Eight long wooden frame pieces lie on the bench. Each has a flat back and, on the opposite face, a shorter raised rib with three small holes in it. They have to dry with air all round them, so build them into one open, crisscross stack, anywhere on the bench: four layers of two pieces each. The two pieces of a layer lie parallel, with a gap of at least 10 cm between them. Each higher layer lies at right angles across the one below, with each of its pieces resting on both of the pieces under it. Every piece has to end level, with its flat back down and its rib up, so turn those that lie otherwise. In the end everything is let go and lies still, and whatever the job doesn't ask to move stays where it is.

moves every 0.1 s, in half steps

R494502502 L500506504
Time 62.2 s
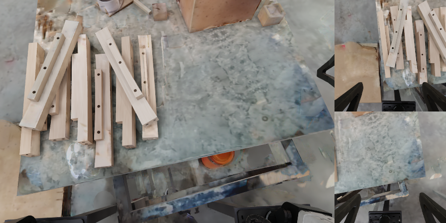C569 R583578299498589545600501502094 L409578293498589545600500505094

R487504501 L501510509500502500500
R453516509501494497500 L503540531501508502500
R419524514502490496500 L505564552505512504500
R379534523506486494500 L510600582508518505500
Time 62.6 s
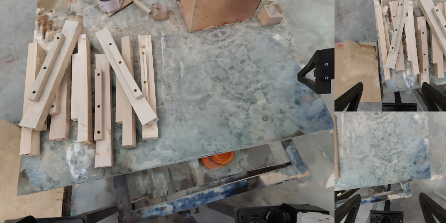C569 R573583300496591541600500510094 L409586295499591542600500503094

R363532527512490492500 L514610607514524507500
R352530533515494493495 L512614623520528509500
R353530537516496492495 L509608629523528509500
R354538546515500493493 L508578612524524508500
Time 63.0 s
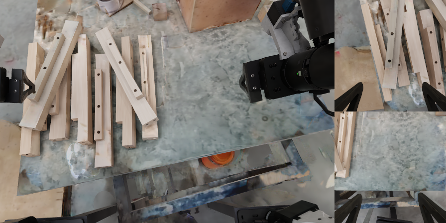C569 R546590303493590543597495524089 L411608308501591542600502492094

R349550550512498492495 L510552593525520505500
R346552549512498492493 L508532564521516503500
R343544548515496493495 L506526543517512501500
R340530551518494495494 L508522528512508500500
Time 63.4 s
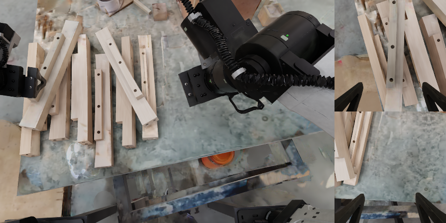C569 R520602307496591542594488533081 L411615316501588548599506487094

R337520553519492497500 L509520521509508499500
R334522549518490498500 L510512515506506498500
R335530547516490495500 L510506512505506497500
R344534538513490494500 L509504511503506498500
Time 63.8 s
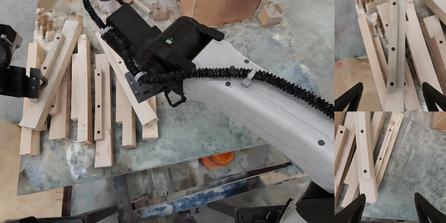C569 R492609314494588546590484542079 L410617317501587550599507487094

R352534533512488492500 L510504508502506496500
R395528522508492490500 L512506507502506496500
R434524512505494490500 L512506507502506496500
R481528503501498487500 L510506505501506497500
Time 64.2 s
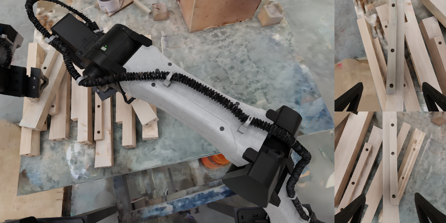C569 R472614319490586550587483546079 L411617318502586550599506486094

R504532500500500488500 L507504503
R512532497501502490500 L506500501
R512534497501502490500
R506516501504500495500
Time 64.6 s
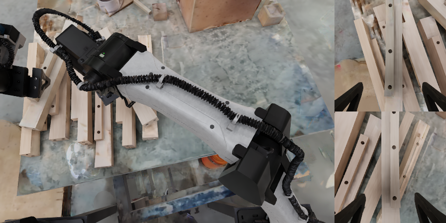C569 R473621318495588547586480547079 L412618318503586550599505484094

R499494506507500500500
R499488506507500500500
R500484504507500500500
R502484503506500498500
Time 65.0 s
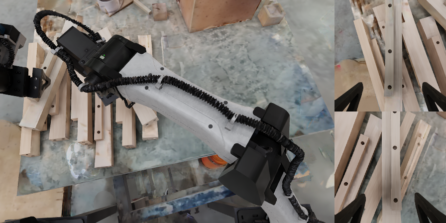C569 R473621319494588548586480547079 L412618318504586550599505484094

R502484503506500498500
R504486502
R501486502
R500488500
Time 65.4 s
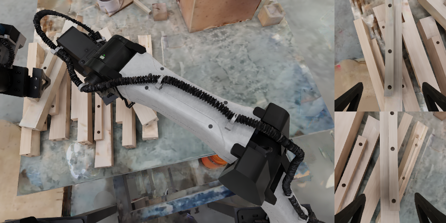C569 R473621319495587549586479546079 L412618318504586550599505484094

R499488498
R498490497
R498490497
R498490497
R499490498
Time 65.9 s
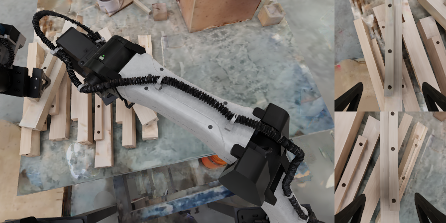C569 R473621319496587550586478546079 L412618318504586550599505484094

R499490498
R500492500
hold
hold
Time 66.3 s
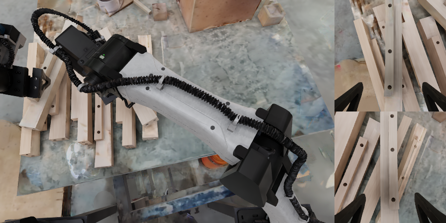C569 R473619319495586550586478546079 L412618318504586550599505484094

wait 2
R502510499
R502518499
R507548500501500497500
R510574501501500494500
R510584505
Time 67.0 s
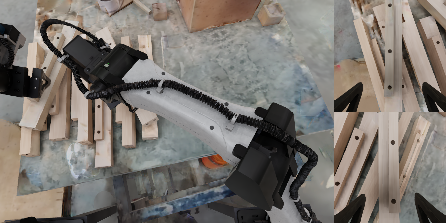C569 R475626318497587549585477547079 L412618318504586550599505484094

R506578510
R503560515507500503500
R505548518508502505500
R503528519508502505500
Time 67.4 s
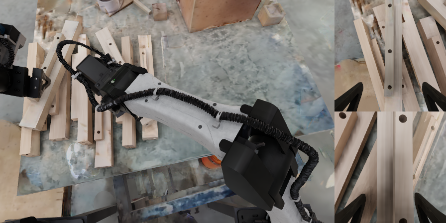C569 R477637317498587549584475548079 L412618318504586550599505484094

R502516518506502506500
R501504516505502504500
R506504513
R506506510
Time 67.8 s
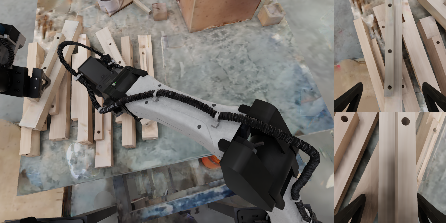C569 R476638318496586550585476547079 L412618318504586550599505484094

R508506509
R508506509
R511506510
R509506506502502499460
R509506506500502500460
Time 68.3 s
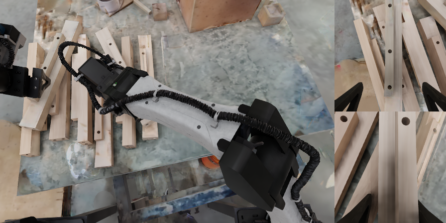C569 R476638318497586551585475547050 L412618318504586550599505484094

R506502506500502500460
R504502502498502501460
R504502502498502501460
R504502502500502500460
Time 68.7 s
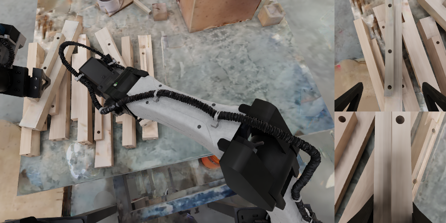C569 R476638318497586551585475547042 L412618318504586550599505484094

R504496502
R504490502
R504462502
R504436502
R516408488499508503490
R524388475503512505490
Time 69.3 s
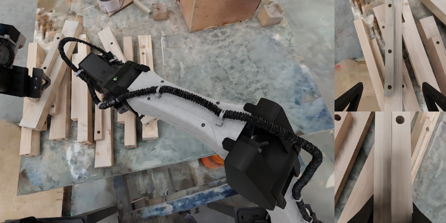C569 R479635318500587549584474547042 L412618318504586550599505484094

R554388439505530511490
R580388413512548519490
R616410395513566520490
R633432389515576519490
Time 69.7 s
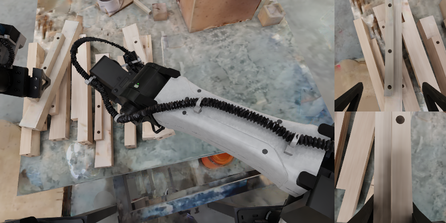C569 R495623304506588547594479528042 L412618318504586550599505484094

R640460410516584518490
R647476429518590517490
R649492459520592516490
R653502475520592513490
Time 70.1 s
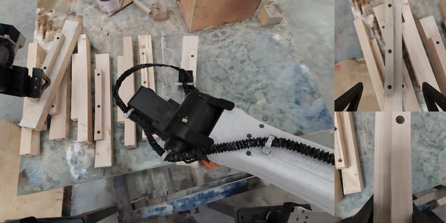C569 R517622290517588544599487489041 L412618318504586550599505484094

R657514504519592511490
R658524524521592510490
R648536545520584509490
R633542559520576506490
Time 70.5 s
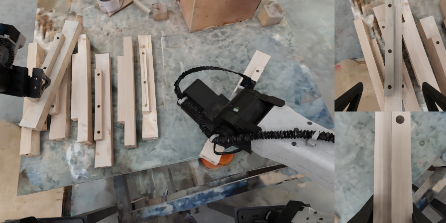C569 R544629292531589534583492445041 L412618318504586550599505484094

R595536563520558506490
R565530556518542503490
R529530541514522500490
R508536528509510496490
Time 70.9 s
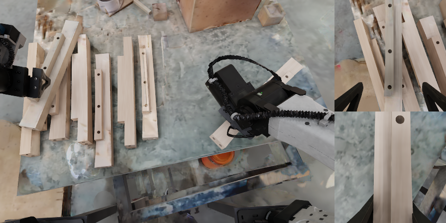C569 R555634298534588533568501427041 L412618318504586550599505484094

R501538516505504492490
R502532511502504492490
R503520508502504492490
R503512508502502492490
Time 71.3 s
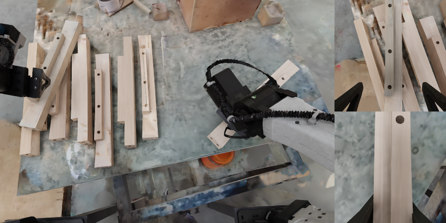C569 R554637299534588534568502427041 L412618318504586550599505484094

R504510507501502490490
R505510504501502490490
R507510503500502488490
R507510503500502488490
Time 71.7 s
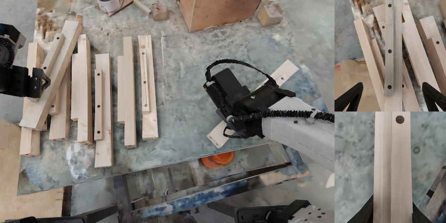C569 R554638299534588533568502427041 L412618318504586550599505484094

R507506503501502490490
R508498505502502492490
R506494506503502493490
R502494503
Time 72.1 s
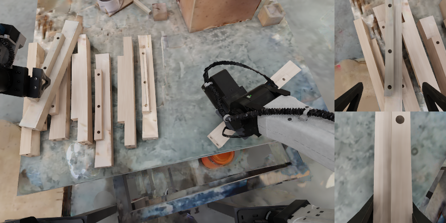C569 R555639299537587533567499426041 L412618318504586550599505484094

R499496503
R496494505
R495494503
R495494503
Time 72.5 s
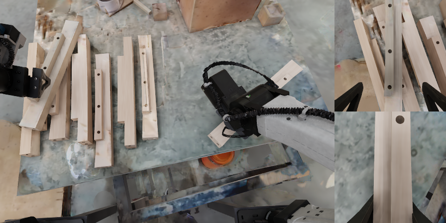C569 R556639300538586533566499425041 L412618318504586550599505484094

R495496503
R497496502
hold
hold
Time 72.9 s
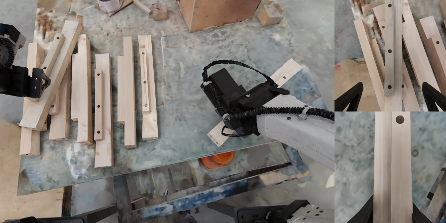C569 R555638300538586534567500425041 L412618318504586550599505484094

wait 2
R498508497 L500510500
R497516495 L500520500
R493534493500498500490 L497550499
R492548491 L497582499499500503500
R496554491 L494596499
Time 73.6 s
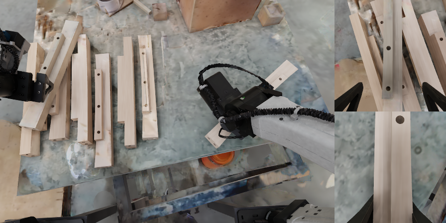C569 R554641300537586534568500426041 L412622317504587549599505484094

R502552492 L493592507
R505540497 L492582517
R503530498 L491582515
R503522498 L491566513
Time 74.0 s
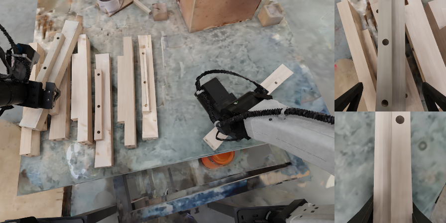C569 R553646299538586534568499427041 L412632317504587549599505484094

R506518494 L492552510
R508516490 L493538507
R510516489 L493534504
R510516489 L494536499
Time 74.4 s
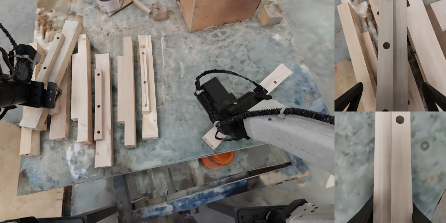C569 R553646300537586535568501426041 L412634319503585552598506484094

R510516489 L497538495
R508512490497500499535 L497538495494500502460
R504506495499500498535 L496538493494500502460
R502504499498500501530 L496532493494500502460
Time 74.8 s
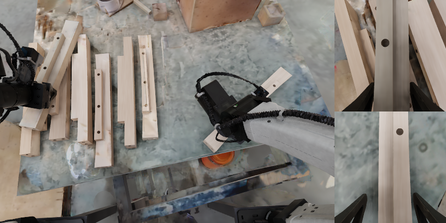C569 R554647300539585536567500426074 L412636319503586551598506484055

R497508492495500503500 L498518497498500501460
R496510491493500504500 L498504501501500502460
R496510491493500504500 L497502502501500502460
R496510491493500504500 L497502502501500502460
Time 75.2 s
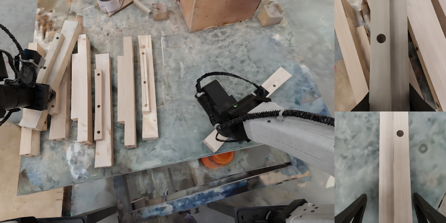C569 R554647300539584537567501426075 L412638318504587550598506483042

R496508491493500504500 L497502502501500502460
R496502491493500504500
R499494491
R500460493 L498496501
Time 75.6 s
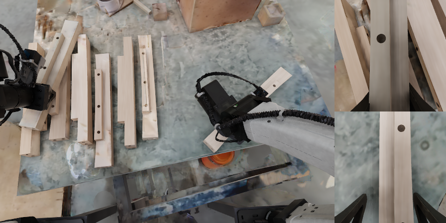C569 R554648300538586535568500426075 L412638318504587550598506483042

R503428493 L498490501
R504380502498498501500 L498460501
R506340510500496504500 L498430501
R521328510496492505486 L505390497
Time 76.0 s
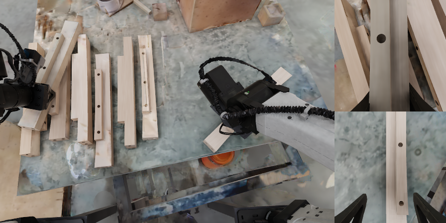C569 R553632302535586536567503426072 L412637317503588547598506483042

R538334504487488501486 L513356494
R541382490480486499492 L550344482509506499490
R531420482479484497500 L589340472515514497490
R519458474483486496500 L639362461515522493490
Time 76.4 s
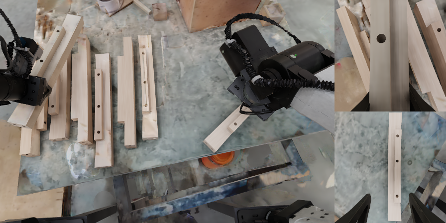C569 R557616304534588532569500428062 L419623314503589545597508477042

R510470479489488498500 L662386453511524491490
R506474487496492500500 L671410459510522489490
R504472495501494502500 L669420470510518489490
R503472498502494503500 L663424491514514489490
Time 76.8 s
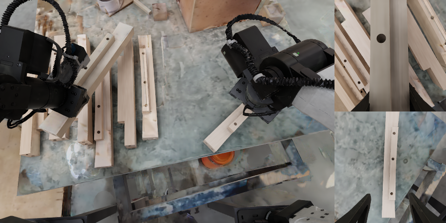C569 R558616302534589529571496430062 L449618305514591539590505456042

R503470501504496502500 L660424509516512488490
R503474501 L661442532515512486490
R500480500 L663460543510512486490
R502492499 L664472556510514486490
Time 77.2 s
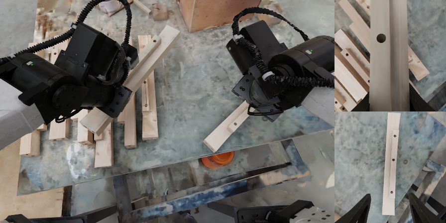C569 R558613302533589531572498431062 L475617306520591536583504444042

L671470571514514484490
L678470588514516481490
L682472599516518480490
L678478607515520479490
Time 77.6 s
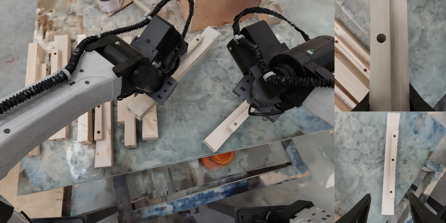C569 R558612302533589531572497431062 L502624318525591533576503435042

L670484605513522480490
L633492581510520482490
L601500557505520485490
L559508522501514487490
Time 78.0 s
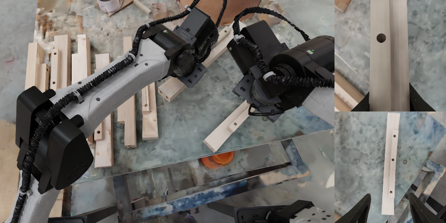C569 R558612302533589531572497431062 L520633332530589534571503429042

L540514510501510487490
L530510502505508485490
L533510507508506483490
L536494512510506482490
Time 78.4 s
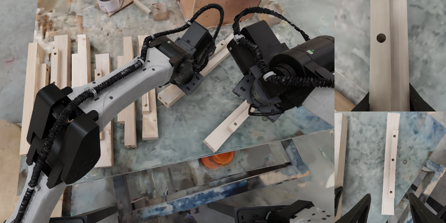C569 R558612302533589531572497431062 L519643331528591530569502428042

L540472517513506480490
L540462517511506481490
L537460514510504482490
L536456512510504482490
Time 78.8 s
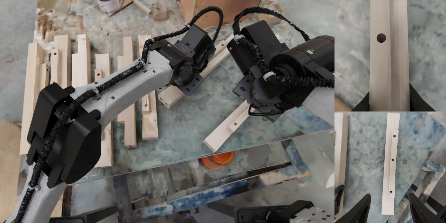C569 R558612302533589531572497431062 L520644331529591531569503428042

L536456512510504482490
L536456512510504482490
L535456511508504483490
L533458510508504483490
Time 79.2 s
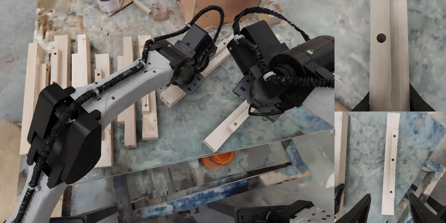C569 R558612302533589531572497431062 L522643332531590531568502427042

L525462510507502486490
L518464510507502488490
L511468510505500492490
L505472508504500495490
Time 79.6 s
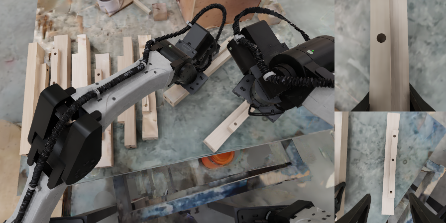C569 R558612302533589531572497431062 L524642332535588532567500426042

L503474508
L499482503
L496488500
L496488500
L496488500
L497490499
L497490499
L497490499
L497490499
L497490499
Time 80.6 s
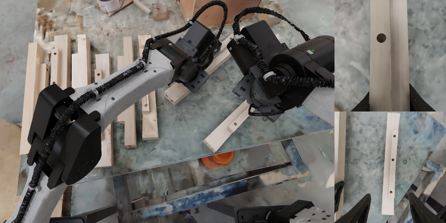C569 R558612302533589531572497431062 L525640333536587533567500426042

L497490499
L499494498
hold
L498502497
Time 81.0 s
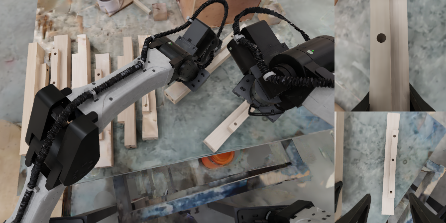C569 R558612302533589531572497431062 L525639333537587534567500426042

L496504498
L496504498
L496512498
L495520496
L494536494
L492554491
L498556497
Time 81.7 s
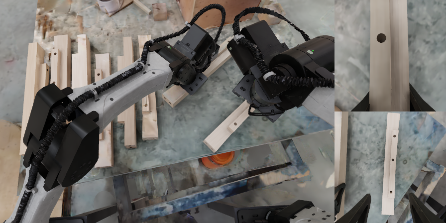C569 R558612302533589531572497431062 L523643331535588531567500426042

L502550503
L509532511507500496490
L510526512506500494490
L508524509
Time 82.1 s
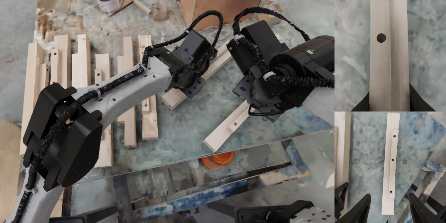C569 R558612302533589531572497431062 L523645331536588532567500426041

L504524507
L505526504
L504528502
L503526501
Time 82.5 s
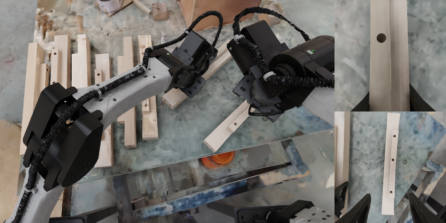C569 R558612302533589531572497431062 L524646332537587533567500426041

L503522501
L500520500498500501534
L500518500498500501534
L498520497498500504530
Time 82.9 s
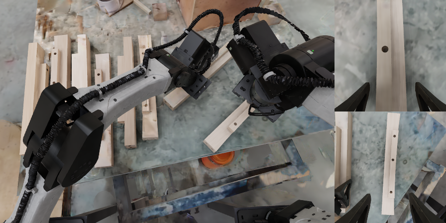C569 R558612302533589531572497431062 L526645334540584537567500426073

L489530486491500508500
L484532482489500512500
L482532483489500512500
L484532482490500511500
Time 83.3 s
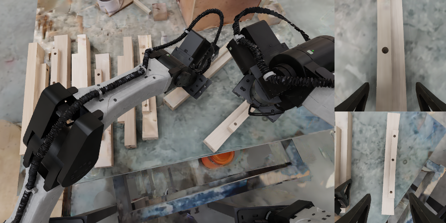C569 R558612302533589531572497431062 L526645334540584537567500426074

L486524485489500509500
L486514490493500507500
L490482492494500506500
L496450493
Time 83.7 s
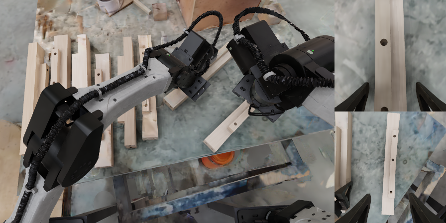C569 R558612302533589531572497431062 L524645332537586534567500426074

R492500503500496500500 L485414495498498501500
R486502504 L470394493498496501500
R449508516498482501500 L404398483495484503500
R416514528497472502500 L349390483497472502500
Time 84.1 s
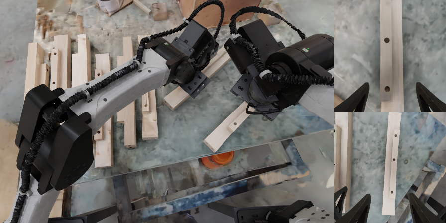C569 R556613304533589531574496432062 L519637330534588532569499427074

R368520542496454505500 L279404482497456499500
R339526549494444506500 L244428486497444499500
R322528552494438509500 L248456486496438500495
R316530554492434510500 L272466489498438501495
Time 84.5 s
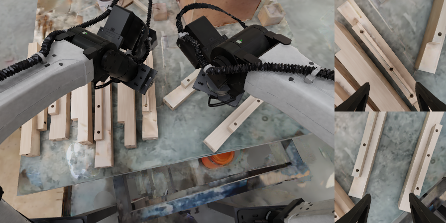C569 R532617312523591536589496454062 L479627326523591534586497449071

R315530552492432510500 L306470487498438501494
R314530551491430508500 L321472480499438503500
R319528545491430508500 L339472475498438504500
R325528539490432506500 L351478467493436507500
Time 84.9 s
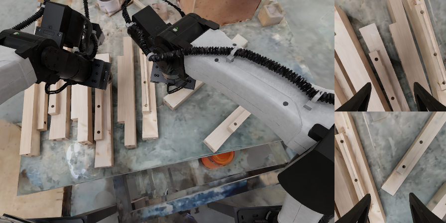C569 R504622324507592539599500483062 L452624325513592538597495478067

R362528522491444504500 L377480467491438508500
R397528507490454499500 L395484463489438509500
R447538484488468496500 L424490463489448509500
R472544478488478496500 L442490466493456507500
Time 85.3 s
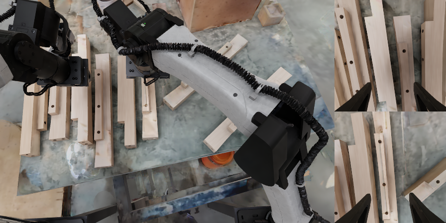C569 R489624329498592539600502501062 L439624322502594535600496503067

R485542476491484497500 L459502474495470508500
R488544477491488497500 L468512480500480507500
R487538480492490498500 L472516482500486507500
R482526483494490502500 L474512488503488508500
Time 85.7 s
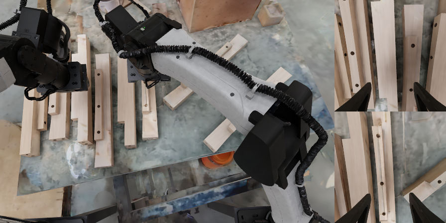C569 R490627328499593537600500504062 L437627319499595530599497510067

R482524483494492502500 L477496501509490506500
R484524482494492502500 L479492504509490506500
R485522484494492499500 L479490504509492506500
R485522484494492499500 L479488504509492506500
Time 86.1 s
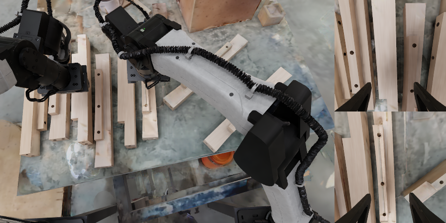C569 R489628328498593537600500505062 L437628319499595530599497511067

R486518485496492500500 L479488504509492506500
R490516488496494500500 L478488502507492507500
R496512493 L482488502506492506500
L488486503507496503500
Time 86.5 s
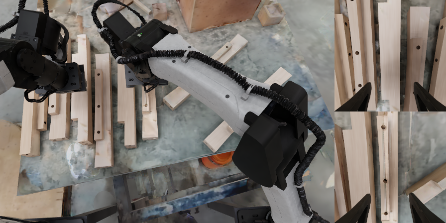C569 R488630326497594534600501508062 L435627319496595532599499514067

L494492502
hold
hold
hold
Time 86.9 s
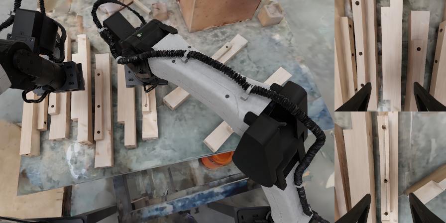C569 R487630326496594534600501508062 L434626319495594534599500515067

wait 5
R500510500
R500518500
R500550500499500503500
R499576498500500504500
R496580500502500506500
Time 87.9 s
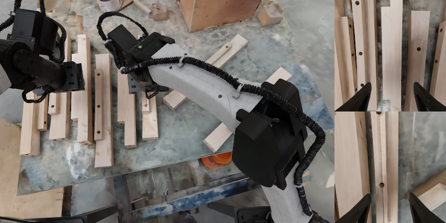C569 R489640325498595532600499508062 L434626319495594534599500515067

R488564508504500509500
R481546515506500510500
R483544514505502508500
R489536509503502505500
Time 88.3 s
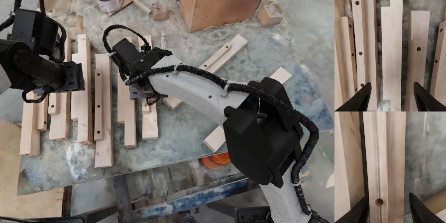C569 R487649325496594534600502508062 L434626319495594534599500515067

R493526504
R497512502
R498504501
hold
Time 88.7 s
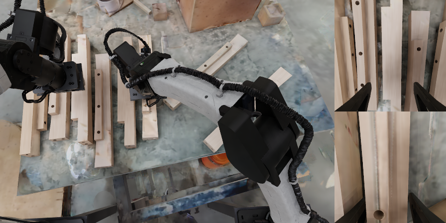C569 R487651326495594534600502508062 L434626319495594534599500515067

hold
hold
hold
R499500498499500503460
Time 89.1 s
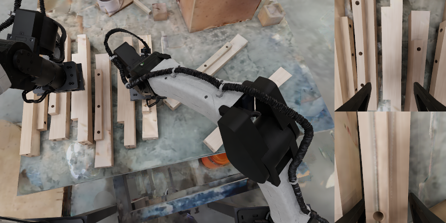C569 R487651326495594534600502508052 L434626319495594534599500515067

R500500500499500503460
R499500498499500503460
R499500498499502503461
R499500498499502503461
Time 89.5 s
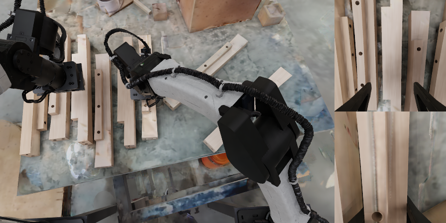C569 R487651326495594535600502508040 L434626319495594534599500515067

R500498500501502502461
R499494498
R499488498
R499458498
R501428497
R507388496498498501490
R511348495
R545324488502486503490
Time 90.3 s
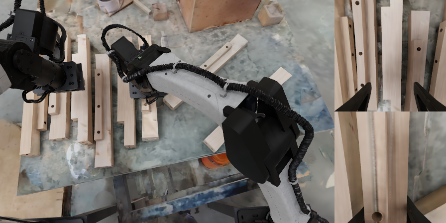C569 R488647324497595530600501509040 L434626319495594534599500515067

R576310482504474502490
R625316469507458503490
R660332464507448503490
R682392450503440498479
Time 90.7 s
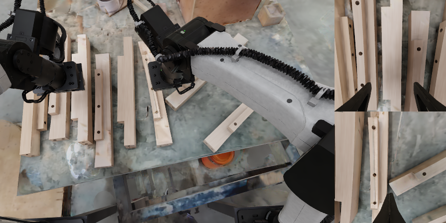C569 R506623320490595530597502525000 L434626319495594534599500515067

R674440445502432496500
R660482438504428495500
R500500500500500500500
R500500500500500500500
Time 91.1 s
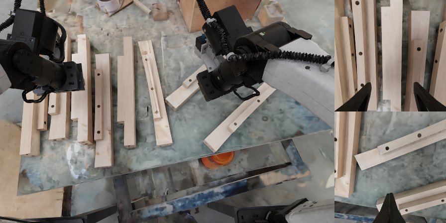C569 R526623315488596524591501541000 L434626319495594534599500515067

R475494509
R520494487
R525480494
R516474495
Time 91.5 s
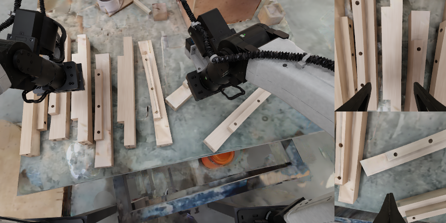C569 R524626315489597523591501541000 L434626319495594534599500515067

R513472494
R513472494
R508474497503502501540
R498480501503502501540
R462494519504510500540
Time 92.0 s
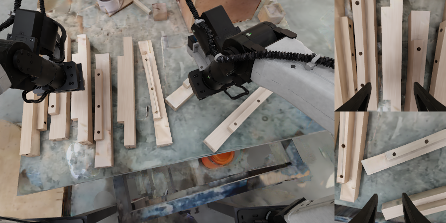C569 R525623314488596524591501540043 L434626319495594534599500515067

R431502540506516501538
R385510569511526502530
R358530582510534501512
R364538578507538500500
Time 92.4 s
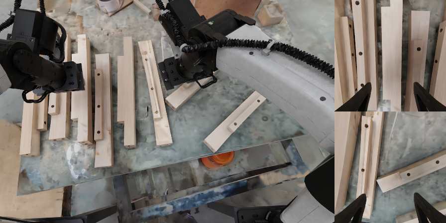C569 R507623324487594530594502533077 L434626319495594534599500515067

R385536569507540500500
R432540546505534497500
R463546528502526496500
R488568510498518494500
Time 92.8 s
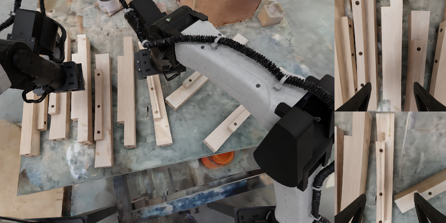C569 R495626332490593535598503522077 L434626319495594534599500515067

R491584508498512494500
R490602506501508494500
R488618508501506494500
R485612510502506496500
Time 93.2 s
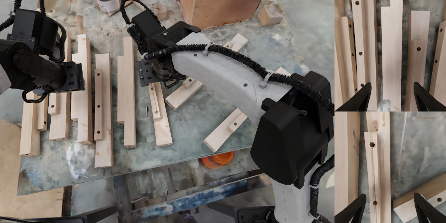C569 R497637331493594533598501519077 L434626319495594534599500515067

R481598515503506498500
R481570515504504500500
R500500500500500500500
R500500500
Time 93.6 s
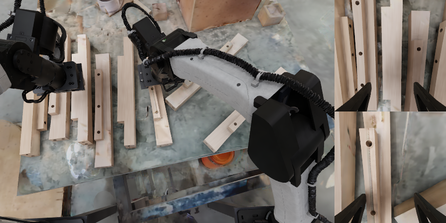C569 R496640331492594533598502519077 L434626319495594534599500515067

R503498498
R499496498
R490490499
R482484502502500499500
R472484504
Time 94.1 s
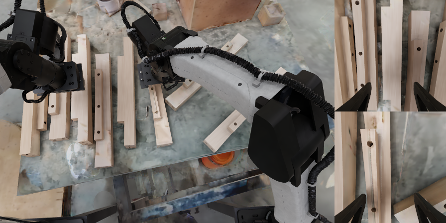C569 R496638332492594533598501519077 L434626319495594534599500515067

R467492507
R467502504501502494500
R471520500497502492500
R484536494496504491500
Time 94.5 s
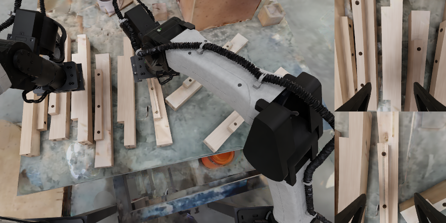C569 R492633333489593536598503520077 L434626319495594534599500515067

R493538493496504491500
R497534495496504491500
R498532497497504492500
R496540498497504492500
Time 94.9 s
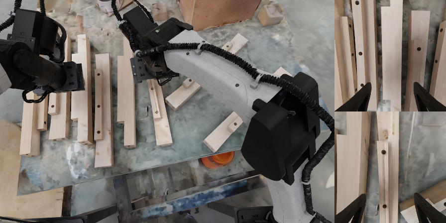C569 R492634333491593535598502520077 L434626319495594534599500515067

R494546499497504492500
R494556499498504494500
R493562500
R493570500
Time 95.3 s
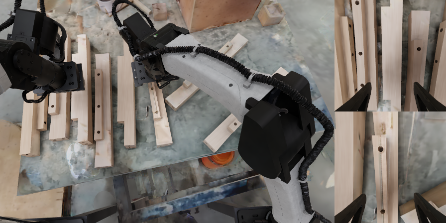C569 R492638332493594534598501519077 L434626319495594534599500515067

R492574503
R489572505
R487566506
R487552506
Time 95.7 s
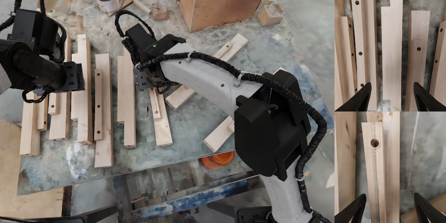C569 R493646332494594533598500519077 L434626319495594534599500515067

R489544505
R489534505
R491532504
R491532501
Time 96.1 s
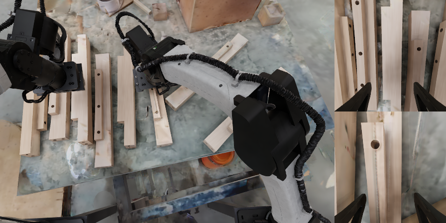C569 R492647333493594534598501519077 L434626319495594534599500515067

R493532500
R494532499
R496528498
R499516498499500498460
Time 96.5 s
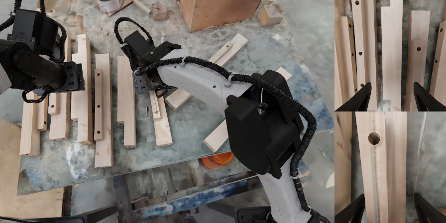C569 R491651332494594534598499518068 L434626319495594534599500515067

R499502503500500500460
R499496503500500500460
R499496503500500500461
R499496503500500500461
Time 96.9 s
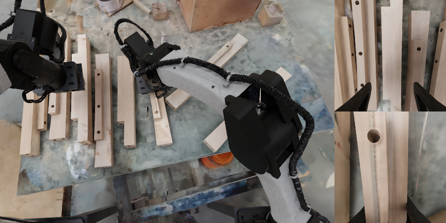C569 R491651332494594534598499518040 L434626319495594534599500515067

R499496503500500500461
R499490503
R499486503
R499460503
R499434503
R501396502
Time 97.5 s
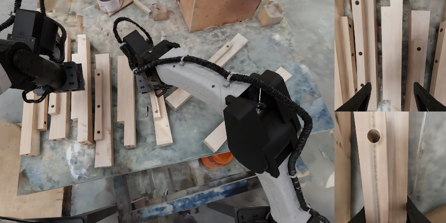C569 R492649332496595532598498518040 L434626319495594534599500515067

R501362502
R517346496505494504490
R536340486504488502490
R583358466503472501490
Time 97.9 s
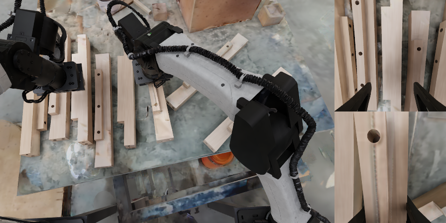C569 R492638331497595531598497521040 L434626319495594534599500515067

R612354456505456504490
R646372454509444511490
R652398459511434514490
R635430463512428516490
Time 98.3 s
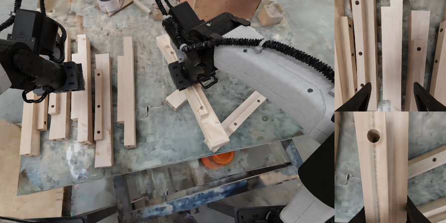C569 R519627322494597525592495539040 L434626319495594534599500515067

R613450465515424516490
R571458473516434518490
R540456481516444518490
R505462497519458519490
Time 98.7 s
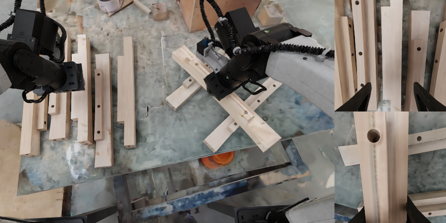C569 R536629317488597520580498559040 L434626319495594534599500515067

R485472503519468519490
R481474503517478520490
R480470506516484518490
R479460509516488518490
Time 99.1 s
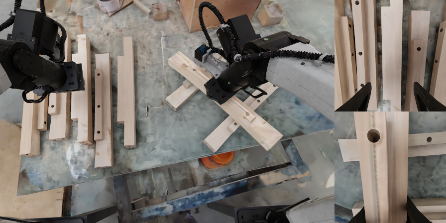C569 R536632316485597519575499566040 L434626319495594534599500515067

R482454509518490517490
R483454506515492516490
R485454503514492515490
R485452503512492516490
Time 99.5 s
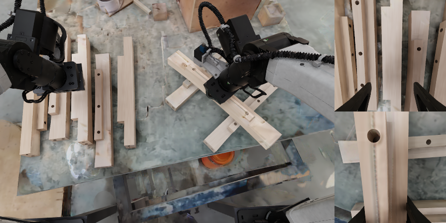C569 R535632317484597520575498566040 L434626319495594534599500515067

R485452503512492516490
R486454504511494514490
R491464504511496510490
R496480505507498507490
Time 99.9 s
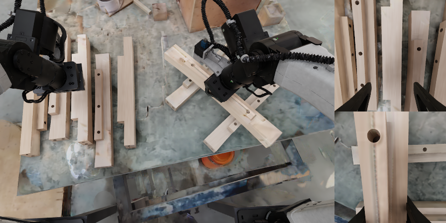C569 R534627317478594525573499569040 L434626319495594534599500515067

R499494503
hold
hold
hold
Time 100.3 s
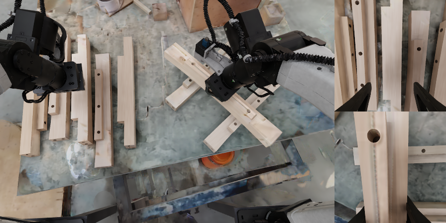C569 R534626317476594525573500569040 L434626319495594534599500515067

hold
R500510500
R502518499
R503534498499502498490
R503546498
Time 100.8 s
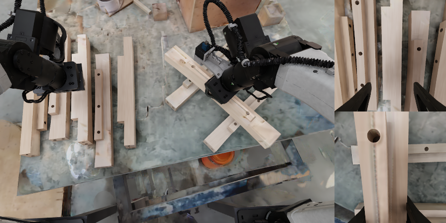C569 R534630316477594525573500569040 L434626319495594534599500515067

R501546502
R500544504
R499532510
R498526511
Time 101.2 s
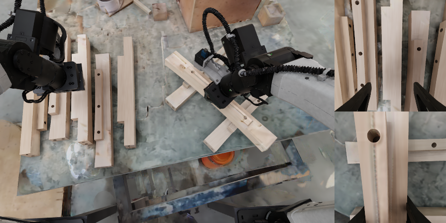C569 R534634316476594526573499569040 L434626319495594534599500515067

R498522508 L500510500
R500522507 L500520500
R501522502495502496490 L502550499
R503524501492502495490 L501576502
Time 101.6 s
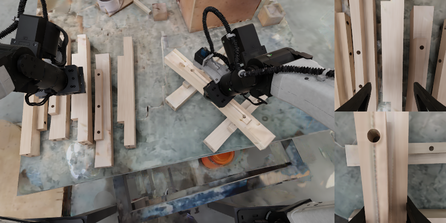C569 R534634317476593528573499569040 L434631318495594533599500515067

R502524499492502495490 L500584504
R503524501492502495490 L503576512
R503520501495502496536 L503558519509500499500
R501510502496502498536 L505546523509500499500
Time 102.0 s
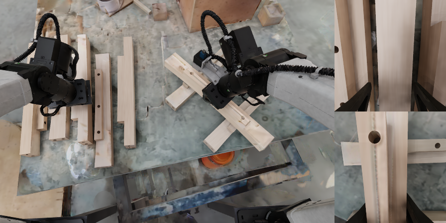C569 R534636316477594525573500569059 L434644317495595530599501515067

R501496502499502498531 L504532521509500499500
R502490499 L504520517507500500500
R503466498 L503508512507500500500
R506444494 L504502509
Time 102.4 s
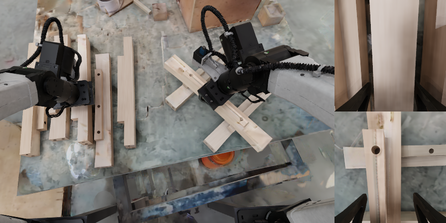C569 R533633319476593527573499569074 L434647318495595532599500515067

R509416487496498498500 L503504505
R513398480497494499500 L502504503
R525376472503484505506
R532356468509474511506
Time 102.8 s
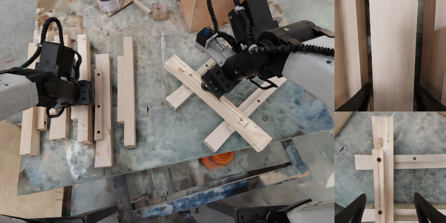C569 R534618321473591531571497570078 L434647319495594533599500515067

R535338466514462517517 L498502501500500500460
R531328463516452521514 L497502499500498500460
R523342459515448519508 L499490498500500500460
R516358451512448519500 L499480498500500500460
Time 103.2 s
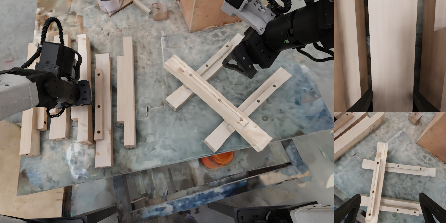C569 R540590324459583539559492580093 L434647319495594533599500514048

R505406445503456515500 L499436498500498500460
R497448447496466512500 L499394498
R492498455487476506500 L494334502506504506490
R492520465484484505500 L487288501514510507490
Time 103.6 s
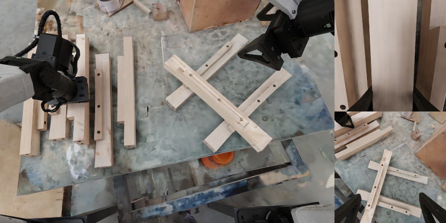C569 R541579320451579537548489587093 L434640318495596528599502514048

R491520475488488503500 L473262510543532522490
R494518480488492503500 L462262510563552538490
R495520482488494503500 L467302504576572556490
R495520482488494503500 L478342510584582567490
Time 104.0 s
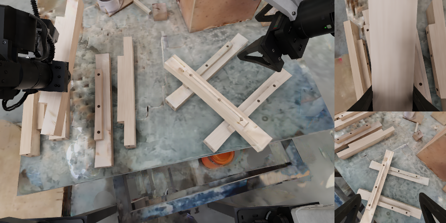C569 R541579320450578536547490588093 L432613317493585552598515489048

R495520482488494503500 L515374524590588573490
R497520481487496501500 L551374546600594574490
R499520484487496501500 L600358564614598570490
R500518488489498502500 L640342570625600565490
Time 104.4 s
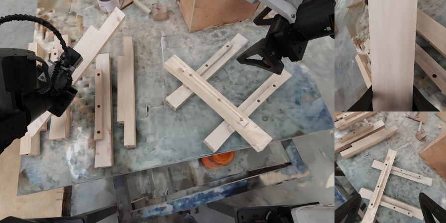C569 R541580318448579532545493589093 L438615315500568574572551453048

R500512493494498502500 L686338571632602558490
R500506496 L716336566635602551490
L764348563635604547490
L804368555635608547490
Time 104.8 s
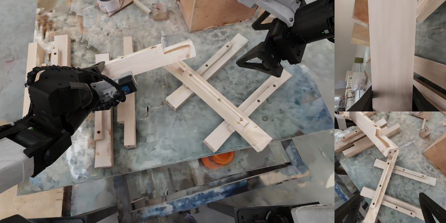C569 R541581317448580530545496589093 L463613321525544586531581450048

L829382538631606542490
L833372531628600529490
L749334528612574504490
L666352510587550499490
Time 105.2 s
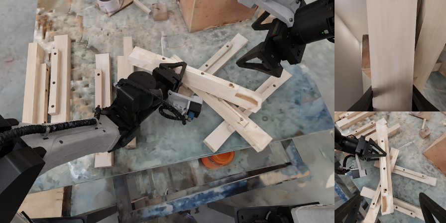C569 R541582317448580530544496589093 L513620327563524574486597481048

L579360504563528488490
L535358513551512479490
L522366512539508475490
L519370511535508473490
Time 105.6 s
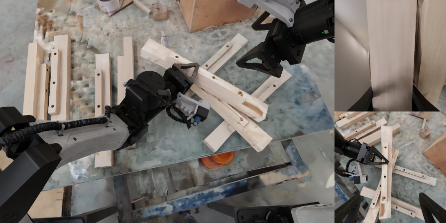C569 R541582317448580530544496589093 L521618325569520570478597495048

L519372511532506472490
L518372510532506472490
L514380510529504472490
L506402506524504475490
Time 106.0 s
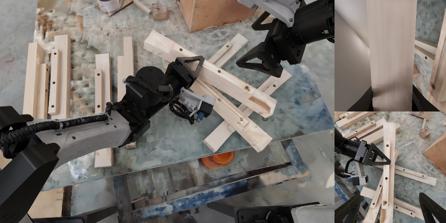C569 R541582317448580530544496589093 L523611327572511569483599502048

L501424502519502481490
L497444502515500486490
L496456500510498489490
L496464500507498493490
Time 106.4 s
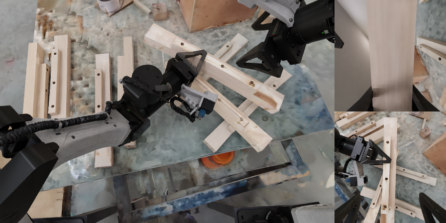C569 R541582317448580530544496589093 L524606327573504568488599507048

L496474500504498495490
L496480500
L496484500
L498492501
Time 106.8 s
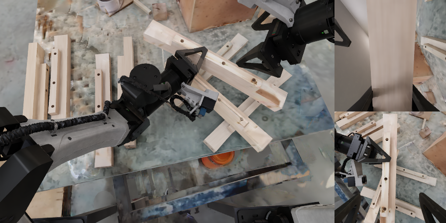C569 R541582317448580530544496589093 L523602327573501569490599509048

hold
L499504503
L498506501
L498506501
L500506500
L500506500
L500506500
L500506500
L500506500
R500506500 L500506500
R497514499498502501500 L500506500
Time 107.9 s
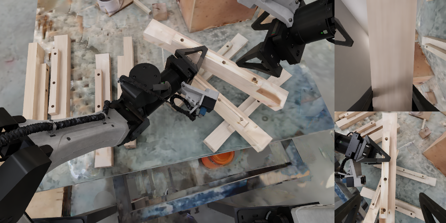C569 R541582318448580530544496589093 L523602327573500569490599510048

R496544500495504503500 L500506500
R492564503493504504500 L500506500
R490578506494504506500 L500506500
R484578512497506507500 L500506500
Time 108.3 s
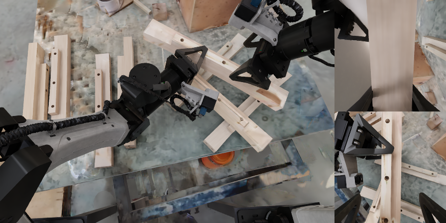C569 R541596316448582525545502589093 L523602327573500569491599510048

R484564515503504508500 L500504500
R483548518507504507500 L500504500
R483532518509502506500 L500506500
R481526515509502506500 L500506500
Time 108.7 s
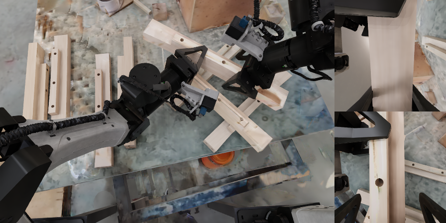C569 R540607318448582525547503588093 L523602327573500569491599509048

R481514512509500506500 L500504500
R481506507506500506500 L500504500
R483492506505500504500 L500504500
R485488503 L500504500
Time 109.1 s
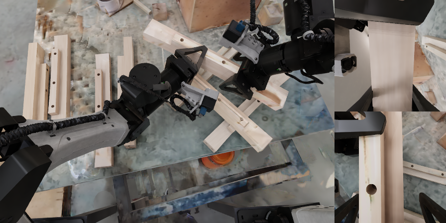C569 R540610319448581527548501588093 L523602327573500569490599509048

R484490498 L500504500
R486490497
R486490497
R491492497
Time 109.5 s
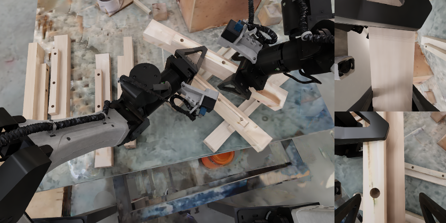C569 R539610319447580527547501588093 L523602327573501569490599509048

R494492499499500503460
R497494499499500503460
R497496499499500503460
R498496501501500502460
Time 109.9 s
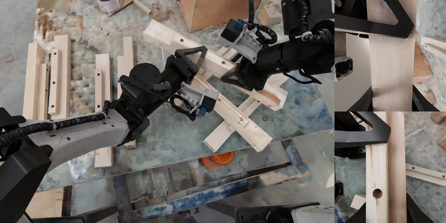C569 R538609319447580527548502588043 L523602327573501569490599509048

R498498501501500502460
R498498501501500502460
R498498501501500502460
R498498501501500502460
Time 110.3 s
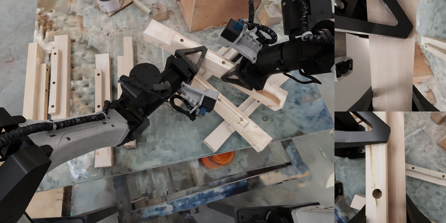C569 R538609319447580527548502588041 L523602327573501569490599509048

L500502500500500500540
L500502500500500500540
L500502500500500500534
L500520500496500505500
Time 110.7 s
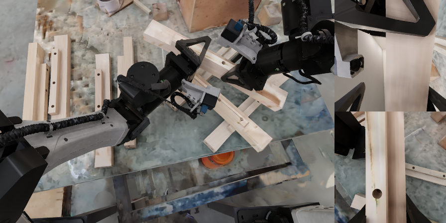C569 R538609319447580527548502588041 L523598327572496569494599512088

R498496501 L500534500494500509500
R498496501 L500536500492500510500
R498496501 L500536500494500509500
R505498504 L497534492494500509500
R512500507502502499490 L492532484494500509500
R544512524500510496490 L480530458494500509500
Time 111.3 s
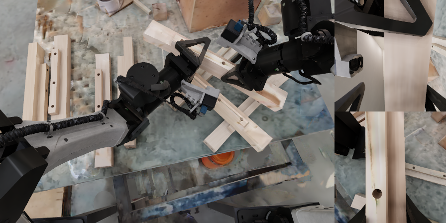C569 R539609319447580527548502588041 L522600326572498569493599511088

R573522539498516494490 L468520435494500509500
R618540562496528491490 L459502436497498502500
R646558580493532485490 L462490444498496497500
R653566587494532483490 L421504465486484483500
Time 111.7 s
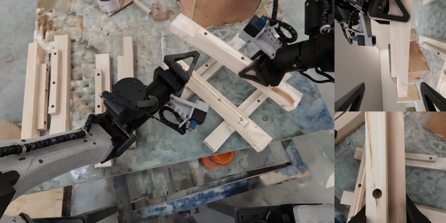C569 R555615325453582532562505579041 L515601318571501570491599507088

R651560591496530479490 L377520482473470470500
R621546574500522481490 L318526491459452450500
R595534563503516482490 L275520502451436434500
R560536542503508486490 L265516504448426422491
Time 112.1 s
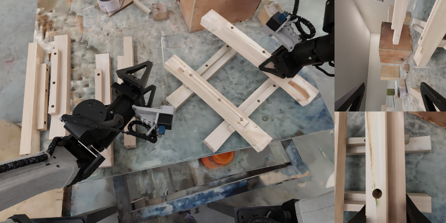C569 R572622334462585536572503569041 L487607315553507585511598486087

R540542529502502489490 L274518503444424417491
R527542523501500490490 L293530500440424415487
R522542516499500491490 L304556495433426417492
R521540510497500492490 L324582492425428420488
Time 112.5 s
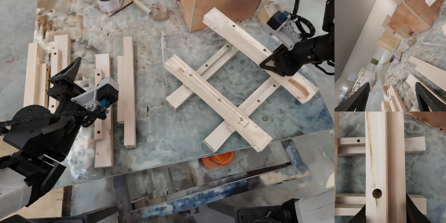C569 R573623337463585538573501569041 L454602316519510598558579480071

R520540506496500493490 L338604488416430421492
R519536504496500493490 L359614484413432420493
R519536504496500493490 L375602483415430419500
R519534504496500493490 L401594478419430419500
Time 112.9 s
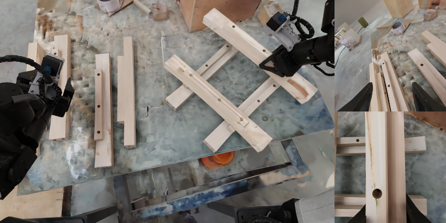C569 R574624337463585538573500569041 L429611317493540591590543488063

R519534504496500493490 L418594472419432419500
R518530503496500493490 L447598470427444428500
R516520502497500495490 L467602464433456436500
R508508502 L492600462448474455500
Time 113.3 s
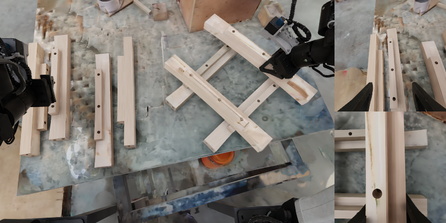C569 R576628337465587536573500569041 L417617317485566574599511511063

L506592468462486470500
L513576475474494481500
R498496501 L511566484482500487500
L509556485485502491500
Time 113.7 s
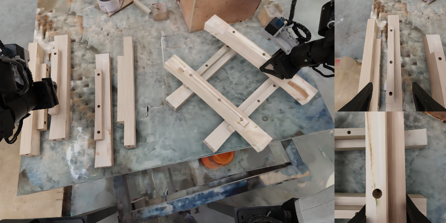C569 R576628337466587536573500569041 L417623315486572568599504516063

L509552485484502494500
L507542488487502494500
L507538488490502495500
L507538488488504496500
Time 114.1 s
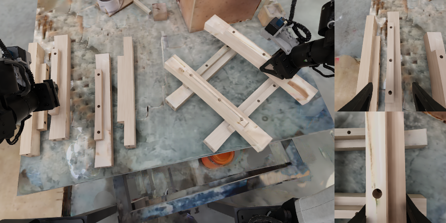C569 R576628337466587536573500569041 L418624315487573567599503516063

L507538488488504496500
L505534490491504497500
L505522492493502497500
L502510496
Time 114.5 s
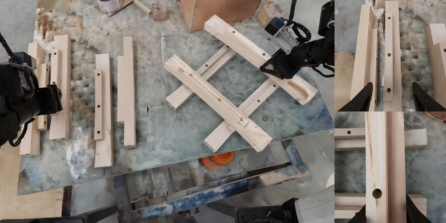C569 R576628337466587536573500569041 L418629313489577563599503515063

hold
hold
hold
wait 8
R498510501 L498508501
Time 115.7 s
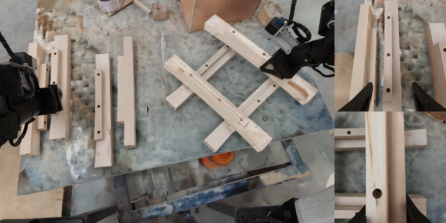C569 R576628337466587537573500569041 L419629313489577563599502514063

R497522502 L498518501
R495538503 L498550501
R495554503 L497576499
R497560499 L497582502
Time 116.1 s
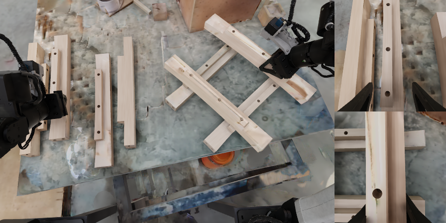C569 R576630338466586538573498569041 L418639312489579561599503514063

R497556495 L497568507
R497540495 L497544518510500501500
R498526497 L499534520513500501500
R498524497 L497520518510500501500
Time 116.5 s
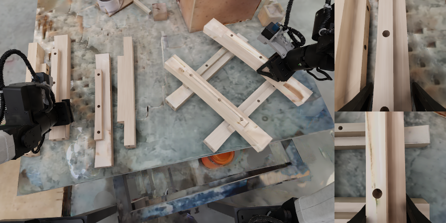C569 R576633338466586537573499569041 L418649311489579560599503515063

R496524493 L499510513508500502500
R497524492 L498498511507500500500
R496524491 L498498504
R495520492496502500535
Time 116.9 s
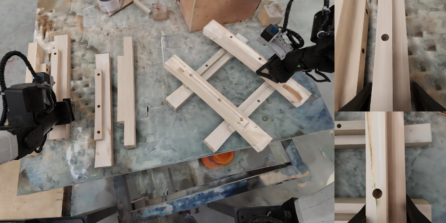C569 R576635338466586537573499569042 L418650313489577563599502515062

R498514497497502499535
R497508499497500499531
R497512492
R497512488493500500500
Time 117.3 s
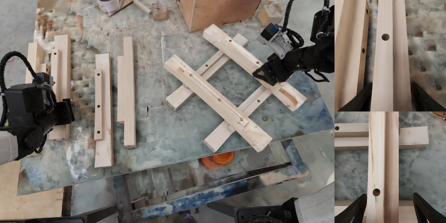C569 R576634339466585540573497569074 L418650313489577563599502515062

R497512488493500500500
R499512487493500500500
R499504487493500500500
R499496487493500500500
R501462487493502500500 L499502498498500501460
R502428492 L499502498498500501460
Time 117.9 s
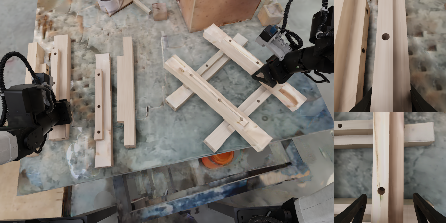C569 R576634337465587536573500569074 L418650313490577563599501514042

R512386490499510498495 L500496500498500501460
R524358482501518497495 L499490498498500501460
R527372471500520496500 L499460498499500503460
R532390468500522496500 L500430500499500503460
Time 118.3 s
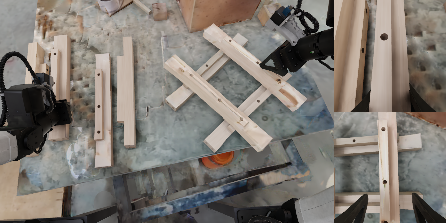C569 R576620338466586537576502565070 L418649312490577563599501514041

R528428473498516494500 L500386500
R526454478498514494500 L502350506
R525464484500510493500 L525318505510506501490
R525464491505508492500 L549300502516512502490
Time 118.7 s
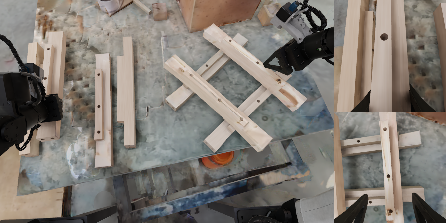C569 R576617335467588535578505562070 L419634310490581558599502513041

R524462497507506493500 L596312483516524499490
R524460497509506492500 L637334465512534500490
R521462499509506492500 L658368461509538499490
R513468499508504495500 L660390464509536499490
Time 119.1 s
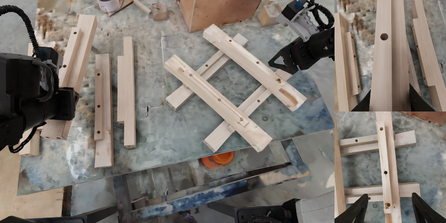C569 R579613334470588538580501561070 L443616305505581558599501489041

R506482501 L655404482512532497490
L653408502516530495490
R501508502 L656420528517530494490
R500508500 L661428544517530494490
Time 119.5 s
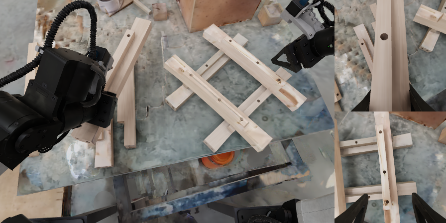C569 R579611334471587539580499560070 L469611302518583553594501466041

R500508500 L667434559519532493490
R500506500 L671434571520536490490
R498508501 L677440586520540487490
R498506501 L685444595521544484490
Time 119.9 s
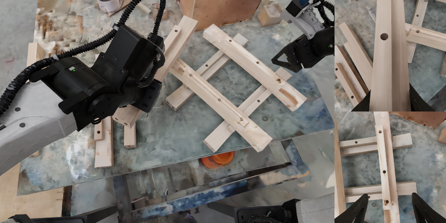C569 R579611334471587539580499560070 L493612312526584548587502451041

R498506501 L686452601520548483490
R498506501 L686456604519550481490
R498506501 L653456587519544481490
R498506501 L623456566516536485490
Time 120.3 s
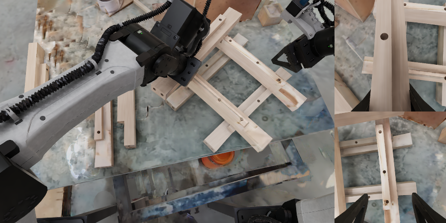C569 R579611334471587539580499560070 L516617329537582544576500435041

R498506501 L577460531515526486490
R498506501 L553464516513518487490
R498506501 L538464504513514487490
R498506501 L537464505515510486490
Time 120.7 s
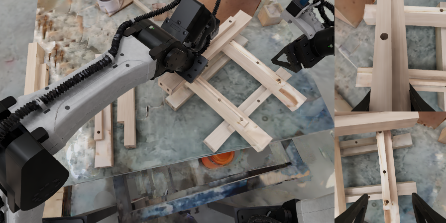C569 R579611334471587539580499560070 L520619331539582541572500431041

R498506501 L535464506515510486490
R500506500 L536460508515508486490
R498506501 L539446513517508482490
R498506501 L538446511517508482490
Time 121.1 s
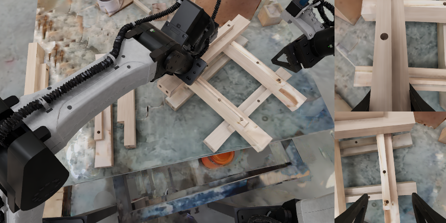C569 R579612334471587539580500560070 L519621330539583540572500430041

R498504501 L538446511517508482490
L538446511517508482490
L535448511516506485490
L530452509515504486490
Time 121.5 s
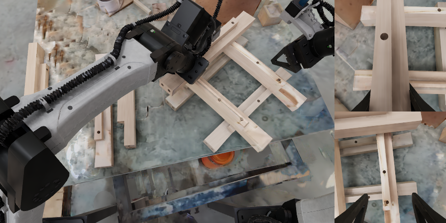C569 R579612334471587539580500560070 L522619331542581541570500429041

L523456506511504488490
L516462506509502492490
L507466507506500494490
L502470506505498497490
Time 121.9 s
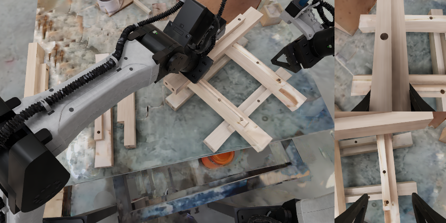C569 R579612334471587539580500560070 L524617331545578543569500428041

L500474504
L497484502
L496490500
L494492499
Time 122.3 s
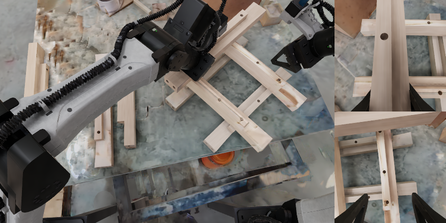C569 R579612334471587539580500560070 L525616332546577544569500428041

L494492499
L494494499
L494494499
L494494499
L494494499
L496494498
L496494498
L497496499
hold
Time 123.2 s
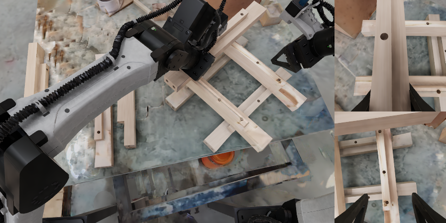C569 R579612335471587539580500560070 L525614332546577544569500428041

hold
L497504499
L497504499
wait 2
L496516498
L495530496
L497548495
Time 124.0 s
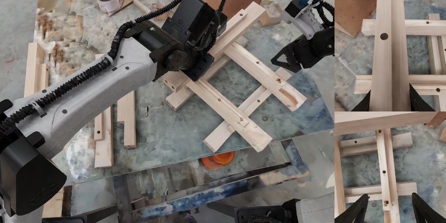C569 R579612335471587539580500560070 L524615331546578543569500428041

L499560498500502500490
L505554504
L507542507
L511524510506500494490
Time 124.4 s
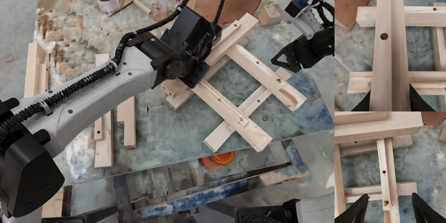C569 R579612335471587539580500560070 L523621330544579542569500428041

L511518510506500494490
L508516509504502495490
L507514507
L506514506
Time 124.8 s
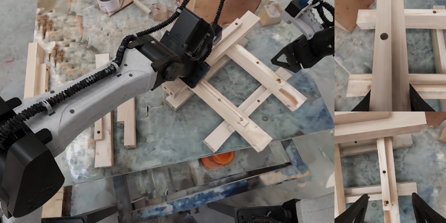C569 R579612335471587539580500560070 L523622330546577544569500428041

L505514504
L503512501500500500534
L503508501500500500534
L500508500498500501530
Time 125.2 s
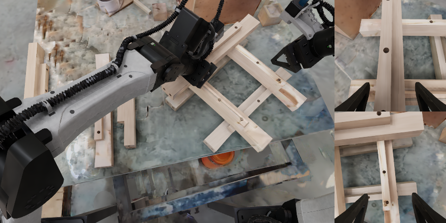C569 R579612335471587539580500560070 L525619333549573548569501428073

L491528489491500508500
L485544484486500511500
L485544484486500511500
L485544484486500511500
L486538483486500511500
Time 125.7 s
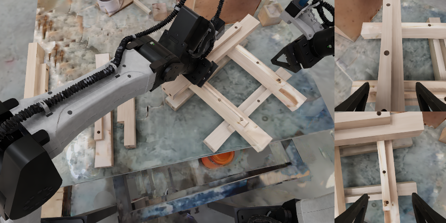C569 R579612335471587539580500560070 L525618333550572548569501428074

L489528486488500510500
R493498497 L491496489491500508500
R487494494 L494462494494500506500
R454482484503506501500 L489428498
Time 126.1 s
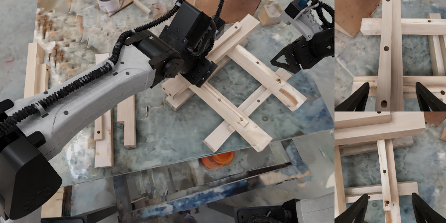C569 R579613334471588538581501559070 L524615331548575546569500428074

R420466475506510501500 L479414497495498503500
R374446460510514501500 L426438493488490508500
R355418455518520498500 L378460491484484508500
R351414453521528499500 L308494493477474512500
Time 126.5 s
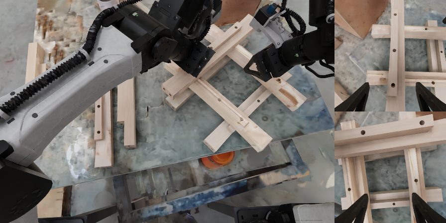C569 R556611326468587537581504559070 L515605332544577546572500431074

R356426457520536501500 L266510498475466509500
R363448457517540501500 L259522495474464507505
R366462462517544501500 L272530492475466506505
R367468464518546503500 L293536488475470506507
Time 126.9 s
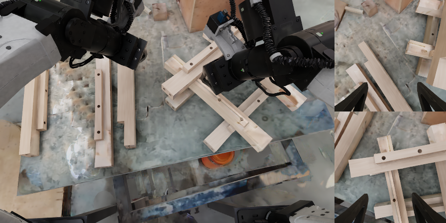C569 R527607316471586541585504553070 L474607334529584546587497451079

R370468467521548503500 L305538485474472505505
R370480472522548505500 L317538485474472505507
R366492479522550505500 L324538482472470504505
R358500486523548506500 L338536481472470504507
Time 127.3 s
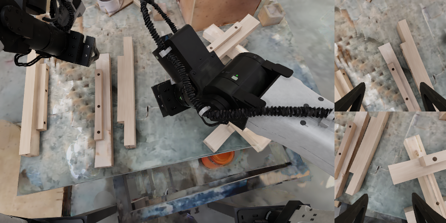C569 R502611304477586545591502542070 L442612335517589543596496471088

R354498487527548509500 L348540481471470502505
R353504485528548510500 L362544484469470503505
R352510484528546510500 L367550493469470503500
R360520483525544510500 L379560492464468504500
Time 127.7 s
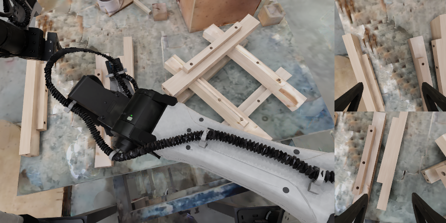C569 R473619297482583553595502530070 L418614336508592537599495490093

R371528481524542508500 L382566490463466505500
R410524486521536503500 L395562489464464507500
R441516493520530501500 L405558485466464506500
R484508505518524498500 L430554481469468503500
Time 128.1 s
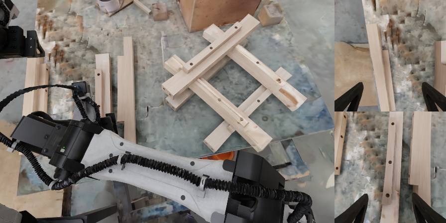C569 R454628292485580557598506518070 L402619338500596529600498506093

R503504515517518496500 L448550479471474502500
R512498519516514495500 L472556478475482502500
R511498517516510495500 L483562478479488501500
R510494515516508495500 L488562477481490500500
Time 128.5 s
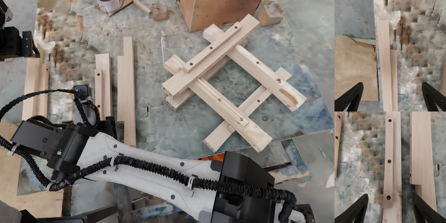C569 R454631292487580558599506514070 L398622338498597524599499513093

R510490515516506495500 L490564478483492499500
R509490513516506495500 L490552485486492500500
R509490513516506495500 L490546488488494500500
R509490513515504493500 L489540490488494500500
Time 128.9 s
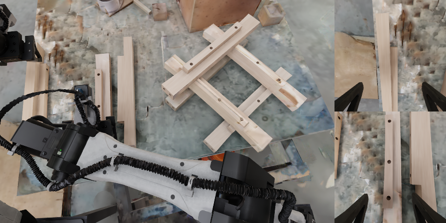C569 R454630292487580559599506513070 L398625337498597522599499513093

R509490513515504493500 L488540489488494500500
R508492512513504494500 L488540489488494500500
R505492508511502495500 L488540489488494500500
R503494505508502497500 L491538489488494500500
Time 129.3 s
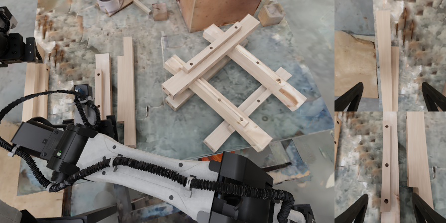C569 R455630293490577563599503512070 L398627336498598520599499514093

R502494503 L492528491491496501500
L497512495
hold
hold
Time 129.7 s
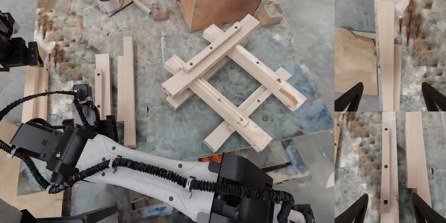C569 R455629294491576564599502511070 L397630335497599517599500516093

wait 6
R499510498
R499520498
R497550499498500504500
R496580498
R493590497499500506500
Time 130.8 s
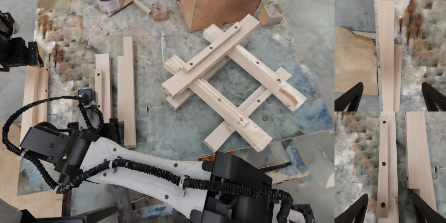C569 R456636293491576564599502511070 L397630335497599517599500516093

R487584499498500508500
R484568501499500510500
R481554500499500510500
R483538499498500508500
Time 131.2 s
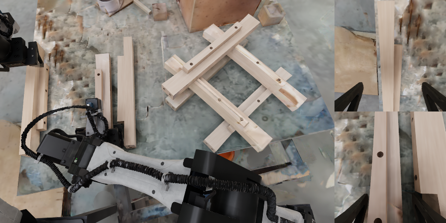C569 R455647294491576565599503511070 L397630335497599517599500516093

R487528499497500507500
R493518497
R495512496
R498512497
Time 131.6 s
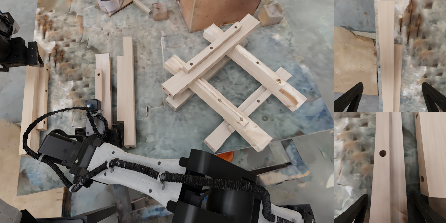C569 R454648294489575565599504511070 L397630335497599517599500516093

R500512496
R501512494
R501512494
R500508496498500501460
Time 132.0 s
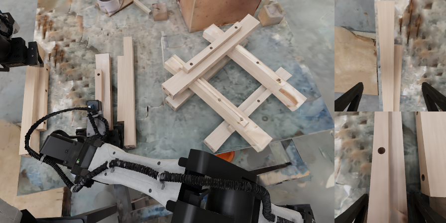C569 R454649294489576564599505511070 L397630335497599517599500516093

R499504498498500501460
R499502498500500500460
R499502498500498500460
R499502498500498500460
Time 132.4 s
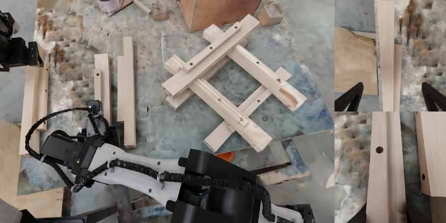C569 R454650294489576564599505511041 L397630335497599517599500516093

R499502498500498500460
R499496498
R499490498
R499462498
R499434498
R502390499
R500344500
R521294503502506503490
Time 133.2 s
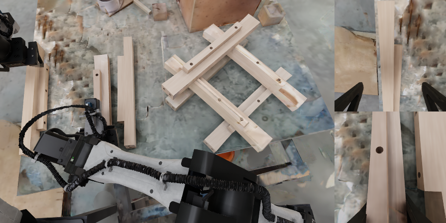C569 R455646292492579560599501512041 L397630335497599517599500516093

R543252508507512507490
R592222517513526509490
R634204523516538511490
R673228525517548508490
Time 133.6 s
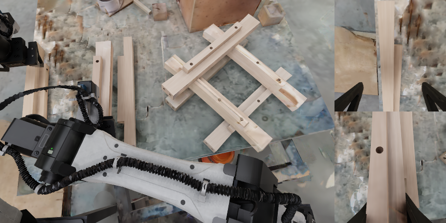C569 R462620290496582557600502505041 L397630335497599517599500516093

R700264533518554505490
R717314534518558498490
R720346532518558495490
R719380526519556493490
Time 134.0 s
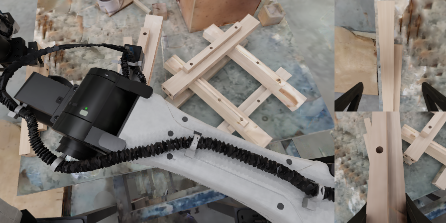C569 R484601294508582556598503483041 L397630335497599517599500516093

R717400520519554493490
R714424519521554491490
R710440520522552493490
R707466519525552494490
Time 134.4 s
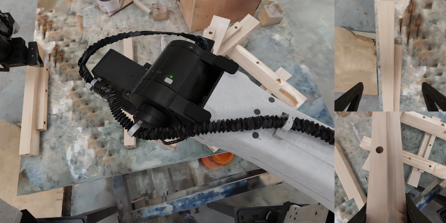C569 R512598295525583550591498458041 L397630335497599517599500516093

R701484521525550494490
R686504523527548494490
R670518528530544495490
R634516528530534495490
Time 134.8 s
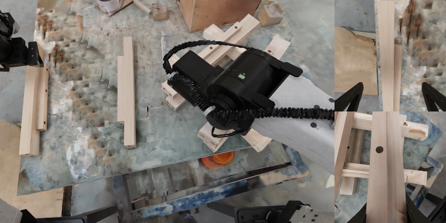C569 R544610295542583537574492434041 L397630335497599517599500516093

R602504529530526495490
R560488530533512496490
R537482528533506496490
R528472525529502493490
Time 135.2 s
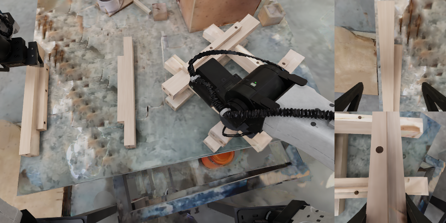C569 R551619296544583535569494427041 L397630335497599517599500516093

R527462523526500493490
R526452522525500491490
R530448517524500489490
R531446516523500488490
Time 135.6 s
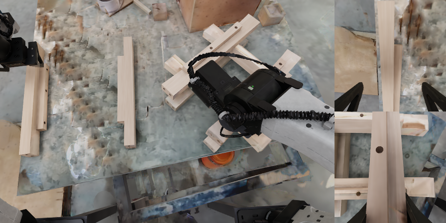C569 R551621297543583537569497427041 L397630335497599517599500516093

R532444513520500487490
R532442513520500487490
R532442513520500487490
R532446513520502487490
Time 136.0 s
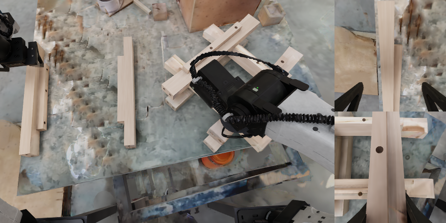C569 R551618297542581540569500428041 L397630335497599517599500516093

R528456510516502488490
R522472508509502487490
R513482506505500490490
R506488506504500495490
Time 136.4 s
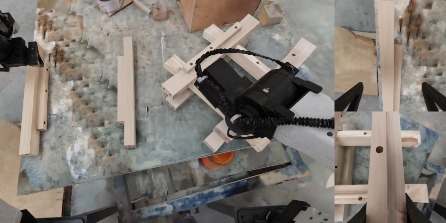C569 R554614298547577544569500427041 L397630335497599517599500516093

R502492506
R499496506
R499498503
hold
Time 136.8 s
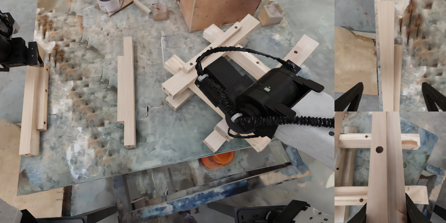C569 R555613299547576544569500427041 L397630335497599517599500516093

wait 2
R497508499 L500508500
R496516498 L500518500
R497534495 L499550498
R496550493 L499580498
R497558492 L500592500
R495556496 L498588508
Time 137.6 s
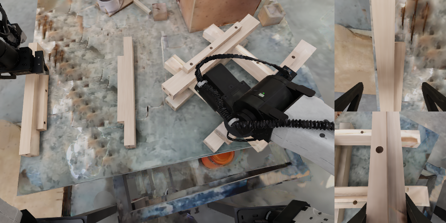C569 R556617298548576544569498427041 L397637333497599515599500516093

R493544500 L497580514
R492536503 L496582512
R493530500 L497576507
R494526499 L499570503
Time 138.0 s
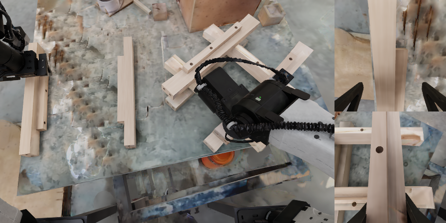C569 R555620298547576545569501427041 L397643336496598520599501516093

R496526498 L499564498493498497500
R497526495 L501562494491500497500
R497526495 L501560490491500497500
R497522495 L501558490491500497500
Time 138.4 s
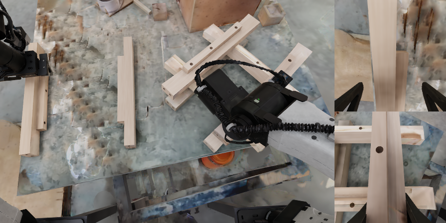C569 R555622298547576545569500427041 L396643336496598521599501516093

R496514498499502498535 L501556490491498497460
R494510499500502500535 L501558487491498497460
R494510499497500499530 L501550487491500497460
R493514493492500503500 L501532490493500497460
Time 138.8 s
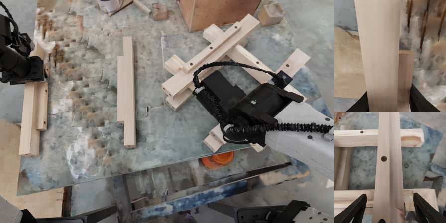C569 R556621299549574547568502426075 L397649335497598518599501516048

R494516490491500504500 L499512498499500498460
R494512490493500504500 L499512498499500498460
R495508492493498504500 L499512498499500498460
R495502492493498504500 L499512498
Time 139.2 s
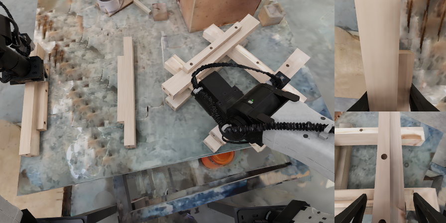C569 R555622299549574546568501426075 L397649335497598518599501516048

R497494492493498504500 L499512498
R500466493 L499506498
R501438494 L499498498
R498412501498492504500 L499470498
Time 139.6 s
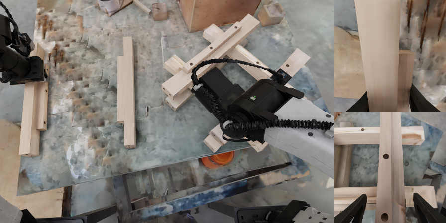C569 R554619299547576545568502427075 L397649335497598518599501516048

R497400502499486506500 L501440497
R486406511496464512500 L514402500500498496490
R476410522496444519500 L530366502502498492490
R461416539496422527508 L575336502507496481490
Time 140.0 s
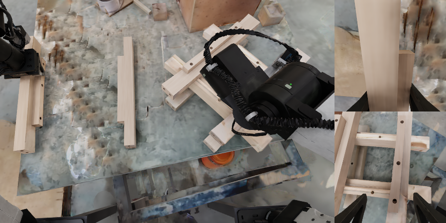C569 R551607301535579550578505438076 L397641337498598518599499517048

R444414557499406536508 L613318494510494472490
R424410570504394543512 L659302488513492461490
R411404576507384548509 L684282486517492456490
R401400575511380550509 L687282484521488451490
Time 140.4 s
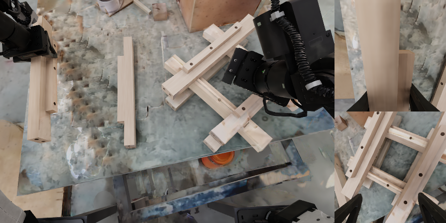C569 R546597310497585552594520473091 L418622341511597522597484518048

R396400574514378551500 L684292479521486448490
R398416563513384546500 L680318473518484446490
R407424548512390545500 L678336474518484446490
R428438520511414536500 L678350478519484445490
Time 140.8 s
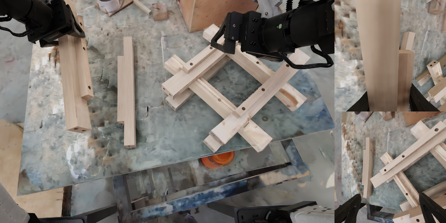C569 R534588323457580541590540517093 L445606342529592528591464522048

R446448504509434530500 L679354483521486444490
R462464489509456521500 L679360494529484441490
R475474490508472516500 L677364505535484440490
R484478494508482512500 L677378510538484437490
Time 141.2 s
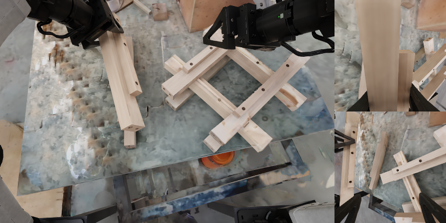C569 R529586323444577532582546533093 L471602340543584532581448526048

R490480499508486509500 L678388514539484435490
R493480500508490509500 L678402521541486434490
R494480502508490509500 L679404527541486431490
R492480503508490509500 L663398531545486433490
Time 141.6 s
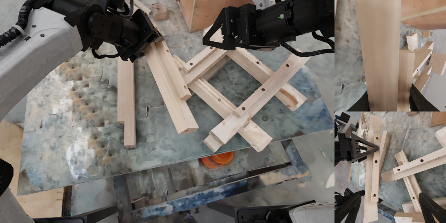C569 R529586322443576531581546535093 L497609339556573539568432528048

R492480503508492509500 L644396536545486438490
R495482503507494507500 L601394539540488448490
R498484504506496506500 L566398541535488458490
R499486506505498504500 L538404537530490469490
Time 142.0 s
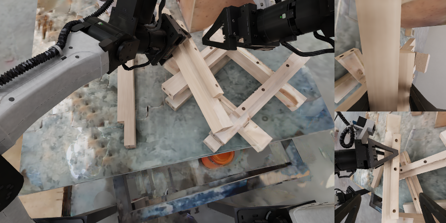C569 R528585322440574530579548538093 L512606340565560547556420524048

R499488506507498503500 L521416532524492475490
R499490506 L515422524522494479490
R499492506 L516424518521498482490
R500494504 L516426518521498482490
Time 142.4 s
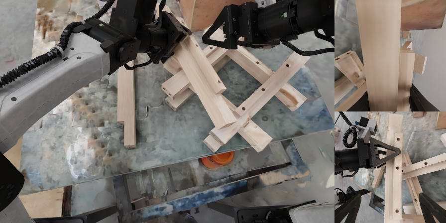C569 R528584322439573531578549539093 L512606341566557549553419524048

R502494503 L516424518521498482490
R501496502 L515426516521498484490
R500496500 L510434512517498486490
L506442510515500490490
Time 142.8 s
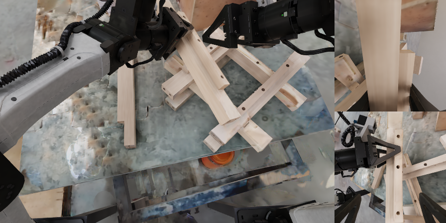C569 R528584323439573531578548539093 L513603343567553552550416521048

L504448507513500491490
L502454503510500494490
L503460501508500495490
L500464500507500496490
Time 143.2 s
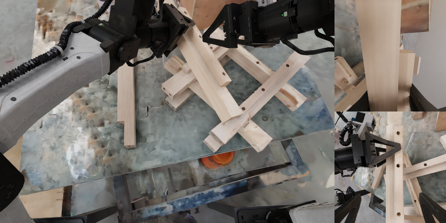C569 R528584323439573531578548539093 L514601344568550553548414519048

L499468498505500497490
L498474497
L498480497
L499492498
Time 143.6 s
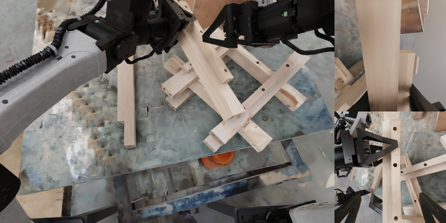C569 R528584323439573531578548539093 L514596344569547555546413517048

hold
L499512498
L499512498
L499512498
L499512498
L499512498
L499512498
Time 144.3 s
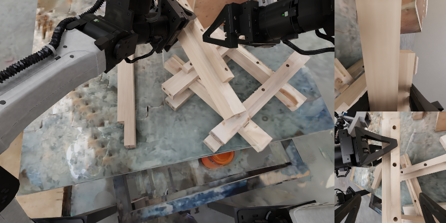C569 R528583323439573532578548540093 L514595344569547555546413516048

L499512498
L499512498
L499512498
R497510499 L499512498
R492516498500502496500 L499512498
R479540497502502492500 L499510498
R467564493502502489500 L499510498
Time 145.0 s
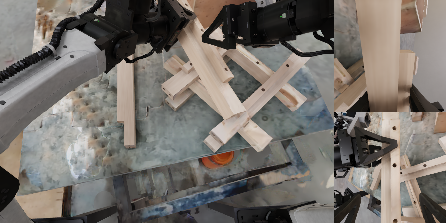C569 R527585322440573533579546540093 L514595344569547555546413516048

R460576490501500490500 L501510497
R466570498503502493500 L499510498
R475556506505504497500 L500510500
R478546507504504500500 L500510500
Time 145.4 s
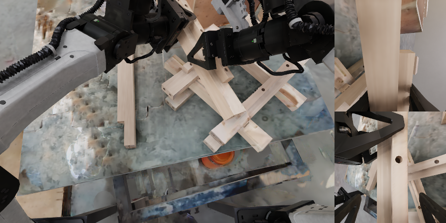C569 R522596320443575532580544541093 L514596344569547555546413517048

R483530506 L502508499
R487520506 L500508500
R492514503 L500508500
R496512500 L500506500
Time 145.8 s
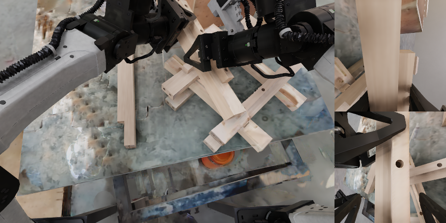C569 R520597321442574534580544541093 L514596344569547555546413517048

R495514496 L500506500
R497514495 L500506500
R497516495 L500506500
R497512495 L500506500
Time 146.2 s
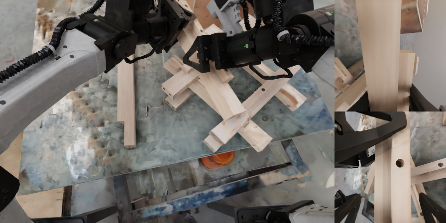C569 R520598321442574534580543541093 L514596344569547555546413517048

R499508498499502498460 L500506500
R500504500499502498460 L500506500
R500502500499500498460 L500506500
R500500500500500500460 L500504500
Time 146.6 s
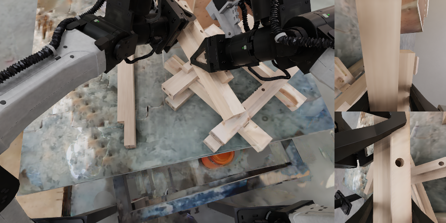C569 R520599321443575534581543540043 L514596344569547555546413517048

R500500500500500500460
R500500500500500500460
R500500500500500500460
R500500500500500500460
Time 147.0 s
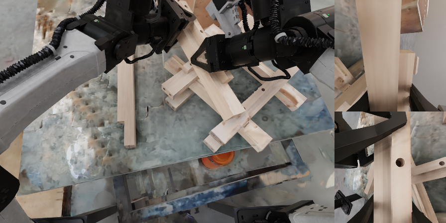C569 R520599321443575534581543540041 L514596344569547555546413517048

L500504500500500500540
L500504500500500500540
R500500500500500500461 L500504500500500500534
R497492502504498502461 L500506500
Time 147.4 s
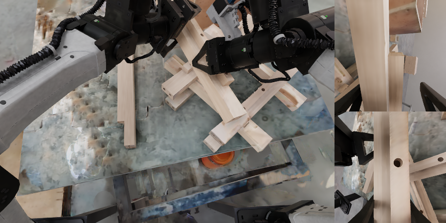C569 R521601320445577533582542538040 L514595344569546555545412517088

R494488506505498504461 L499508498
R494486506505498504490 L499508498
R494488506505498504490 L499508498
R494488506505498504490 L495506496
R494488506505498504490 L491504494
R498484501504496502490 L470488483
R504480495506496501490 L454470473
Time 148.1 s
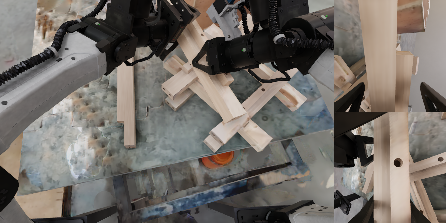C569 R521601320445577533582542538040 L513598343569549554546413519088

R533464474508492495490 L429446463503502505500
R562448453511488488490 L409430459504504507500
R602434437514482481490 L399460458501508523500
R635430432516480473490 L398508456494512542500
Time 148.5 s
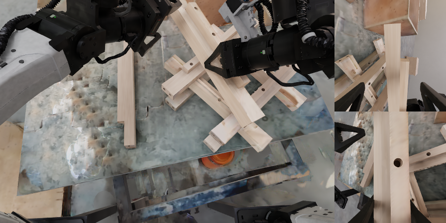C569 R530595315448577535582536544040 L500587339567548557549414515088

R646450454516476469490 L400576459483516570500
R642470473513470465490 L400618462477520591500
R637500510510466463490 L396632467477522605506
R631522537505464463490 L385654476475520616506
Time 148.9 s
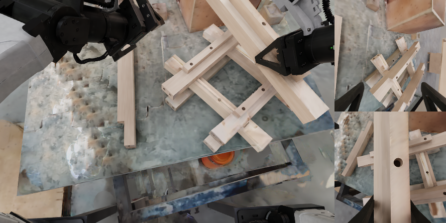C569 R554587316458581542584516553040 L488596335550571550577437513092

R621550577502464466490 L379670475471518618500
R615574597501464468490 L376664470470516617500
R588572586498470475490 L396626472476514596500
R568560568499476479490 L415590479482512576500
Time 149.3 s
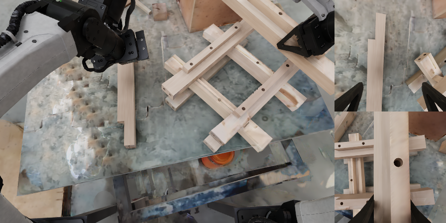C569 R570595331464585539578504562040 L475616334517590540596476512093

R538546537500482486490 L443568482486510552500
R521542518500488493490 L461562484488506536500
R511538502498492497490 L472562482487504528500
R509544496494496499490 L476564482486502523500
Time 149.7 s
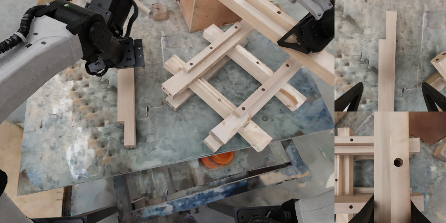C569 R574599337467585540574497568040 L470621333505592538599491509093

R507538493490498499490 L481554486489502519500
R509528492491500501490 L486544490491502515500
R509520492493500500490 L488538493493502514500
R508522490491500501490 L488536493491502513500
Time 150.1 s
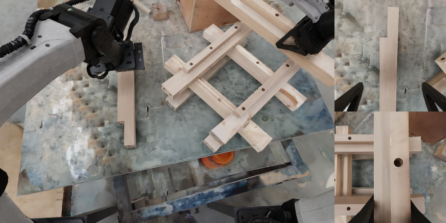C569 R574601337467585540573497568040 L470622333504592538599492509093

R508522490491500501490 L487534491490502514500
R507522488491500501490 L486534490490502514500
R507522488491500501490 L488532489490502514500
R505520490491500501490 L491520489492500510500
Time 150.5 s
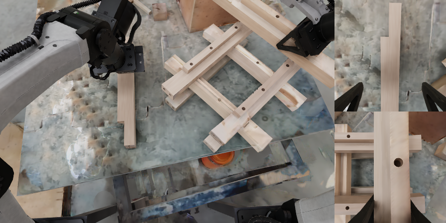C569 R575602337467586540573497568040 L469626333500593536600496508093

R502514492491500501490 L492510488494500506500
R498512494494500502490 L494502490
R498512494494500502490 L496500493
R498506494 L497500495
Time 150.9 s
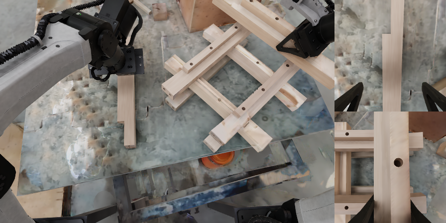C569 R575603336467586538573498568040 L468627332498594534600499508093

R498504494
R500504496
hold
hold
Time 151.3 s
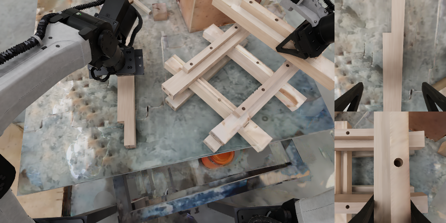C569 R575603336466587537573499568040 L468627331498594534600499508093

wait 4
R497510502 L501508502
R496522505 L501518502
R495534508 L501548502
R495536515 L502576503
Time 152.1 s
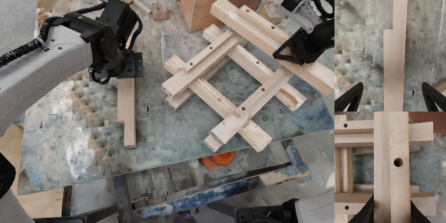C569 R575607334466588534573503568040 L468629330497595532600500508093

R499526520509500499490 L505584511
R498514523511500498490 L510580520507500496500
R499498524512500497490 L513566525508500495500
R499494520511500498490 L513556525511500495500
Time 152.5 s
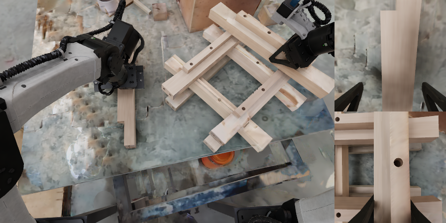C569 R575612334466588534573503568040 L467643329496595530600501508093

R498492516509500499490 L512538523511500495500
R498492516508500497490 L510526520508500495500
R497492514508500497490 L509514518508500495500
R497492514508500497490 L508508516507500496500
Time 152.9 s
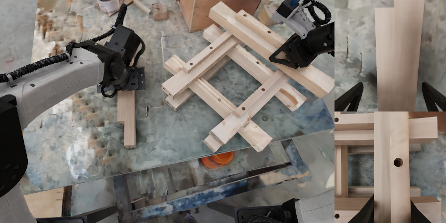C569 R575612335466587534573502568040 L467647330497595532600500508093

R500492512506500498536 L506508510505500497500
R501492509504502500536 L505508508
R499494506502500499531 L505508508
R498498497 L505508508
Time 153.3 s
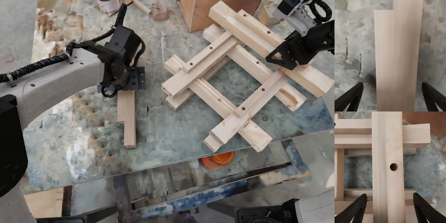C569 R575612337466586538573498568074 L468647331498594533600500508093

R497498492 L504508507
R497498492 L503508505
R497498492 L501504502
R497494492 L501502502500500500460
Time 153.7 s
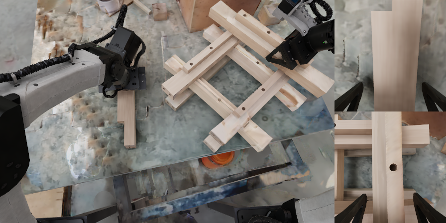C569 R575611337467586538573498568075 L468648332498594534600499508084

R497492492 L500500500500500500460
R497466492 L500500500500500500460
R497442492 L500500500500500500460
R496410491 L499492498500500500460
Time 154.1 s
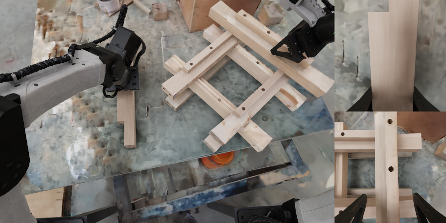C569 R576601338467585541573495568075 L468648332498594534600499508048

R496398483491500501500 L499484498500500500460
R495410477485500503500 L499452498500500500460
R493428471479500504500 L498418497
R494472468474500505500 L500374496506504501490
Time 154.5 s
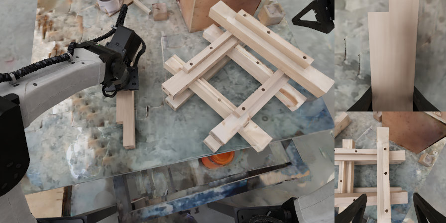C569 R576579340468582547573490567075 L468646331497595532600500508048

R494508468473500506500 L501334497513508501490
R494534468472500504500 L506304494534528509490
R494534480477500505500 L510278486555544515490
R496528491485500503500 L522276479576564522490
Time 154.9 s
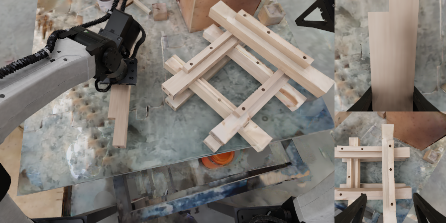C569 R575579336467585541573496568075 L469629328497592540600506494048

R498524497489500502500 L529294474587574528490
R499524498489500502500 L541316486595580529490
R499524498489500502500 L555322500602582529490
R499522498491500501500 L574320507609582525490
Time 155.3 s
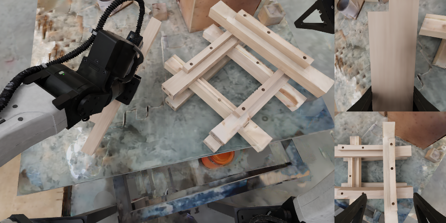C569 R575580336467586539573498568075 L474615319508576565586528457048

R498516501494500502500 L589308509616584521490
R498508501 L608304509618584517490
R499506498 L619298504620586513490
R500506500 L640300496620590509490
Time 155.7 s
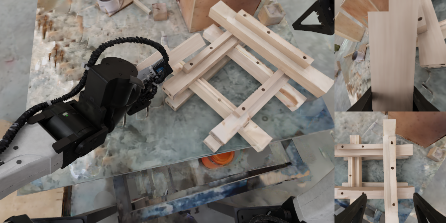C569 R575581336466586537573499568075 L488608317530553579552560440048

L654302484619594504490
L670308476620596501490
L683326470618598503490
L694352461616598506490
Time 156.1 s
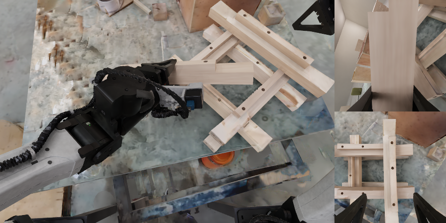C569 R575581336466587537573499568075 L510603314563531572515585450048

L699354455615598505490
L675344459604586492490
L648344460596574483490
L594374466575552476490
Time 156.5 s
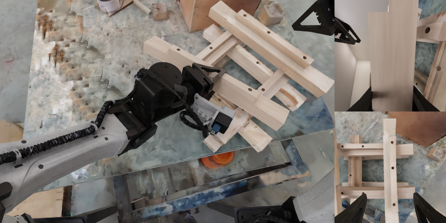C569 R575582336466587537573500568075 L535604311585522548488597477048

L558408475558534472490
L530432481544522472490
L519440485537514469490
L515430486533512469490
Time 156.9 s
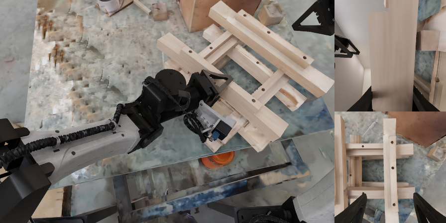C569 R575582336466587537573500568075 L539609310589517543488598487048

L513420487529510472490
L513420487526510474490
L510420486523510476490
L510418486524510478490
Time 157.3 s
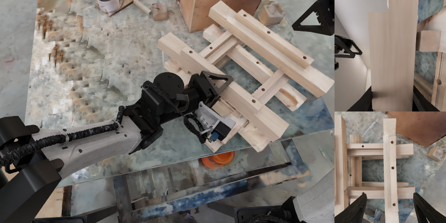C569 R575582336466587537573500568075 L539609310589513543490599490048

L510418486522510479490
L510418486522510479490
L510420486522510479490
L510420489521508477490
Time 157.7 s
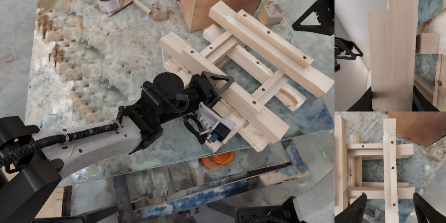C569 R575582336466587537573500568075 L539608309590512541491599492048

L507424493519504478490
L504432495516502480490
L503442498512502485490
L500454500510500489490
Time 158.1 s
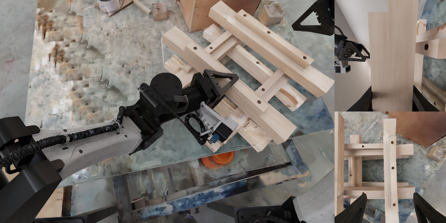C569 R575582336466587537573500568075 L540604308592505539496600497048

L499464503507498493490
L499468503506498494490
L499474503
L499476503
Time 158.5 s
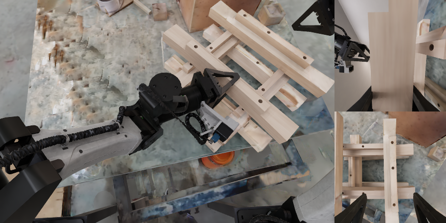C569 R575582336466587537573500568075 L540602308592503539498600498048

L499478503
L499480503
L498486501
L498494501
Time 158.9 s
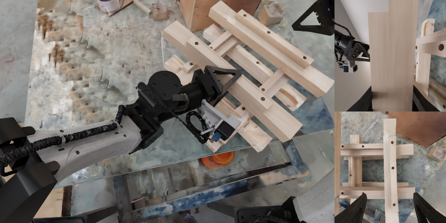C569 R575582336466587537573500568075 L541599308592500539500600500048

hold
L498506501
L499506503
L498508501
L498506501
L500506500
L503520501
L506534498
L507552500
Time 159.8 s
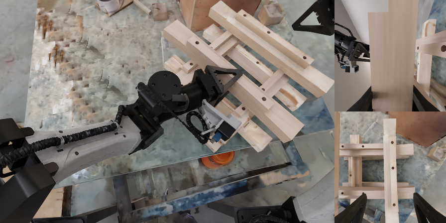C569 R575582336466587537573500568075 L541598307592499539501600501048

L507570500
L505582504496498505490
L504596507491498508490
L502594506490496511490
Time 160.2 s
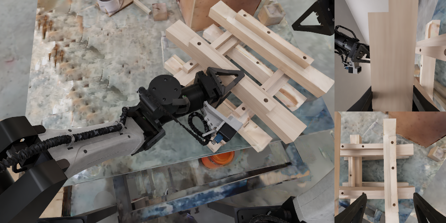C569 R575582336466587537573500568075 L542599307592495538504600504048

L499582506490496511490
L498576504490498511490
L498576504490498511490
L498576504490498511490
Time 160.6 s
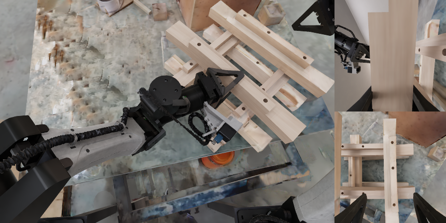C569 R575582336466587537573500568075 L542599307592495538504600504048

L498576504490498511490
L498572504490498511540
L498554504491498508540
L498526501496498505534
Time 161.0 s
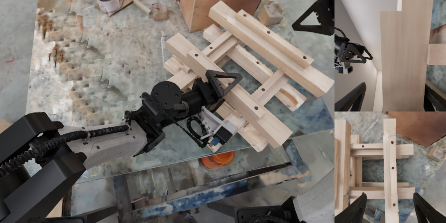C569 R575582336466587537573500568075 L542606307592498539502600502086

L498516501
L498530501493500507500
L500530500493500507500
L500528500493500507500
L495528496493500507500
L489528490493500507500
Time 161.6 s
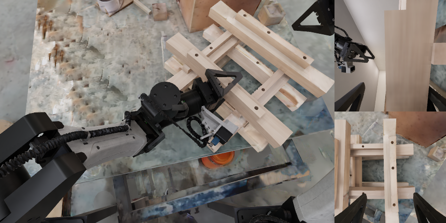C569 R575582336466587537573500568075 L541606307592497539502600502088

L469524470493500507500
L451512453496500505500
L443488444
L445452445505502492500
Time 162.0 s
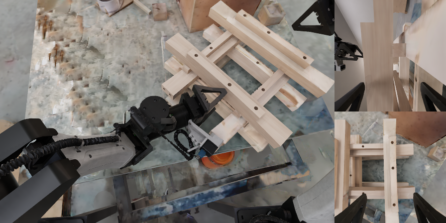C569 R575582336466587537573500568075 L533615301591507540494600496089

L448450445506502491500
L446446442508502490500
L456446450509502487500
L467446459509502487500
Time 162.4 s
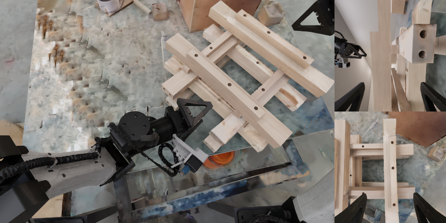C569 R575582336466587537573500568075 L525615293591507540494600496089

L485448476509502487500
L493452485508502490500
L499454491508502490500
L499456491508502490500
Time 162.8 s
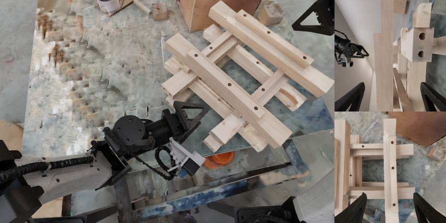C569 R575582336466587537573500568075 L524614291591506540495600497089

L499458491506502491500
L499460491506502491500
L498464494505502492500
L500480496504502495500
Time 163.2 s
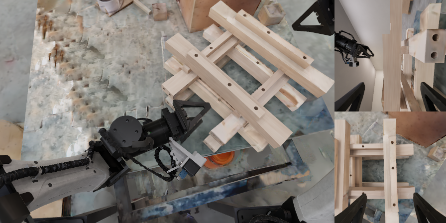C569 R575582336466587537573500568075 L523609291592501540499600500089

L501494497
hold
L502504499
L502504499
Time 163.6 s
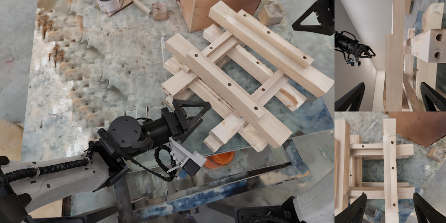C569 R575582336466587537573500568075 L523608291592500540499600501089

L502504499
L500504500
hold
hold
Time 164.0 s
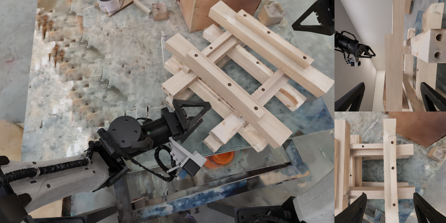C569 R575582336466587537573500568075 L523608291592500540499600501089

hold
hold
hold
hold
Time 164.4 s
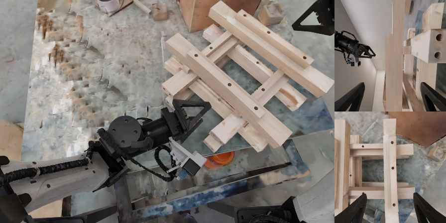C569 R575582336466587537573500568075 L523608291592500540499600501089

L502504499
L502504499
hold
hold
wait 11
done
